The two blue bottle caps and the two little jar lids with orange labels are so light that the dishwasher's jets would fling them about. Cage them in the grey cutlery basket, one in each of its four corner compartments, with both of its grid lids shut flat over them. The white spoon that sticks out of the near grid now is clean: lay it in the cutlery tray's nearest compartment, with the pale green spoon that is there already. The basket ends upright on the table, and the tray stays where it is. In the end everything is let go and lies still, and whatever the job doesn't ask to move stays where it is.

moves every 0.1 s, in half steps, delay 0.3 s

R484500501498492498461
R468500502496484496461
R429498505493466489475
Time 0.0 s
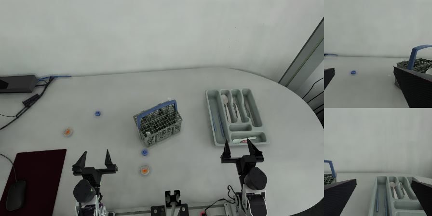C555 R578694343498500600600500502089 L427699332495505600600496505088

R397498506491450483494
R363498508490436479500
R347502508488432477500
R337508508486430475500
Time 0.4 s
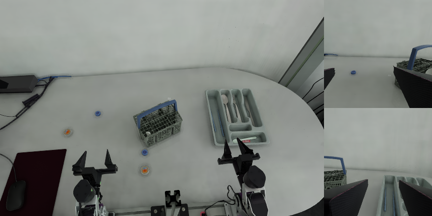C555 R566694344478504597597494522051 L427699332495505600600496505088

R337510510486432475500
R335510511490438475500
R333508511494440475500
R334522519494448479500
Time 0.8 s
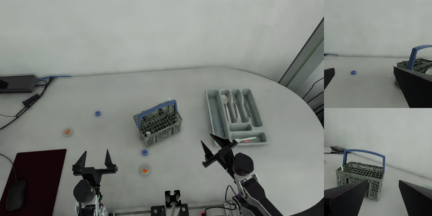C555 R540693345443514581580484558050 L427699332495505600600496505088

R341534534495460484500
R368554544497478490500
R394564548496490494500
R433556537
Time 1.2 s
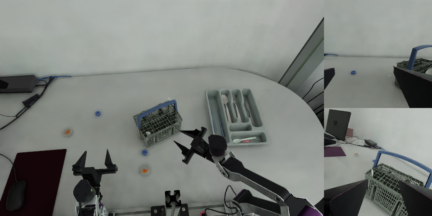C555 R509693348421525556551477583050 L427699332495505600600496505088

R456540527
R479516514
R492502505
R498502502
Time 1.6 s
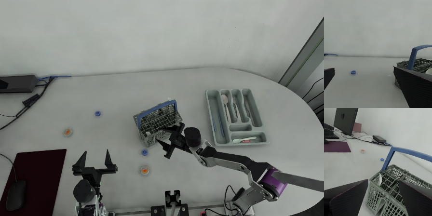C555 R492703355418530549543476587050 L427699332495505600600496505088

hold
hold
hold
hold
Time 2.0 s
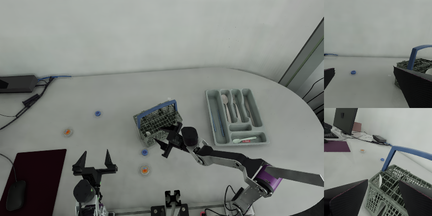C555 R490704356418530549543476587050 L427699332495505600600496505088

R490510505502498502473
R479522508500494500473
R471534510498492498485
R471530510500492500500
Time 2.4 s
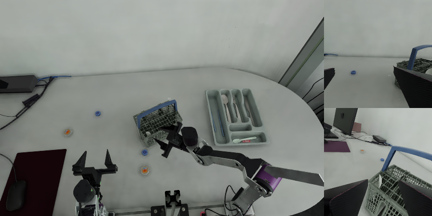C555 R489704357418528549544475587039 L427699332495505600600496505088

R473524510500494500500
R477522508500494498500
R482514505
R486510505
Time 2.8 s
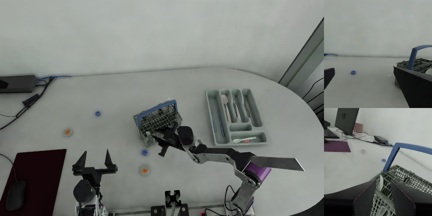C555 R485708359416528547541476588024 L427699332495505600600496505088

R486506503
R486506505
R484504505
R485506507
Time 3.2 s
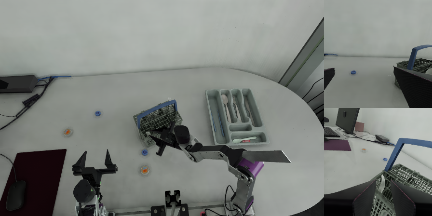C555 R481711360416529546540476589024 L427699332495505600600496505088

R490504503500498500476
R496502502500498500476
R500500500502498500489
hold
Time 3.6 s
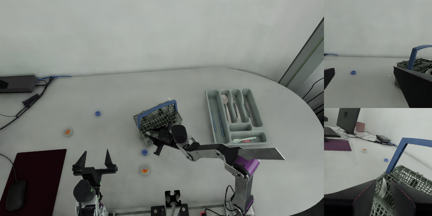C555 R479712361415529545539476589011 L427699332495505600600496505088

hold
hold
hold
hold
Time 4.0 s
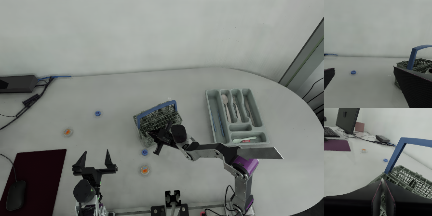C555 R479712361415528545539476589004 L427699332495505600600496505088

hold
hold
R500486498
R502472498
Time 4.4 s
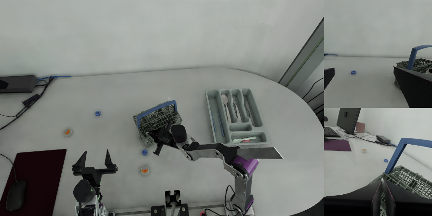C555 R479712361415528545539476589004 L427699332495505600600496505088

R506448496
R508422497
R508406499
R508402501
R508402499
R510404499
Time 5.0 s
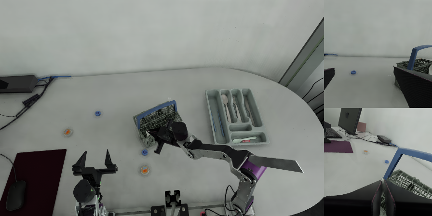C555 R480704360415531543538477590004 L427699332495505600600496505088

R518408495
R527414492
R556438474
R583460460502500500497
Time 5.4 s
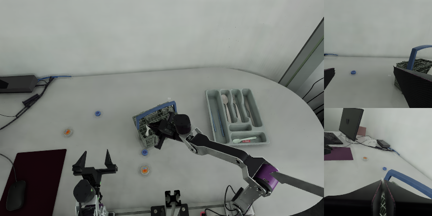C555 R481689359415530543537476590004 L427699332495505600600496505088

R619484445498502500497
R637496438496504500497
R652506451484520499497
R659512470472536498497
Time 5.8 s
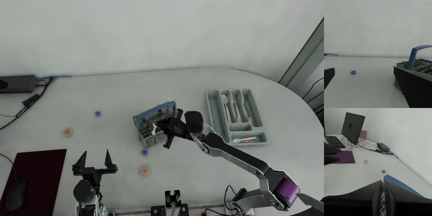C555 R495679352414530542536477590004 L427699332495505600600496505088

R655520496458550501497
R649524515450560502497
R640528527445566506497
R634524530447568508497
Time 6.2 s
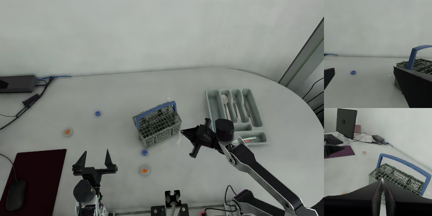C555 R524682346424539551553493585004 L427699332495505600600496505088

R630522530449568512497 L509498509494506504460
R630524530449570514497 L519494517489512507460
R630532530448570518497 L543488539475528516470
R630534530450570520497 L562484559462540523489
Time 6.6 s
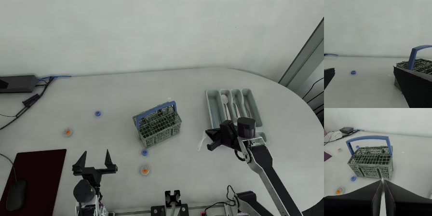C555 R547689351444556561580520556004 L427699333496506600600497505082

R632534530450570524497 L580480580452554526500
R632536528450568526497 L595476593448564528500
R634536530450568530497 L606474606446574528500
R638538531451568532497 L617468617444582528500
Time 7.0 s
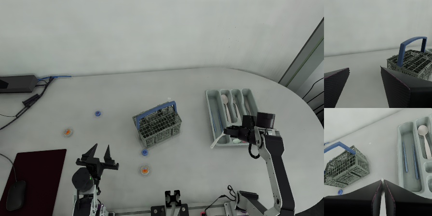C555 R572695356464571561590542504004 L435695339512519597599508486046

R642538531451566534497 L627464628446588522500
R646540531451564536497 L638462637447592516500
R636550530455556535497 L650472640453584510500
R624562528462548531497 L664482643460576505500
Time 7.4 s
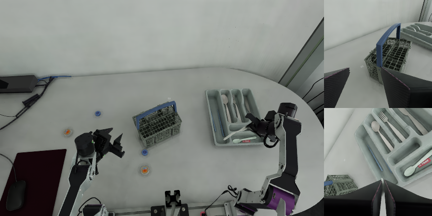C555 R597701361473583549569552450004 L451690353541547578584515448046

R579580516474530520497 L663502629472556502500
R542590507487516509497 L658520612480536500500
R510574499492506503497 L622530580488520501500
R500554494494502502497 L575530542492508501500
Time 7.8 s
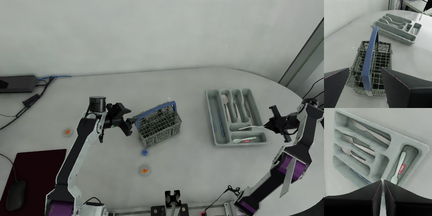C555 R621711366470588537535546419004 L469683369561562549558506419046

R500526496 L525516516
R500512496 L507500509
R500502496
R502502496
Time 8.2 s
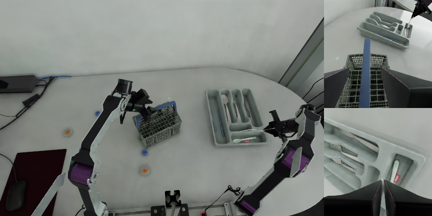C555 R624723367468588535531544416004 L489688382567566535547499412046

hold
hold
R500510498 L502504500502500500486
R500520498 L504508500502502500486
R500540496500498500497 L506518500500502500492
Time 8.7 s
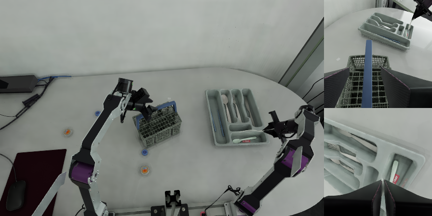C555 R624723367468588535531544416004 L489687383567566535547499412046

R498550494 L506524498
R496544494 L504522498
R498536494 L504520498
R500530498498498500497 L504518498500502500500
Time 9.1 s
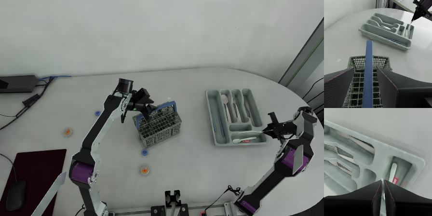C555 R624727367469588535531544416004 L490688383567565536547501412033

R500530496 L504518498
R500526496498496502497 L502516498
R498522498 L502514500
R500514498 L502510500
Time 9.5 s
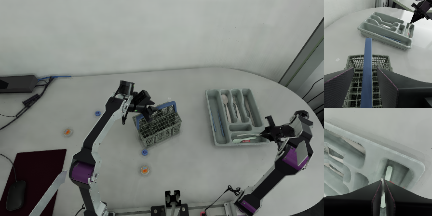C555 R624735367468589534531544416004 L490691383567565536547501412033

R500514498 L504510498
R500514498 L504510498500502500500
R500518498 L504512498
R500514498 L502510500
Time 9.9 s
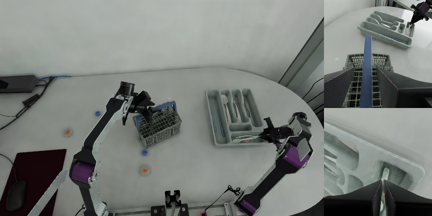C555 R623737366467589533532543416004 L490692383567565536547501412033

R500508498500498500514 L502508498498502500467
R500504498500498500512 L500506498498502500467
R502502498500500500508 L500506500500502500481
L500506502500500500487
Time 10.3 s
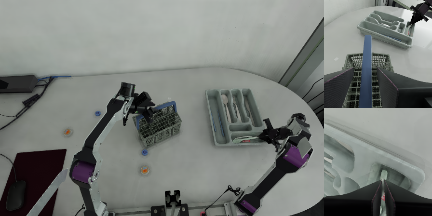C555 R623740366467589533532543416006 L491694383567565536546501411019

L500504500498500500487
L500504500498500500487
L500504500
L500504500
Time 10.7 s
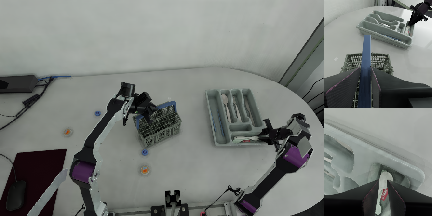C555 R623740366467589533532543416014 L491694383567565535546501411014

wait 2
R500496500 L500490500
R500492500 L500478500
R502478498 L502464496498496502490
R504464496 L504448496496490504490
R508446495 L513454493489474509490
R510432497 L521458492489462513490
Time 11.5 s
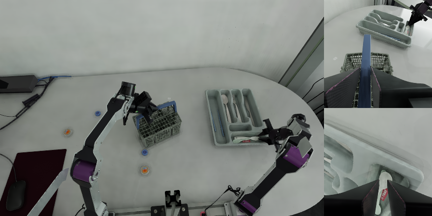C555 R623740366467589533532543416014 L491694383567566534546499411014

R508428497504498496500 L529466484491456515490
R504428498504494496500 L532470480493452515490
R488438503504486494535 L532474480499450514490
R475448508507480492535 L533474482503448510490
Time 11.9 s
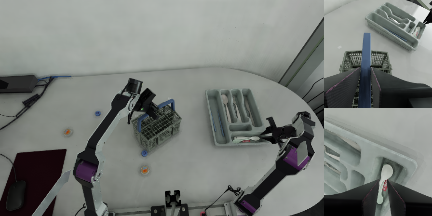C555 R624730364467589532533543416014 L493691382549577540569493428014

R455460515509468491522 L533476482510448507490
R439468517511460491500 L533478482514448505490
R428474521511456489500 L531478482520450502490
R424476520511452489500 L533478484526450498490
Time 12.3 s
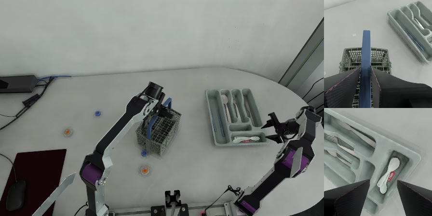C555 R621721365466589531545545423049 L497690378523582552592500460014

R422476518511450491500 L531480486531454494490
R425476516511452491500 L531482486533460492490
R428476519511454491500 L523494490525474494490
R426474520513452489500 L515502493518486495490
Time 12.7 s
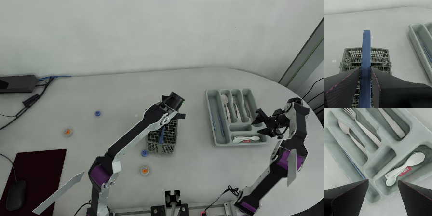C555 R609718369463589528567546442049 L500690375501576565600505493014

R426474520513452491500 L506510496510494495490
R426474518513452491500 L502516498504498496490
R428476519513452491500 L502516496
R426476520513452493500 L500516496
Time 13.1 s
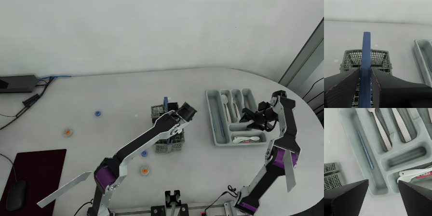C555 R596715373460589522585545471049 L504692374491566574599501511014

R426476520513452493500 L500508496
R426480520513450493500 L500504496
R424480518513450493500 L500504496500502500521
R424480520512452495500 L500504496500502502521
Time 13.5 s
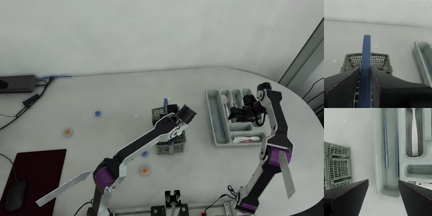C555 R582710377458589517591541505049 L504694374491565576599499512014

R424480520512452495500 L500490496500500502516
R424480520512452495500 L502470498
R422480520514452495500 L500450498500502500500
R422478522514452495500 L498436498498506502500
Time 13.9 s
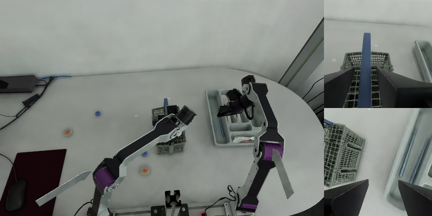C555 R566706381457590511583535544049 L504695374491565575599501511033

R422480520514452495500 L485450493489518509517
R420482520514452497500 L475470490483528517517
R421486516514452497500 L451492482472540528510
R419490514514454497500 L442498477466548531500
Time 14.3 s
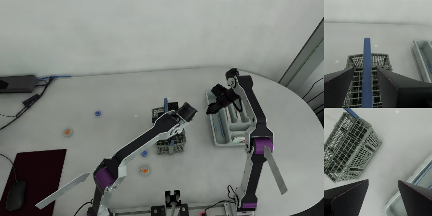C555 R551702385457590506564526572049 L505687372494568573600505504039

R419498506516454497500 L436498475464554525500
R418504500516452499500 L436500475464556521500
R418512492514452499500 L447508480467558516500
R419518488514452497500 L463518483467562512500
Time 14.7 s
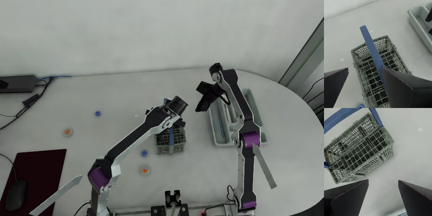C555 R536700388457590501537516591049 L496690368500584555591523464049

R425522484512456497500 L488532493470566504500
R429522483512458499500 L508540503474566498500
R443520488510466501500 L519552508476566494500
R450520492510472501500 L523556508479564490500
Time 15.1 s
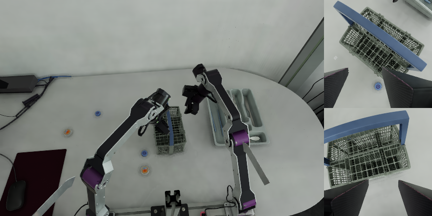C555 R523703386458591497510507599049 L490693364511594534565519427049

R468522500506484500500 L517556507485546489500
R480524502502492498500 L510556507491530491500
R492520503 L504546504496514496500
R496516504 L498538502
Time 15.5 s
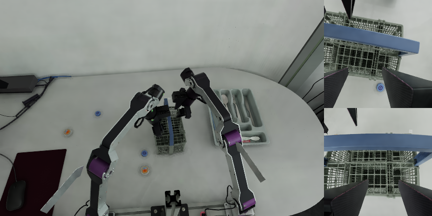C555 R513707384458591494488501599049 L495703364526596510524504403049

R496506502 L498520502
R496502500 L498504500
L498494502
L498492504
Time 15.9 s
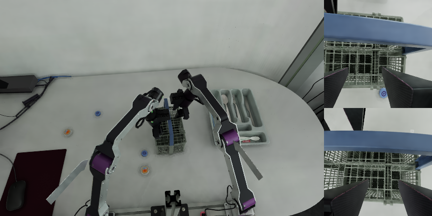C555 R512710385459591494486500599049 L496711365529596504515500401049

L500492504
L500492504
L500494502
hold
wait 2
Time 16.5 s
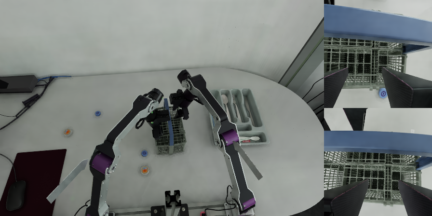C555 R511711385459591494485500599049 L496712365529596504515499401049

R502506496502502500473 L500504498500504500473
R505512490502504502473 L500508496500508500473
R505516486498502500485 L500512496500506500484
R505510490 L500516498
R500510498 L500518498
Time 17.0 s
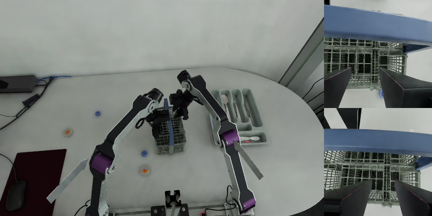C555 R511712385459591495485499599031 L496712365529596504513500401032

R500512498 L500518498
R500508498 L500514496
R500508498 L500514496
R500508498 L500514498
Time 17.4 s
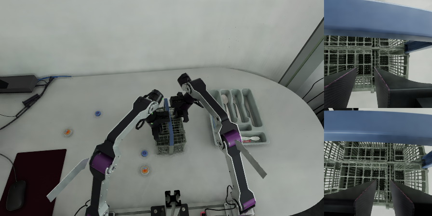C555 R512715384459591494486500599023 L496715365529596504512500401023

R500508498 L500514498
R500502498500502500486 L500508498500500500486
R500496498500502500486 L500504498500500500486
R500494498500502500493 L500502498500500500492
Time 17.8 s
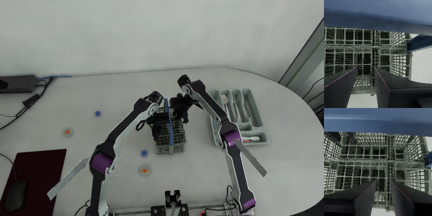C555 R512718384459591494486500599023 L496717365529596504512500401023

R500494498500500502494 L500502500500500500495
R500494498500500502494 L500502500500500500495
R500496498500500500494 L500500500500500500495
R502496498 L500500500500500500505
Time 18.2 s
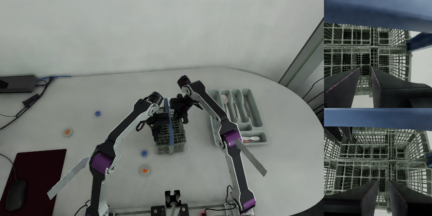C555 R512718384459591494486500599016 L496718364530595503512500401014

R500496500
R500496500
hold
R500494498499500508490 L500496500501500492500
R502490498497500516490 L500492500503500484500
R500484500495500534504 L498488500504500468500
R502484500495500546500 L498482502507500456500
R506484500492500558490 L494478502508500444500
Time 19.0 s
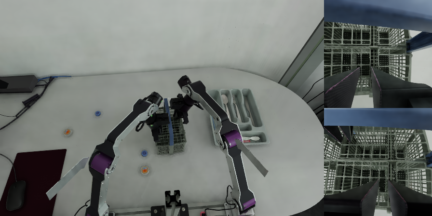C555 R512718384457590494486500599016 L496717364532595503512499401014

R508484499491500562490 L490476499509500438500
R510486499491500564504 L486478499509500434500
R512488499491500564500 L482482497509498436500
R514492499491500560490 L480486496508498442500
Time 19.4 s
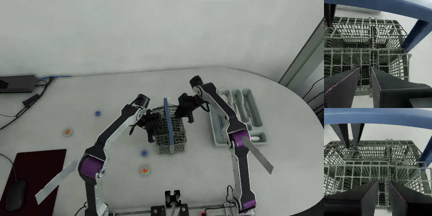C555 R513713384430571491487500599016 L496715364561579506511499401014

R514498501490500555490 L480488496506498446500
R512504501491500543504 L482492497505498456500
R510508501493500536500 L486496499505498466500
R506508500496500520500 L492500499503500484500
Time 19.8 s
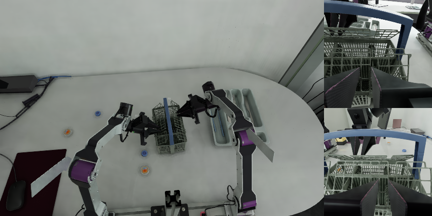C555 R515709384407535488487499599016 L494712364588546509511499401014

R504508500498500506490 L496502502
R502506502 L496500502
R502506502500500502504 L496498504
R502506502 L496498504
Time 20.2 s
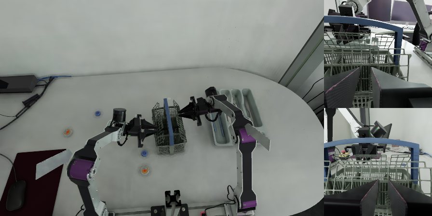C555 R516709384402516487487500599016 L493710363596528510511499401014

R502504502500500502490 L498498504
L498498504
R500502500500500500504 L498498504
hold
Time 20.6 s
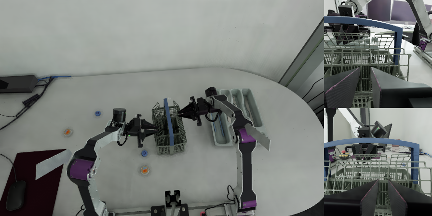C555 R516709384402515487486500599016 L493710363596527510511499401014

hold
R500500500500500500490
hold
R500500500500500500514 L498500500500498500514
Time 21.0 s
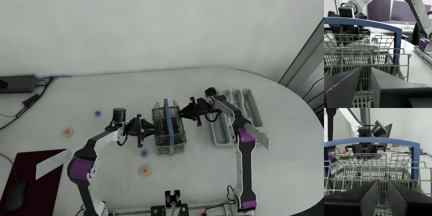C555 R516709384402515486486500599016 L493710363596527510510499401014

R500500500500500500506 L500500500500498500506
hold
L504502494
L504502494
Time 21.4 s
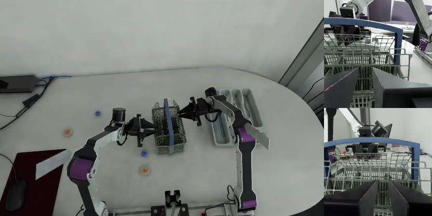C555 R516709384402515486486500599021 L492710364596527511512499401020

L504500496
hold
L488498495
L476494496
L471492492493494508500
L471492488489486513500
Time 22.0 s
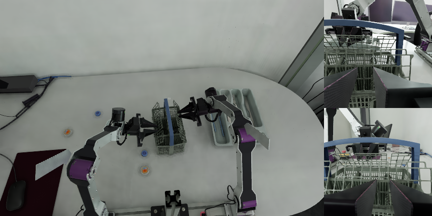C555 R516709384402515486486500599022 L492710364596527511512500401021

L486492473484470529500
L497494462477458542500
L511488439478448548479
L514484427484438551479
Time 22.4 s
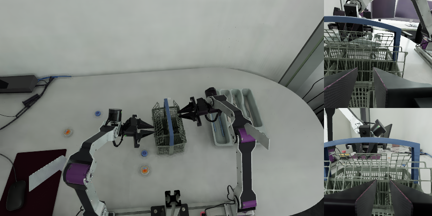C555 R516709384402515486486500599022 L487710363592536517520495402021

L519482413501430540491
L523482405516428533500
L540490421531432510500
L557494442544438495500
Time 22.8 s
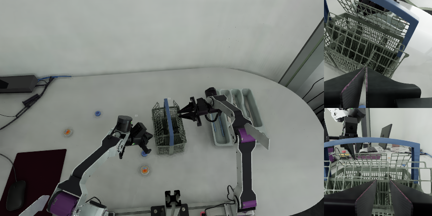C555 R516709384402515486486500599022 L485711354559568544564494424000

L563510469545444483500
L567522485544448479500
R514498503 L549532510529456484500
R526496504 L534540525517466493500
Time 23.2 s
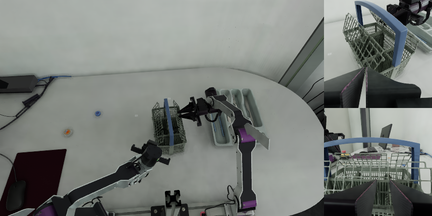C555 R516709384402515486486500599022 L491706343522554581595507470000

R534496499 L517530543508470499500
R533502486 L506526553502472502500
R526504452494500496500 L481500537498482504500
R518504423493500491500 L465480515498492504500
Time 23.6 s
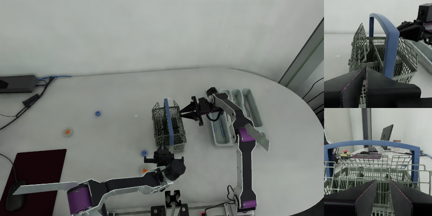C555 R519708384402515486485498599022 L498710345500535594600499501000

R513502409489498463478 L440472499
R513500415486498441478 L422474494
R509490429494506425491 L422498492
R505490436498514416500 L432514493
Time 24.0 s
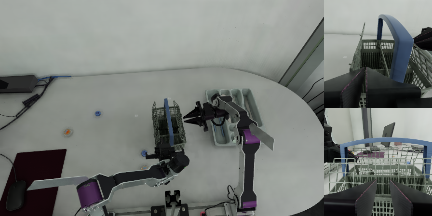C555 R523710374403521485486504599015 L495710350490535593599501511000

R503490440512528421500 L450528492
R503488440524540428500 L458536493
R503490436538552445500 L480512478498498500500
R501490432549558460500 L494486467
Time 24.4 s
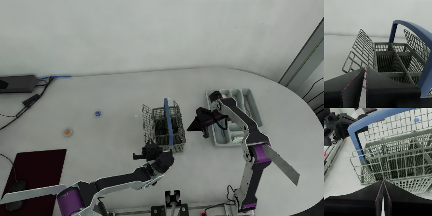C555 R526712361428568490502517599000 L482709349490534593599499511000

R497492434555562488500 L507466460496502506500
R491494437557560510500 L513460459493508508500
R480500452554556534500 L503478466480520521540
R467504465551548548500 L490498475469528532540
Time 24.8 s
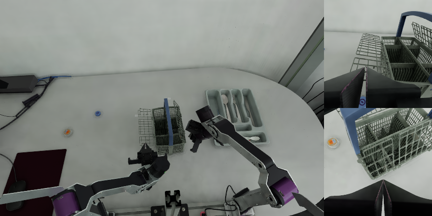C555 R528710351465584541550480584000 L478711344487537592599502513000

R462510477542544557500 L473520480455538541540
R461516481531540561500 L463530483444544546523
R468522496520534548500 L455534483441548540510
R475528508512530531500 L453536482439548533500
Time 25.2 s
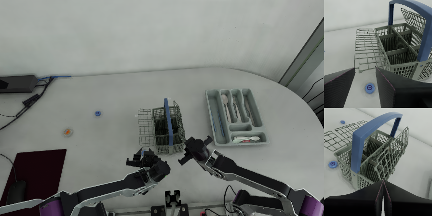C555 R524707347468555577583477551000 L477711338494551586597522494036

R482530531505528512500 L447542484437552517500
R482532547500528502500 L447548486433554505500
R499508540500520500500 L447550508445554482500
R518486529500512498500 L456552525455554460500
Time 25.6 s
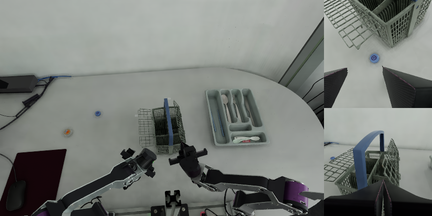C555 R519708347475533591596500526000 L470719333504582556576534445052

R549474520500506500500 L462556547476546444500
R569472515 L471556562491542433500
R575490512 L479550563507532438500
R572512507 L482548555514522445500
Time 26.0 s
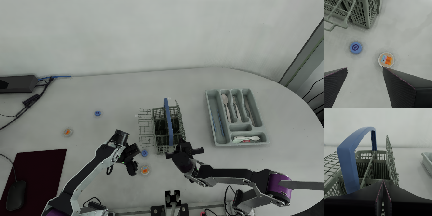C555 R520710353485534593599500516000 L465727334537591519542502409052

R558528506 L489536535513514463500
R548538504 L490528521508506477500
R527520490 L495516510503504488500
R516502477498502498500 L498508506
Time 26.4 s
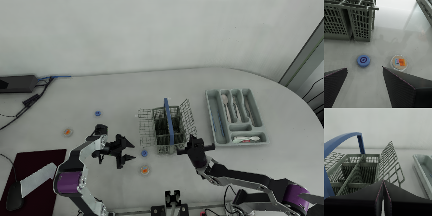C555 R532708356486533593599501515000 L463734345573567511517498401052

R497468458498498502500 L500502504
R484446443498494506500
R468446443488476521527
R458460451479460533527
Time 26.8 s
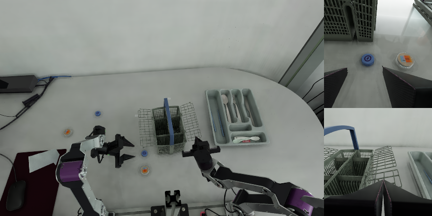C555 R537711353487535593599499514000 L462737347578562511514500401052

R452472448470450546519
R448476446464446553500
R456478450468450548500
R465484459475458540500
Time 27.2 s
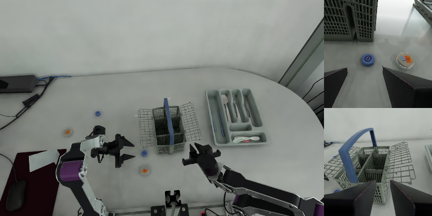C555 R530706342463543582593517534025 L462737347578561511514500401052

R478494474482472529500
R489500485489482517500
R494502494493492508500
R500504500
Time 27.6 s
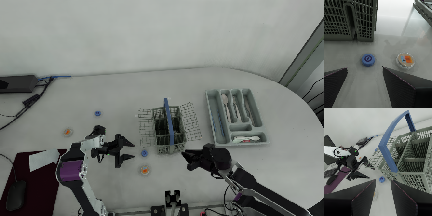C555 R519702331423538551563554556026 L462737347578561511514500401052

R500504502
R500504502
hold
hold
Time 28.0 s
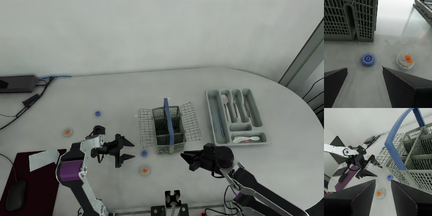C555 R519701330420537547560557557026 L462737347578561511514500401052

hold
hold
hold
hold
L508506501500500500491
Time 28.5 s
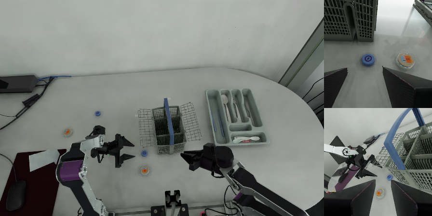C555 R519702331420537547560557556026 L462737347578561511514500401052

L516512501500500500491
L530524500500500500494
L538530495
L535530493
L527524492
L522520496
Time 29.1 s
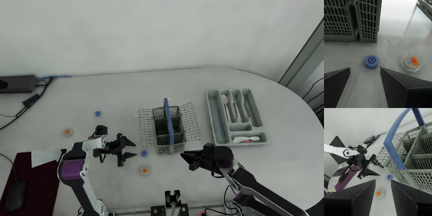C555 R519702331420537547560557556026 L465739349578561513516501401044

L520518496
L518516497
L512512495
L510512497
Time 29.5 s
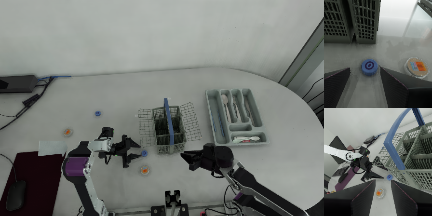C555 R519702331420537547560557556026 L470742349579560513515501401044

L512512497
L514514497
L512512495
L506508496498500502476
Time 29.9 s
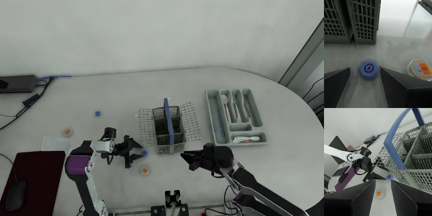C555 R519702331420537547560557556026 L472744349579560512515501401044

L502506496498500502476
L502504496498500502486
L502502496500500502493
L502502496500500502493
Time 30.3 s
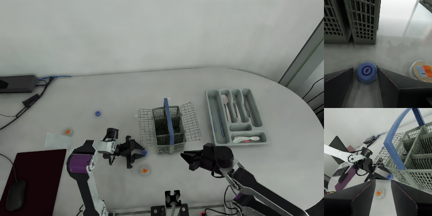C555 R519702331420537547560557556026 L474746349579560512515501401031

L500502496498500500493
L500502496
hold
hold
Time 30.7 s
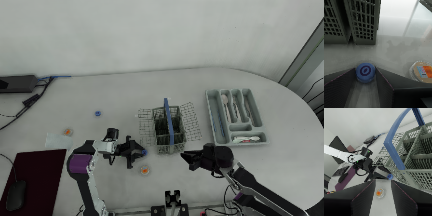C555 R519702331420537547560557556026 L474746349579561512515501401028

hold
R498500498 L490494495
R498500498500498502500 L481486491
R494498494498494504500 L473466480504500502490
R493498491496490506500 L468450471510500503490
R489498489495486510500 L499430456528504502490
R487498489493484512500 L531422440542506503490
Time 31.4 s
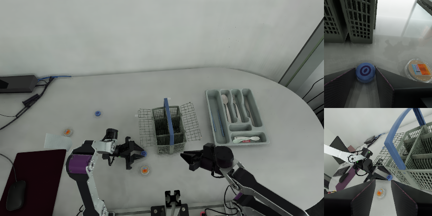C555 R518702330419536545558558557026 L472745346578561510514499401028

R485502485491482511500 L569406433554514498490
R485502485491480513500 L591392439563520493490
R485502485493480514500 L602382452567524483490
R489504487491482509500 L606380456564526475490
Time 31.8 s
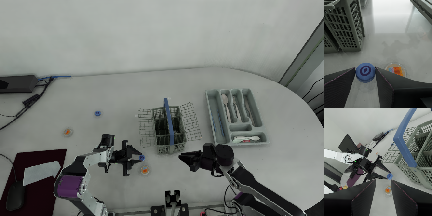C555 R516701327412532535548564561026 L474735337577561518512514402028

R491504489493486508500 L595394463552522472490
R492502493496488506500 L583410466542518471490
R494502496498492504500 L556440476528514478490
R496502498498496502500 L535462483515510485490
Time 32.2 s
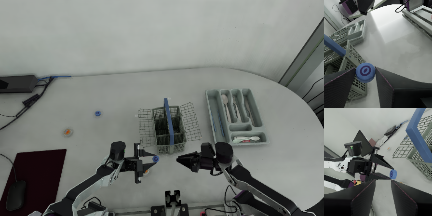C555 R513701324406525521533570563026 L493714329586542528504551414028

L517482493507504492490
L506492498
hold
L500494500
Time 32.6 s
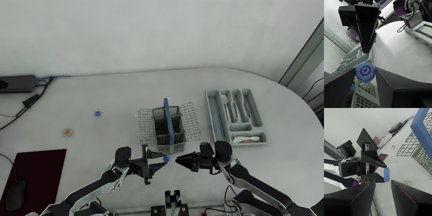C555 R511701323404523516528572563026 L503703325593525527505564423028

L500494500
L500494502
L502496502
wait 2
R492504503
R484508505
R479512506
R479512506
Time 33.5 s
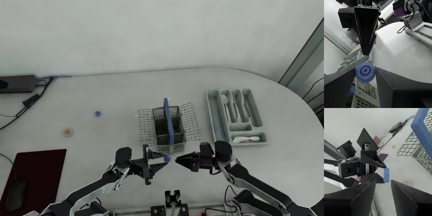C555 R511701323404523516528572563026 L503703324593525527505564423028

R481510507
R484510505
R488504505
R488504505
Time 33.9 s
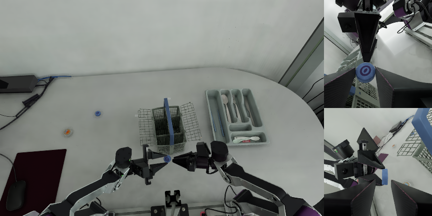C555 R508703324404523515528573563026 L503703325593525527505564423028

R485502507
R484504505
R490502505500500500473
R496500504500500500473
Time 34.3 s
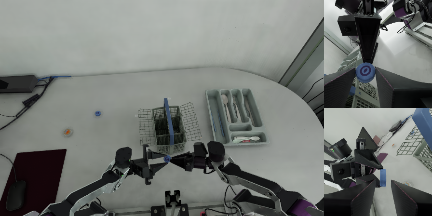C555 R506704324404523515528573563026 L503703325593525527505564423028

R500498504500502500487
R500500504500502498490
R500500504500502498490
R500498504502502500490
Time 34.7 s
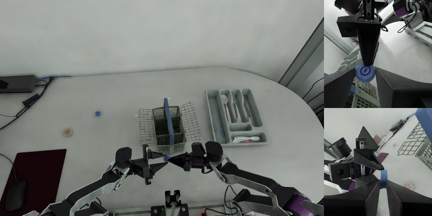C555 R504705324404523515527573563011 L503703325593525527505564423028

hold
hold
hold
hold
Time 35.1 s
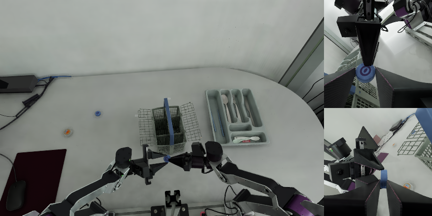C555 R504705324404523515527573563011 L503704325593525528505564423028

L500500498500500500516
L500500498500500500516
L500500498500500500511
hold
hold
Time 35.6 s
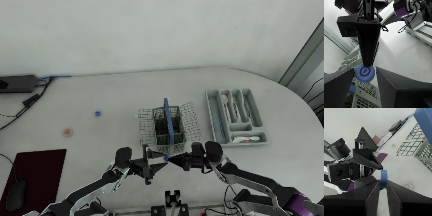C555 R504705325404524516528573563011 L503703325593525527505564423036

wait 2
L488498497
L476494494500502502500
L446488494498496502500
L424482498496488500500
R492498503503498490490 L411486533486466501510
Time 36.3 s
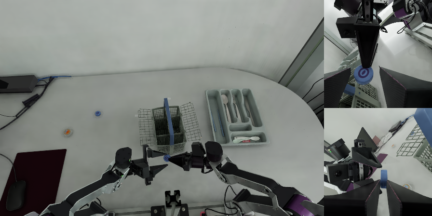C555 R504705325404523516528572563011 L502703324593525526504564423042

R484496505507498483490 L407494565476448502510
R465482513519492465490 L399502589466436501506
R451474516526486450490 L396504600462430501500
R446466528533480440490 L391506608460430499500
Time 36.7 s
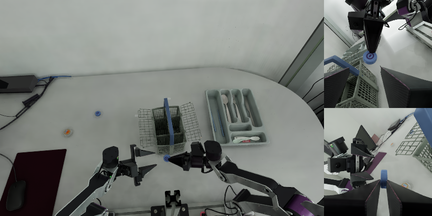C555 R503705326406529516532570564011 L486703328587531539517554418050

R451472534533476432490 L391508608460434499500
R465484543531474430490 L389516608458436497500
R474490548529470430490 L391518608460436495500
R488502555526466428490 L389520608462438495500
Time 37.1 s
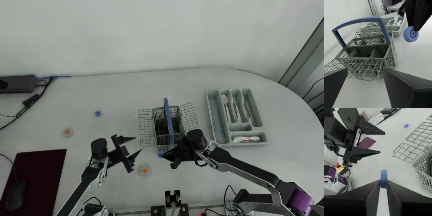C555 R496702330423562515546537581011 L466704347562545564556531423051

R494508558522464427490 L391520608462442495500
R497512560515460429490 L389524608462442495500
R498514558511456431490 L389530608464444495500
R498516558505456432490 L390548600466446495500
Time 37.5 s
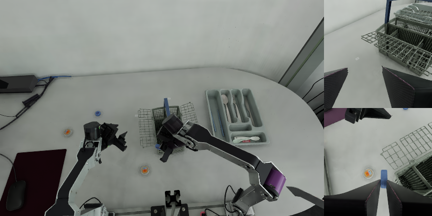C555 R495702339453587516536502593011 L447706365538559571582513445051

R498516554501454436490 L392564596468446496500
R497526542496462448490 L397584586468446496500
R498536532493472457490 L402596581468450498500
R499542516492488473490 L413592568472458500500
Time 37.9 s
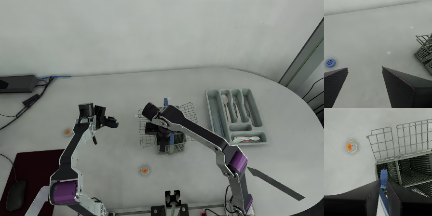C555 R497704349493599515503485599011 L427711384514573567598501479051

R500540504493498485490 L425582558478464500500
R504524498495500492490 L449558538486476501500
R504508496 L466540525490484501500
L483522511494492500500
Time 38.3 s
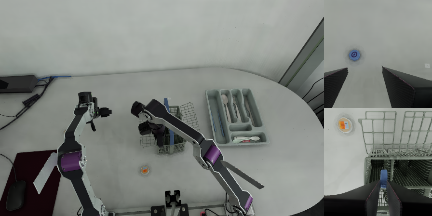C555 R497710355514598511485491598011 L409726398495584554599499512051

L492508505
L494502500
L494500500
L494500500
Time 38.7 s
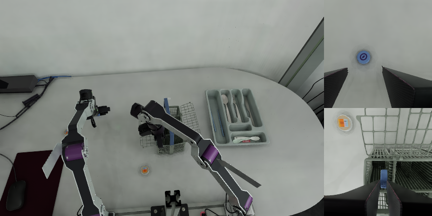C555 R497712354516598510485493599011 L404733402490587548598500521051

L496498500
hold
hold
hold
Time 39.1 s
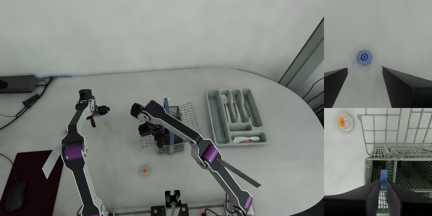C555 R497712354517598509485493599011 L404733402490587548598500521051

R500512498494502502490 L498506504500500500492
R500524498488504503490 L495512508500500500492
R500540496481506507490 L491526517500500500494
R504554498477506508490 L488542523
R504558500479504510490 L488548525
R502552500485502513490 L490544521
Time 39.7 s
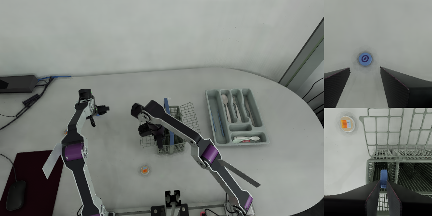C555 R497714353515599505486497599011 L403733403490587548598500521044

R502538498489502511490 L495532516
R502528498493502510490 L497526514
R500520500495500510490 L499522512
R500520500495500508490 L499520512
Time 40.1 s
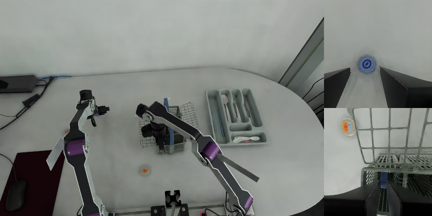C555 R497724353509599493487508599011 L401740407489587548598500522043

R500518500496500506490 L499518510
R500512502498500506490 L499512508
R500510502498500506490 L500510506
R500512502498500506490 L500512506
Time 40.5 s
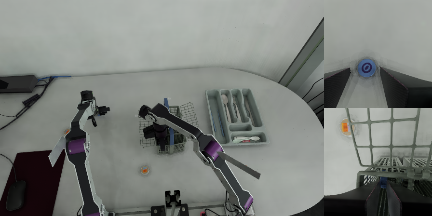C555 R497728352505599489487511599011 L400744409489587548598500522043

R498514502498500506490 L499514508
R498510502 L500512506
R500504502500500504514 L500506504500500500477
R500500504500500504505 L500502502500500500477
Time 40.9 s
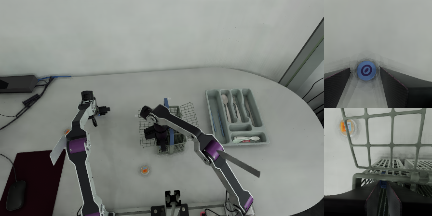C555 R497731352503599488486512598011 L400745410489587548598500522043

L500500502500500500486
L502502500500500500493
L500502500500500500493
L500504500500502500493
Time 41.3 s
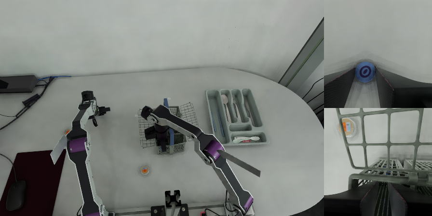C555 R497731352502599488486512598016 L400746410489587548598500522028

L500502500
hold
hold
hold
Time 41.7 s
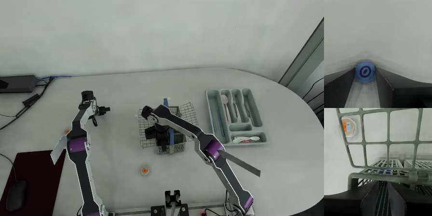C555 R497731352501599487486513598015 L400746411489587548598500522028

hold
R498492502502502498500 L500486500
R500482502502502496500 L500474500
R500464502507502490500 L502442498
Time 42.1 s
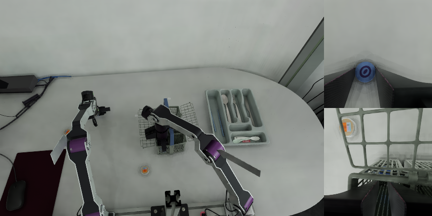C555 R497731352501599487486513598015 L400746411489587548598500522028

R502454502509502485500 L504412498
R498438502515500481500 L524400480510510503490
R496428502522496478500 L545410457514520505490
R490416501529492488500 L574436417515530507490
R486412499534490499500 L598454395517540509490
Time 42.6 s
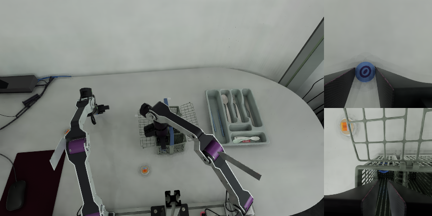C555 R498724354507599492489509599015 L401738409490588547598500521028

R489428485527502514500 L609460380517544509490
R488440471518514529500 L610458376519546509490
R494462451509530545500 L608456378523546510490
R495476433504542554500 L603458380523546510490
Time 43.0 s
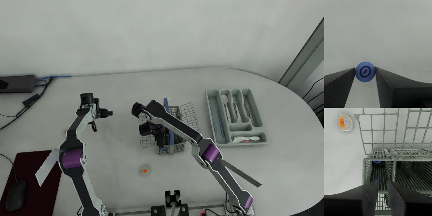C555 R496709354511599513486489598015 L416727393498581559600505496028

R498480420497544560500 L603460380523548510490
R499482414493542564500 L603460382525550510490
R508482416487540565500 L601458383527552510490
R518486421483538565500 L601460383529554510490
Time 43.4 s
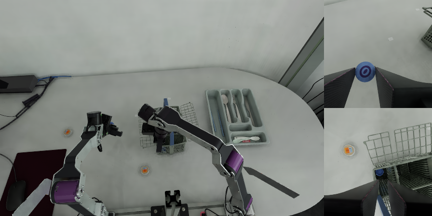C555 R493704347484597518514484598015 L433721374511574567594513469028

R531490432479538565512 L605458388531558508490
R541496439475536562512 L609460388532562506490
R558500450473536562507 L616462399534568505490
R569502459473536562500 L624466405534572505490
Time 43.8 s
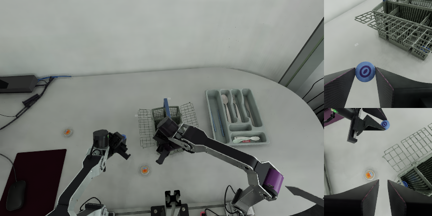C555 R492700334446582519545508589017 L453714353531564570576528441028

R573506467474532558500 L632472422534572503490
R571506469476528554500 L640476432534572501490
R554508478483520537500 L626486447528562500490
R535506485492510523500 L610498456520552502490
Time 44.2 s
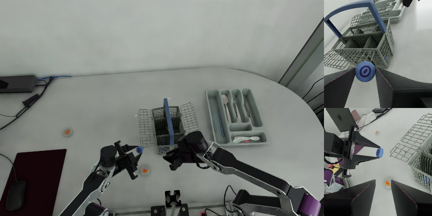C555 R502699326420556523553547571026 L476707335560550562541547422028

R515502493495504512500 L574502472512534503490
R506500496 L549502484506522500490
L525502492502510500490
L510502497
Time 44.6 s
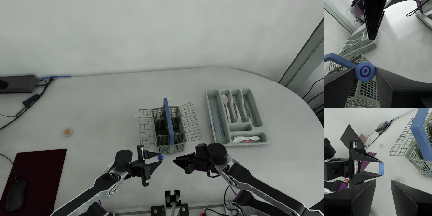C555 R510700322412538527547565560026 L498704326581540543510562422028

L504500498
hold
hold
hold
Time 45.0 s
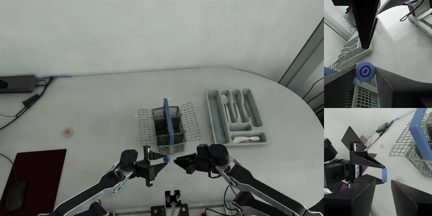C555 R511699322411537528546566559026 L502704325584539538505564423028

hold
hold
hold
R494506502
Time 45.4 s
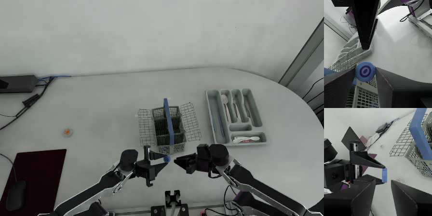C555 R511699322411537528546566559026 L503703325584539538505564423028

R486508505
R481512507
R481516507
R483514507
R483512507
R488510505
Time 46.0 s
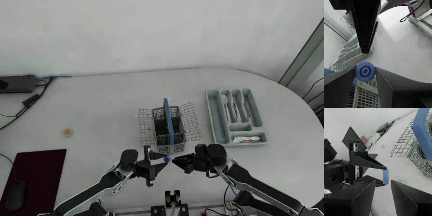C555 R508700323411536527545567559026 L503703325584539538505564423028

R488508505
R487508507
R487508507
R492506505502502498473
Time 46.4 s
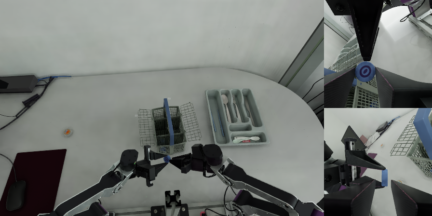C555 R506702323411537527545567559026 L503703325584539538505564423028

R496502504502502498473
R498500504502500500487
R498500504500500500490
R498500504500502500490
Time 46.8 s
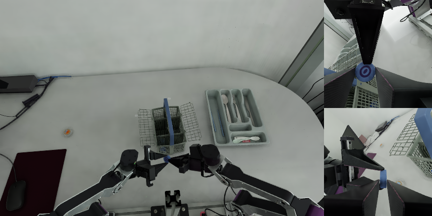C555 R504703324411538527546567559012 L503703325584539538505564423028

R498500504502502500490
hold
hold
hold
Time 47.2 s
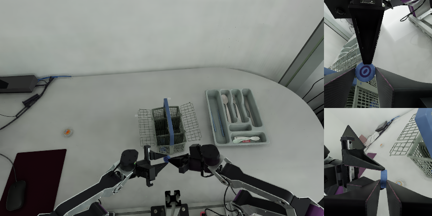C555 R504703324411538527546567559010 L503703325584539538505564423028

hold
L500500498500500500516
L500500498500500500516
L500500498500502500511
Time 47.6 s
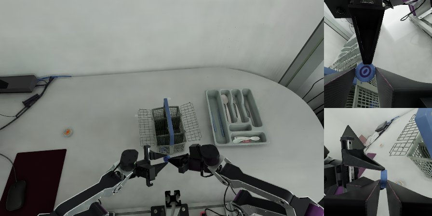C555 R504703324411537527546566559010 L503703325583540539505564423028

hold
hold
hold
hold
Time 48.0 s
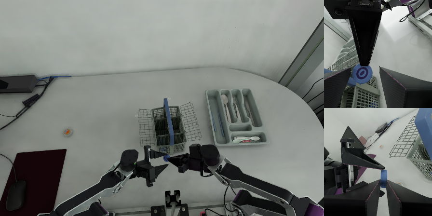C555 R504703324411537529546566559010 L503703324584539538505564423042

L488496495
L475490490
L443478488498492500500
L417472488496484500500
R508500503490504497490 L388480516486460497521
R514498505482508495490 L372492544478436496521
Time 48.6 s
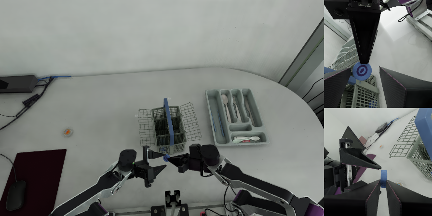C555 R504703324411537529546566559010 L500703323583541537504563422042

R531490514467522491490 L361504562472422496512
R543482521455532491490 L359508563470420496500
R554476530447544488490 L355510565471418492500
R558474534443550488491 L352510567471416490500
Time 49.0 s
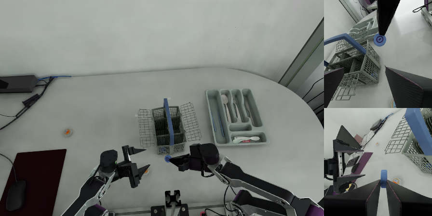C555 R507705325416546528554572544010 L475703329566549557534549420062

R553476536441552487491 L350514567471418488500
R549480540441554485491 L350520567469422488500
R537490547441554483491 L350524567469424486500
R526494552441554483491 L351526565469426484500
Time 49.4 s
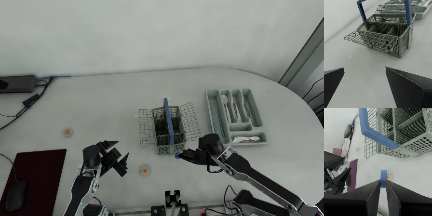C555 R517703328428563529566575499010 L451704339537557574572533439062

R510500559439554481491 L351530565473432484500
R497506564437554479491 L351532565475434484500
R482510573440552477491 L353550561475436482500
R476516578440552473491 L357562557475440482500
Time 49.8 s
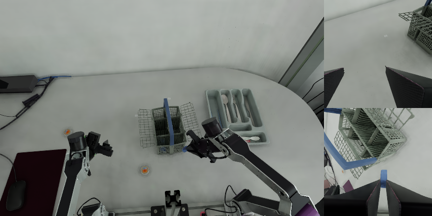C555 R524702335446582522562556445010 L423707352505568573596516478062

R472518580444550472491 L362582552475444482500
R470520578448546470491 L366592548477446484500
R475526562462534475491 L383590541481454487500
R478536548473524480491 L397584534483460489500
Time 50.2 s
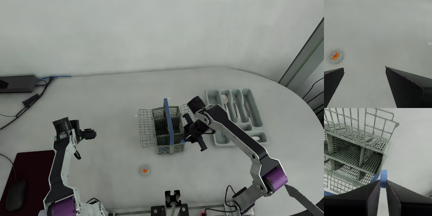C555 R522703346465594500539514409010 L395714363484578561598504520062

R488540523485512489491 L428560525489472491500
R493540510494502496491 L453542514492484493500
R498524502 L478524504494492498500
R498510500 L490508501
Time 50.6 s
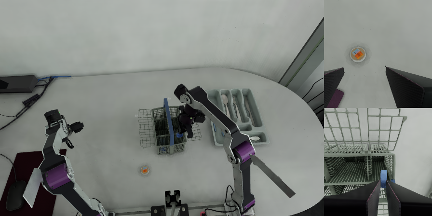C555 R518708355478596483517486402009 L374728370475585546588500548062

R500504502
hold
hold
hold
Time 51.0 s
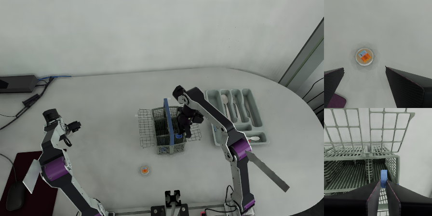C555 R517711356479596481516484403009 L370732371474587542585500552062

hold
hold
hold
hold
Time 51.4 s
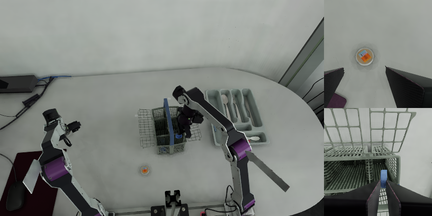C555 R517711356479596481516484403009 L370732371474587542585500552062

R500512498502500498491 L496506504500500500493
R500522496502498494491 L491512507500500500493
R499538490501496490491 L485528517500500500495
R497546490501496488491 L480542521
R497552488503496488491 L478548520
R499548488503498488491 L483542517
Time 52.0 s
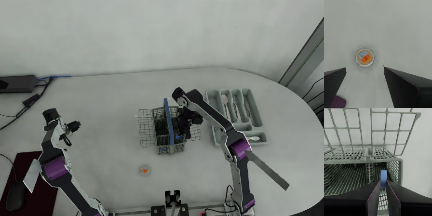C555 R518715356482597483516486402009 L369733372474587542585500553056

R499538488501498490491 L487532511
R500530494505498492491 L491526511
R500526498507498492491 L491522509
R500522496507498492491 L493520510
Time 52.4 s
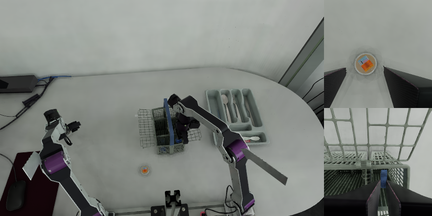C555 R517723355489598485517487402009 L366740375474587541585500553055

R498518498504498494491 L493518508
R498512496 L496512506
R500510500506500496491 L496512506
R502512502510500497491 L496512506
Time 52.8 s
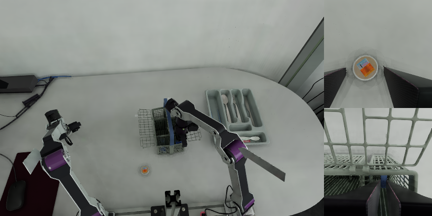C555 R518728355495599490518491402009 L365743377474587541585501553055

R502514500510500495491 L495514508
R502506498506500496514 L496510504500502500472
R498500496502500500505 L498506502502502500472
R498498500 L498502502502500500484
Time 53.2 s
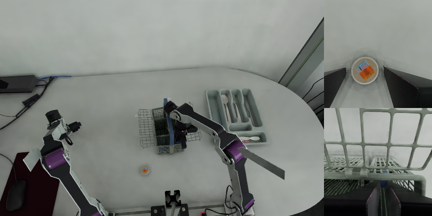C555 R518730356497600494518495402009 L364745378474587541585501553055

L498500502500500500489
L500502500500502498489
L500502500500502498489
hold
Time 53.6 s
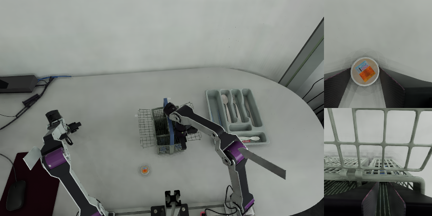C555 R518731355498600496518497402014 L364745379473587542585501553040

hold
hold
hold
hold
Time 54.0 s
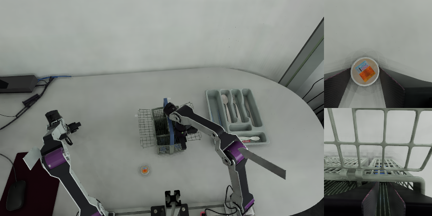C555 R518731355498600496518497402014 L364746379474587542585500553040

R498490496492500503500 L500488500
R496480494485500507500 L500474500
R496466496483502509500 L502442500
R500460502483502511500 L504414500
R501442508487502517500 L528404496510510507490
R503428514489504519500 L555412486513520509490
R507416517495504518500 L599440463513532511490
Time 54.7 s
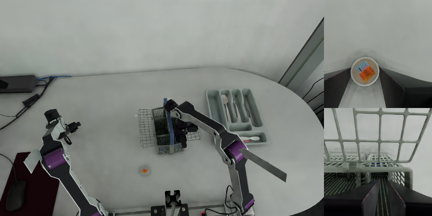C555 R517726354493599488518489402014 L365742377476589539585500553040

R505410518501504514500 L628458454513542513490
R508430501513492517500 L645466445515548513490
R511452487523480520500 L645466443517548513490
R521472459536466525500 L643464441519550513490
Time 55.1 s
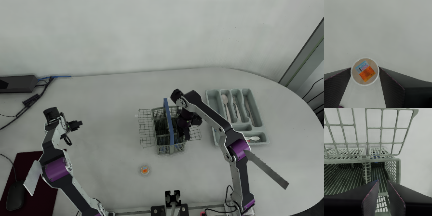C555 R518711356481596481516484403014 L379728373479584551594503535040

R526482446546456532500 L643464443519552515490
R531484430552450530500 L643464443521554516490
R536486428556450528500 L645464445523558514490
R530488428560450525500 L643466443523562514490
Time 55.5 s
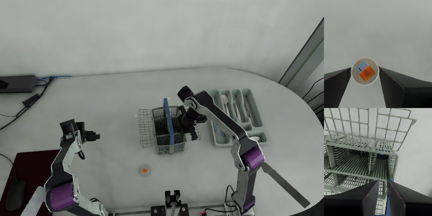C555 R519705353469595496535507407014 L402724364489578562599509506040

R527488432563452521500 L641464443525562514490
R513490435563452519500 L641466443527566512490
R503492438563452517500 L643466443527568510490
R488496441565450515522 L641468443527570510490
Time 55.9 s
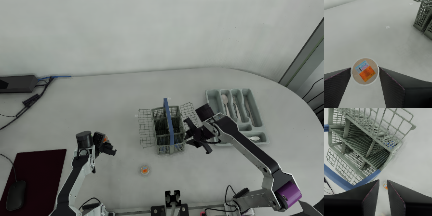C555 R524702342449584518560549437014 L429718354509569572593520469040

R480498444565448515522 L643466443529572508490
R470502448563448513512 L643468441530572504490
R463504453563448511500 L643470439530572504490
R461504457559454511500 L641474439530572502490
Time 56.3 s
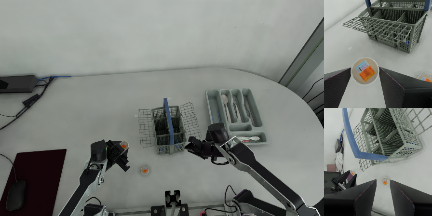C555 R523699333432566532566574488029 L456713344538559571567535435040

R465506459555460512500 L639476438530570500490
R474508468539470509500 L620484447524558500490
R484510477524480504500 L604490454520548500490
R493506489510492501500 L573494469514532499490
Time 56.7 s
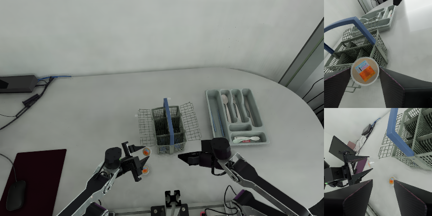C555 R514698325415542531553571548035 L487705332572544554526556421040

R496504494 L548496478508522501490
L523500488502510500490
L510498497
L504498498
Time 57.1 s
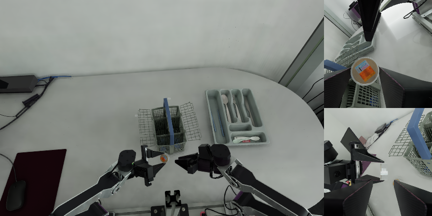C555 R512699322412538528547566558035 L501704326582540541508563423040

hold
L502496498
L502496498
hold
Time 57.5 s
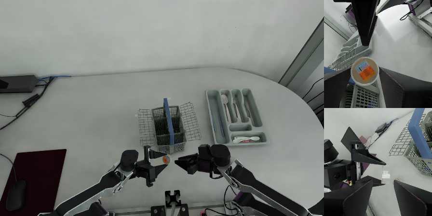C555 R512699321412538528547566558035 L503704324583540538505564423040

R494504504
R486508505
R481516509
R481520507
R485520507
R486516505
R490512505
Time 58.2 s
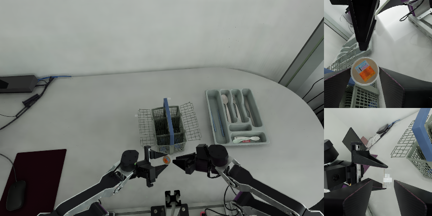C555 R509700323411536528546566560035 L503704324583540538505564423040

R490512503
R490512505
R488512505
R494512504498500498464
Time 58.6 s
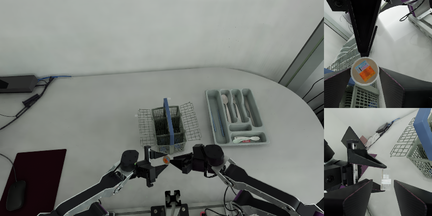C555 R507701323411537528546566560035 L503704324583540538505564423040

R498508502498500498464
R500504502498500500479
R500504502498500500484
R500502502498500500484
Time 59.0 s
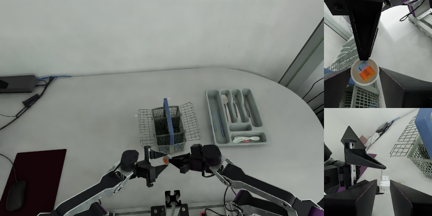C555 R505703324411537528546566559017 L503704324583540538505564423040

R498502500498500500484
hold
hold
hold
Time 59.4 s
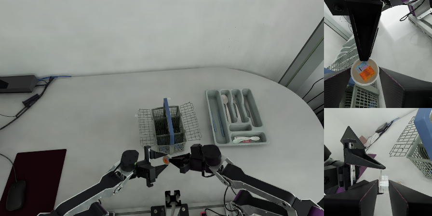C555 R505703324411537528546566559017 L503704324583540538505564423040

hold
L502500500502502500516
L502498502502502500516
L500500502500500500512
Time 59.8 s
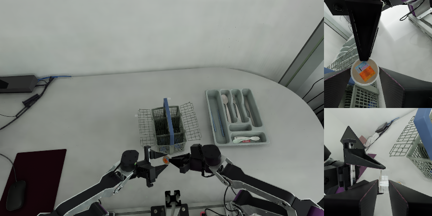C555 R505703324411537528546566559017 L503704324583540538505563423040

L498504500
L498506500
L498504500
hold
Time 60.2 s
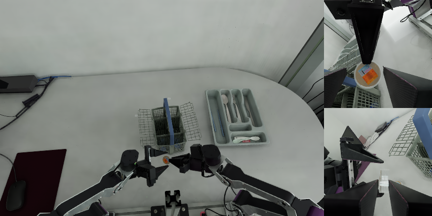C555 R505703324412537528547567558017 L503703325584539538505564424054

R512494497 L488496495
R525490494 L477492488
R544478499496504500490 L451478482494494496500
R558474504490510499490 L430468477487488491500
R555474540474530498490 L425468482471472482482
R545474572462544497490 L428470493458458473482
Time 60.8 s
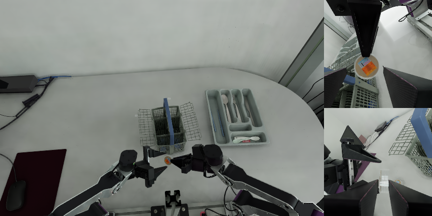C555 R509703323412539527548568556017 L499703323583541537505562421054

R541480595450554496490 L434480495452454468489
R542488606444558496490 L436484497450452466500
R540492611442558496490 L438486497451450464500
R540492613442558496490 L440486497453448462500
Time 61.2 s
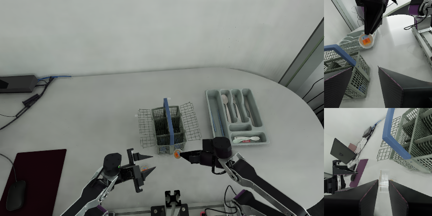C555 R518699331419547535557576530017 L487699320580541544529538412037

R531496619442558498490 L440486497455448460500
R523498624442558498490 L440486497457448461500
R504506631440556497490 L438486499459446459500
R492510638438554497490 L440486499461444457500
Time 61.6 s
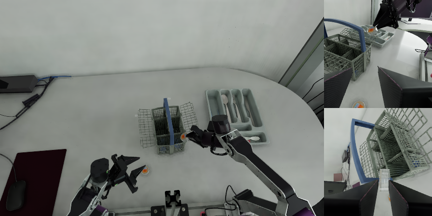C555 R527698353438567541558575467017 L474698319572540557566486426037

R477516639440552493490 L444484500469448460500
R473520638440552491490 L450486498473454464500
R450528608445544488490 L464490499482466473500
R431536585447540486490 L476492498491478483500
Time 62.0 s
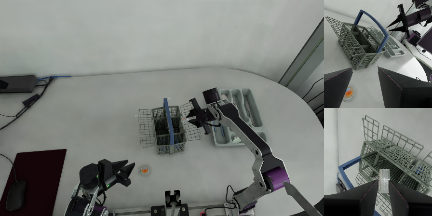C555 R527699372451581532540554426017 L464698319562540567577450459037

R425552560455530487490 L488494499497490492500
R425564542463522485490 L494496500
R446566530475514488490
R466562522487506491490
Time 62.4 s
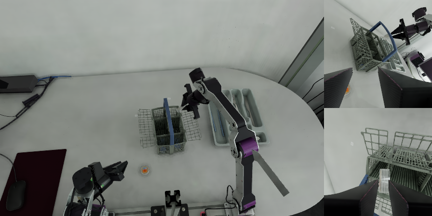C555 R521701387462591517522527406017 L458697319554540575573434482037

R487538511496500496490
R500512504
R500496504
R500494504
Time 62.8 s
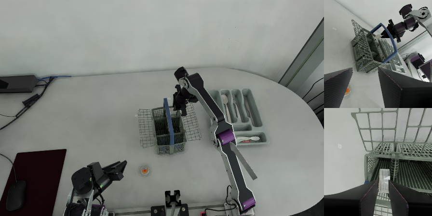C555 R512712392468595506516512402017 L458697319553539575573434483037

R502496502
hold
hold
hold
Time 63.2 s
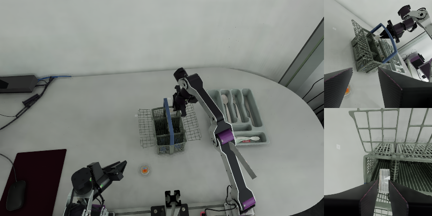C555 R512712392468595506516512402017 L458696319553539575573433483037

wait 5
R498514506503502492490
R497528510505504482490
R491544511508506479490
R489554509506504478490
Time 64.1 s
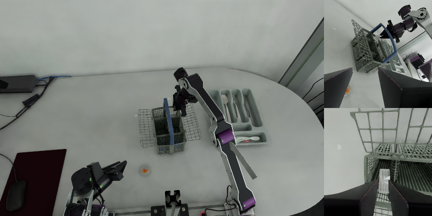C555 R513712392470595508515513402017 L458696319553539575573433483037

R492546503503502484490
R496542502501502488490
R498534502503502488490
R496532502501502490490
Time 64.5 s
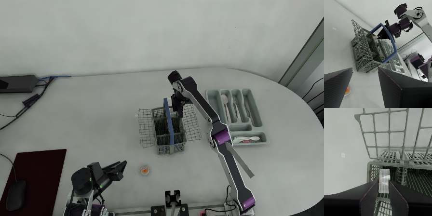C555 R512719395484598515514517402017 L458696319553539575573433483037

R494528498501502492490
R496524500
R496520498498502496490
R496518500500502496490
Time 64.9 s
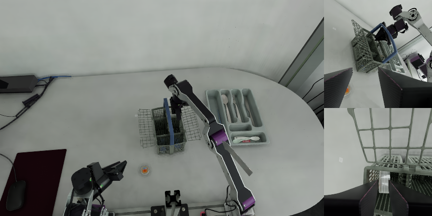C555 R512724396491598517514518403017 L458696319553539575573433483037

R496522498498500496490
R494520498498500496490
R498516498498500496514
R496510498498500498505
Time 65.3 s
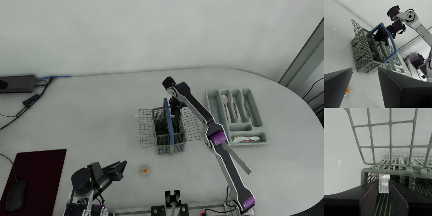C555 R512726396493598518513519403017 L458696319553539575573433483037

R496504498
R498504498
R500506496
R500506496
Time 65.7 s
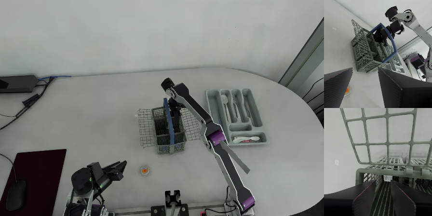C555 R512728396495598518514519403023 L458696319553539575573433483037

R498504496
R498502498
hold
hold
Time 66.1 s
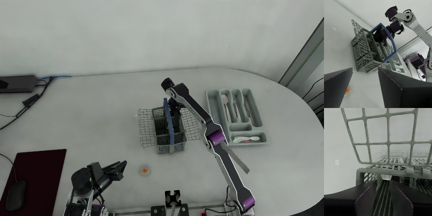C555 R512728396495598518514518403022 L458696319553539575573433483037

hold
hold
hold
R502490498500500504500
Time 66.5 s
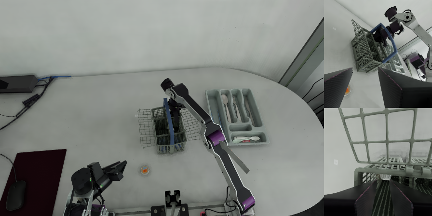C555 R512729396495598517514518403022 L458696319553539575573433483037

R504480498500500506500
R504462496497498514500
R502444494494496520500
R511422493492492529500
R509404493493490542500
R517402485502492530500
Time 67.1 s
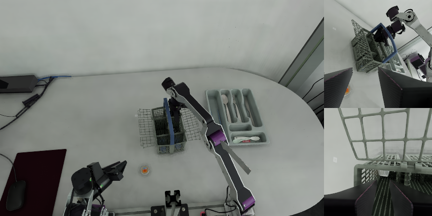C555 R511724394488598513514515402022 L458696319553539575573433483037

R524408476509492515500
R527426432518472501500
R536444400525458492500
R546452365531446484500
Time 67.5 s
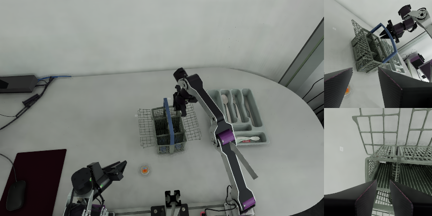C555 R514710392470595510516515402022 L458696319553539575573433483037

R554454342536434481500
R552466323538424479540
R548480315540418477540
R529500324538414479527
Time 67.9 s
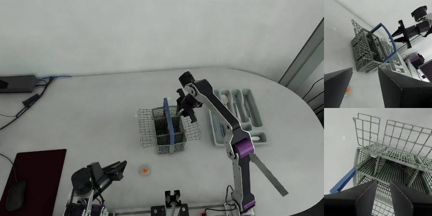C555 R519701376472595515543527414022 L458696319553539575573433483037

R512514336536412481508
R477528376531418484500
R449536412529420486500
R419550436529418486500
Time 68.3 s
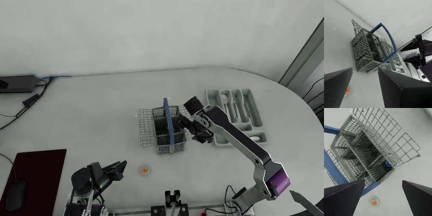C555 R526699347475594524584533457061 L458696319553539575573433483037

R402556444529418486500
R390560447529420486500
R386566445529422484500
R386570445531426484500
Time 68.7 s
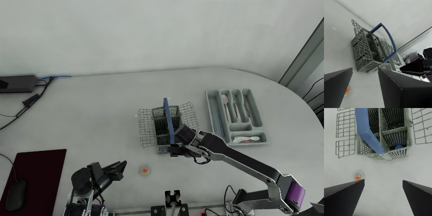C555 R514705331469591529595527516062 L458696319553539575573433483037

R388572447531430486500
R420578468523452490500
R451584488513472493500
R482570505506488496500
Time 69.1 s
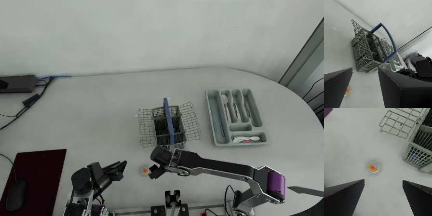C555 R491716321461587531574509567062 L458696319553539575573433483037

R499556508
R504530506
R502512506
R500502504
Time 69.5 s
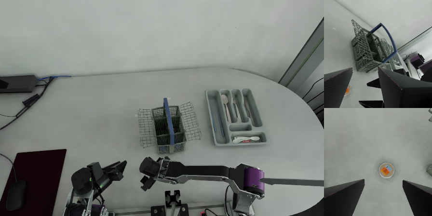C555 R482728319459585531561501579062 L458696319553539575573433483037

hold
hold
hold
hold
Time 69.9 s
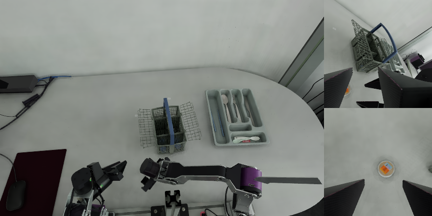C555 R482731319459586531561500579062 L458696319553539575573433483037

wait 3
R496510506500500500493
R489520513500500500493
R482536521498502498495
R478542522
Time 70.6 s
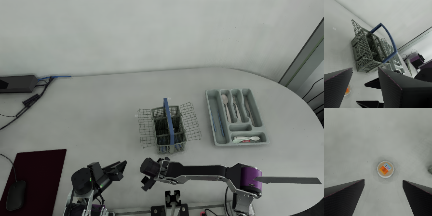C555 R482731319459585532561500580061 L458696319553539575573433483037

R478536520
R483530515
R483524511
R485522507
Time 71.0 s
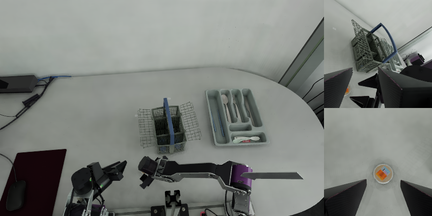C555 R479737323460586532561499579055 L458696319553539575573433483037

R488516505
R492510503
R492508503
R490510503
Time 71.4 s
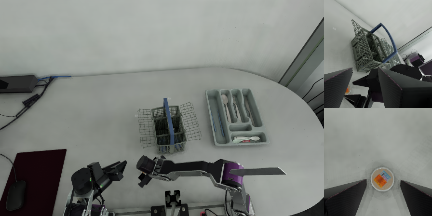C555 R477742325460586532561499579055 L458696319553539575573433483037

R490512505
R490512505
R492506503500498502473
R494502500500498502473
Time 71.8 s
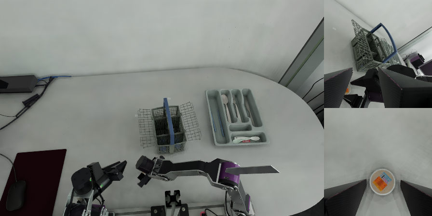C555 R476744326460586532561499579055 L458696319553539575573433483037

R496498500500500502484
R498498500500500500487
R498498500500500500487
R498500498500500500487
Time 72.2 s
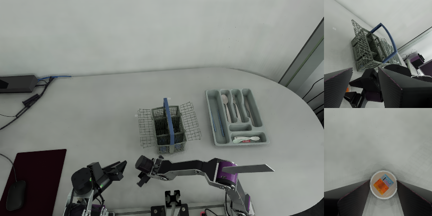C555 R475746327460586532561499579041 L458696319553539575573433483037

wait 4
R500484500
R500470500
R502432500500496502490 L506500500500504500500
R502396500504492506490 L512502501500506500500
R522380500515466519490 L528504500500514500500
R546382500524442530490 L542504501500522502500
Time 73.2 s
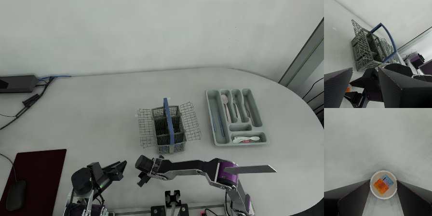C555 R476744326461587531561499580041 L458696319553539575573433483037

R574404500538440533490 L560510503498532502500
R582422498546442534490 L570516503496536502500
R581434492554446530490 L586520503496542502500
R581436496560454529490 L596522501496544502500
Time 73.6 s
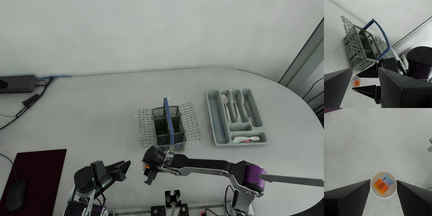C555 R480723326442577527535494594041 L464695319561537570570434474037

R571440495560462527490 L592524501494538504500
R564444497560470525490 L582526500494532506500
R546462498545480515490 L568522501494526504500
R532476498527490510490 L556516502496520502500
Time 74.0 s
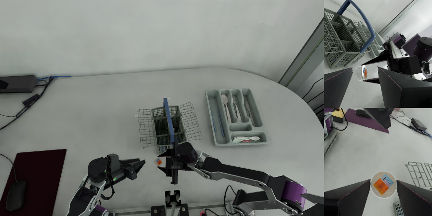C555 R493710325419554524501460592041 L479696320577536553561434456037

R514486499514496505490 L538512501498512502500
R506494498506500502490 L524510500498508502500
R502496500 L512506499
L506504500
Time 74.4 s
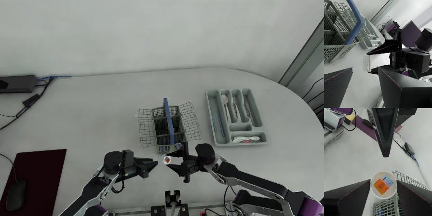C555 R501703324412539526494437578041 L491699320584538540555433449037

L504502500
hold
hold
hold
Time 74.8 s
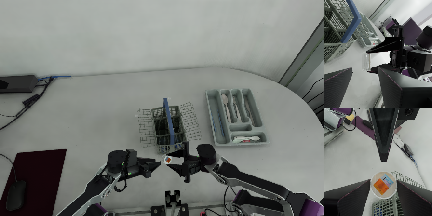C555 R501703324411539526495436577041 L493700320584539537554433448037

hold
hold
hold
hold
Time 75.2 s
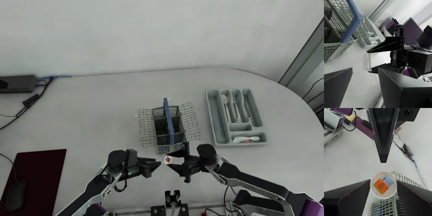C555 R501702324411538526495436576041 L493700320584539537554433448037

L508502503
L516504505
L519510508
L519512508
L515512507
L514510505
L510506505
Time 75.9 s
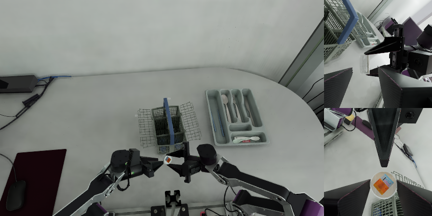C555 R501702324411538526495436576041 L497701321585538537553434447037

L510506505
L512506505
L512508505
L508506503498500502463
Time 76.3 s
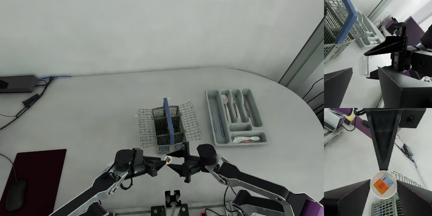C555 R501702324411538526495436576041 L499702322585539537553434447037

L502504502498500502463
L500500502500500500477
L500500502500498500486
L500502500498498500486
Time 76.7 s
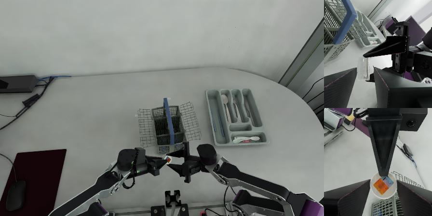C555 R501702324411538526495436576041 L501702323585539537553434447019

L500500500500500500486
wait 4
R500500500500500500515
R500500500500500500515
R500500500500500500511
hold
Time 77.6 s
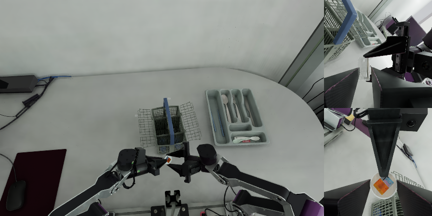C555 R501702324411538526495436576043 L501702323584539537554434447015

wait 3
R512496495 L488496495
R525490492 L477490490
R557484492494504502500 L461480491494496500490
R581482492490510501500 L450472498490490497490
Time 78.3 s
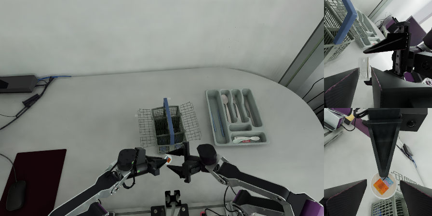C555 R502702324411538526495435576054 L500703323584540536554434448015

R605500520478536504460 L457476533474474498490
R615520543465556505460 L469476564460462497490
R620538555455568509460 L479486593448454498490
R620540557455572513478 L482498607440448497490
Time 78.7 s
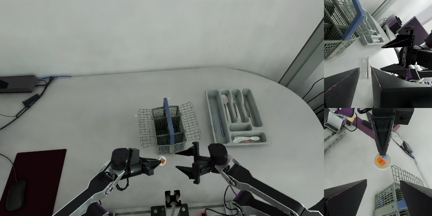C555 R513700323413539529500440580048 L494701322583543537556430456015

R618542559457574517495 L483502615438446497490
R618544557456576521500 L485504617438446497490
R608544550460568521500 L485506619438444497490
R601544546464562521500 L483510621440442499490
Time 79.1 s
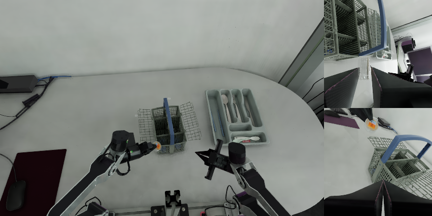C555 R539707336432546556548470583000 L489697340570557544559420510015

R572534534473544518500 L483514621442440500490
R546524522483528513500 L483516623444440500490
R519512509491512507500 L489520621446440500490
R508506503496504504500 L493522624446438502490
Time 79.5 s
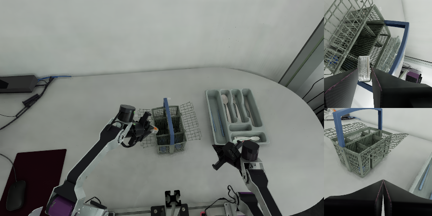C555 R557713345450551569578493562000 L486697359555571543545431557015

R500504498 L520532602452448504490
L544540584453454506490
L553554562463466507490
L559564547469474508490
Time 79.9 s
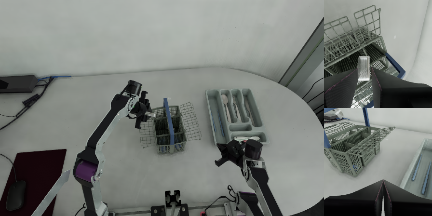C555 R561715347453553571583499556000 L485699379540585534513458590015

L542566531481484507490
L522562522492494505490
L508538507496498504490
L500514502
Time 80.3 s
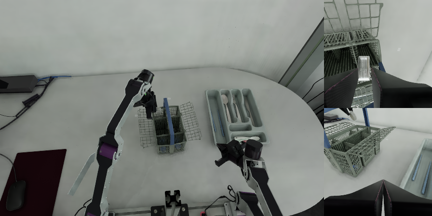C555 R561715347453553571583499556000 L491705389532592524494477597015

hold
hold
hold
hold
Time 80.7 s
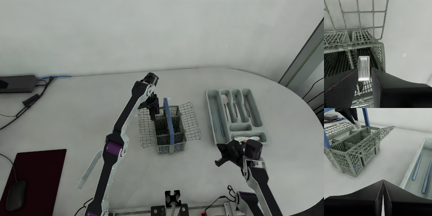C555 R561715347453553571583499555000 L493713390529594520493481598015

L502512502500500506490
L504526506499500512490
L508542507499502516490
L506558506496502520490
L504548504497502516490
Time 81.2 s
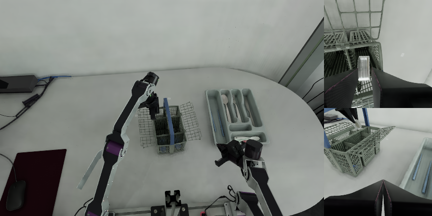C555 R561715347453553571583499555000 L493712391527594522493479597015

L506540504499502510490
L504532504499500508490
L504526502502500506490
L504522502502500506490
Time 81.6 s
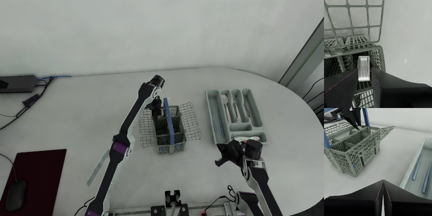C555 R561715347453553571583499555000 L494721393516596522496479598015

L502518498
L502514500
L502516502
L502520502502500500490
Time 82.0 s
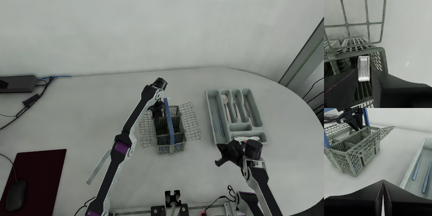C555 R561715347453553571583500555000 L494724394513596523496477597015

L502516502
L498512496498502502514
L500500498500502500505
hold
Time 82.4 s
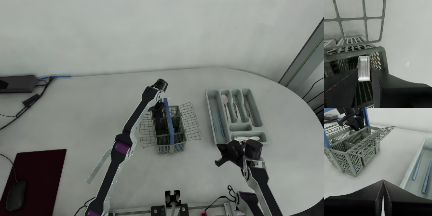C555 R561715347453553571583500555000 L495728394513596524497476597015

hold
hold
hold
hold
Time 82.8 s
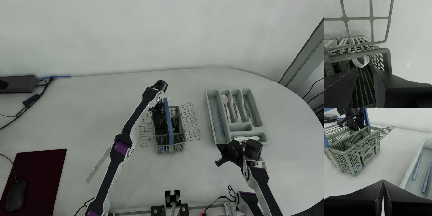C555 R561715347453553571583500555000 L495728394513596524497476597020

hold
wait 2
L498492496498498502500
L496482494
L495464492496500496500
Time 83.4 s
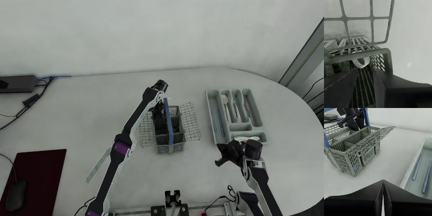C555 R561715347453553571583500555000 L495728394513596524497476597020

L497454492495498488500
L497430492498498476500
L493414491498496468500
L487410481504502476500
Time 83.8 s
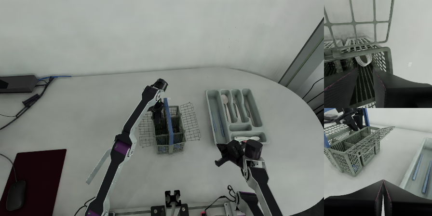C555 R561715347453553571583500555000 L495723392515597521497480598019

L488408475513510487500
L490426445526532496500
L492446423536550501500
L490456393544562505500
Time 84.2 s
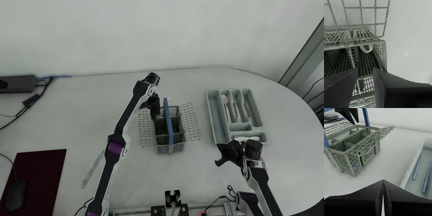C555 R561715347453553571583500555000 L494711389529594520495481598019

L487454375552574506500
L490456363560580509500
L491460359563582511500
L499476357565584511480
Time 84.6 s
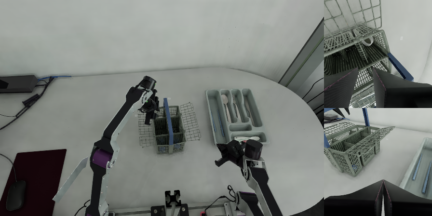C555 R561715347453553571583500555000 L492704379535589529523462590019

L504492364563580511480
L512510375559574511492
L517520387553566510500
L513526403553560510500
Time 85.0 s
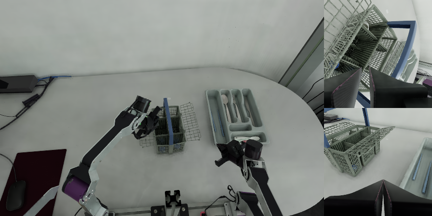C555 R561715347453553571583500555000 L492700356548578541568438539000

L511530411555558510500
L489542433561550513500
L471552454565544513500
R486506503502492502500 L441570487569526521500
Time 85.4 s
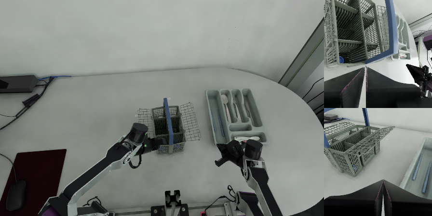C555 R561715347453553571583500555000 L496705338560566544579441481000

R472510504506484504500 L417582514570512523500
R440526503511464511500 L414580528562502525500
R411540503515446515500 L420578528550498526500
R419548512509450513500 L447558542525496518500
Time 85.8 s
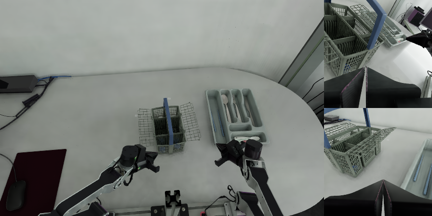C555 R559716347451551570582500557000 L490713335565551556575469441000

R434548521501462508500 L466542558503496510500
R457524543500480504500 L484500557
R473502560500492500500 L492468548
R482464547 L504436526
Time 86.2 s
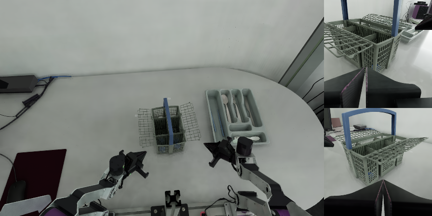C555 R545720350427539557561499579000 L477724341560540569576499435000

R482436525 L513412517506500496500
R467420506 L533406515508500497500
R454414502506498500500 L551412516508500497500
R434430495506498500500 L571438513506502496500
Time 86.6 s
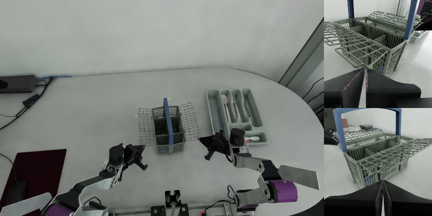C555 R540720357423539551556502583000 L476721348558544568577499436000

R424448492506498500500 L579460512
R419480486506496500500 L581492510
R421504488506496500500 L577520510
R437524489 L560538507
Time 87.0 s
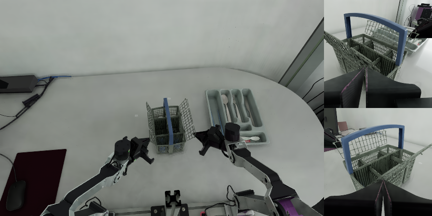C555 R529707357424539552557502582000 L487706351558540571577501437000

R453542488 L544544505
R473544492 L526540504
R481542492 L518536503
R490534497 L510530503
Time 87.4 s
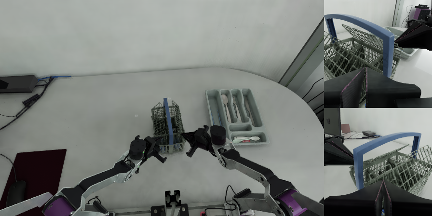C555 R518708356423536552556499583000 L497709352559539571577501436000

R492528497 L506526500
R496516498 L502516500
R498508498 L502508500
R500488498 L500488502
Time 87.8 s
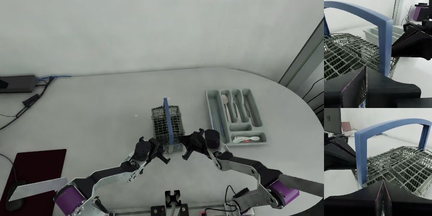C555 R515714355423537552555500583000 L501715353559539570576501435000

R500474498 L500474500
R521458488 L479460486
R540444479 L460446473
R577430462502506498540 L430428451500498498540
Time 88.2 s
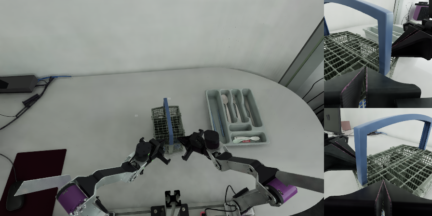C555 R515715354423538551555500583000 L501716352559541570576501435000

R604426448500514494540 L403424434496498504540
R606424446501522492540 L399418432496496504540
R600428447501526490540 L401418434496494504540
R569440465503520492540 L428434450498494502540
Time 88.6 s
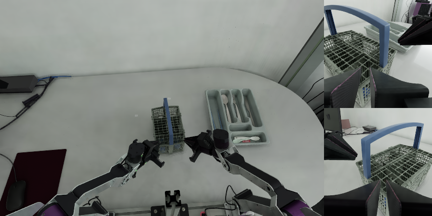C555 R528707347427544552559503581030 L490708344557547567576500435029

R546454479504514494530 L454442472504494496531
R523478492504508496513 L481468491504498496515
R510488499504504498500 L492484497502498498505
R502494500 L498494500
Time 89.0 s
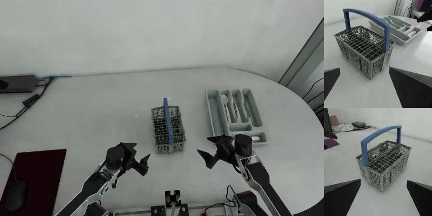C555 R541698340435549558568502573080 L476699334554552567578500437078

R502494500
R502496500
R502496502
R502496502
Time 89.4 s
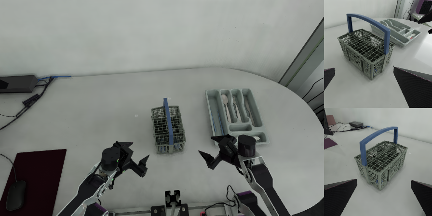C555 R543697339437549560569501572087 L475697333554551567578500438087

hold
hold
hold
hold
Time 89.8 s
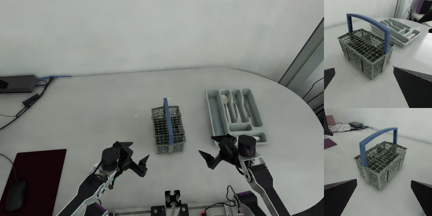C555 R543697339437549561570501572087 L475697333554551567578500438087

hold
hold
hold
hold
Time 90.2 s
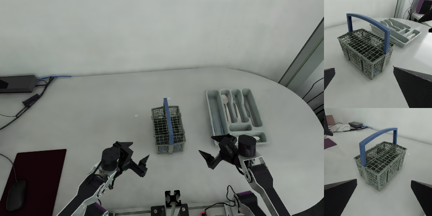C555 R543696339437549561570500572087 L475697333554551567578500438087

hold
hold
hold
hold
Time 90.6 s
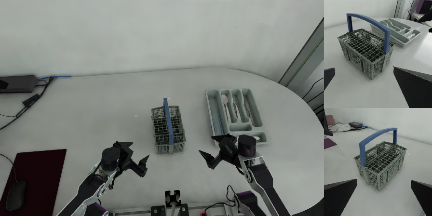C555 R543696339437549561570500572087 L475697333554551567578500438087

hold
hold
hold
hold
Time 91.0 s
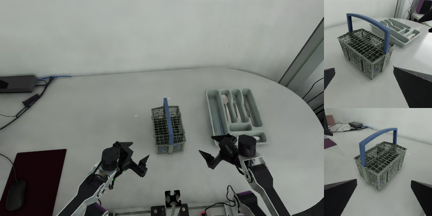C555 R543696339437549561570500572087 L475697333554551567578500438087

done
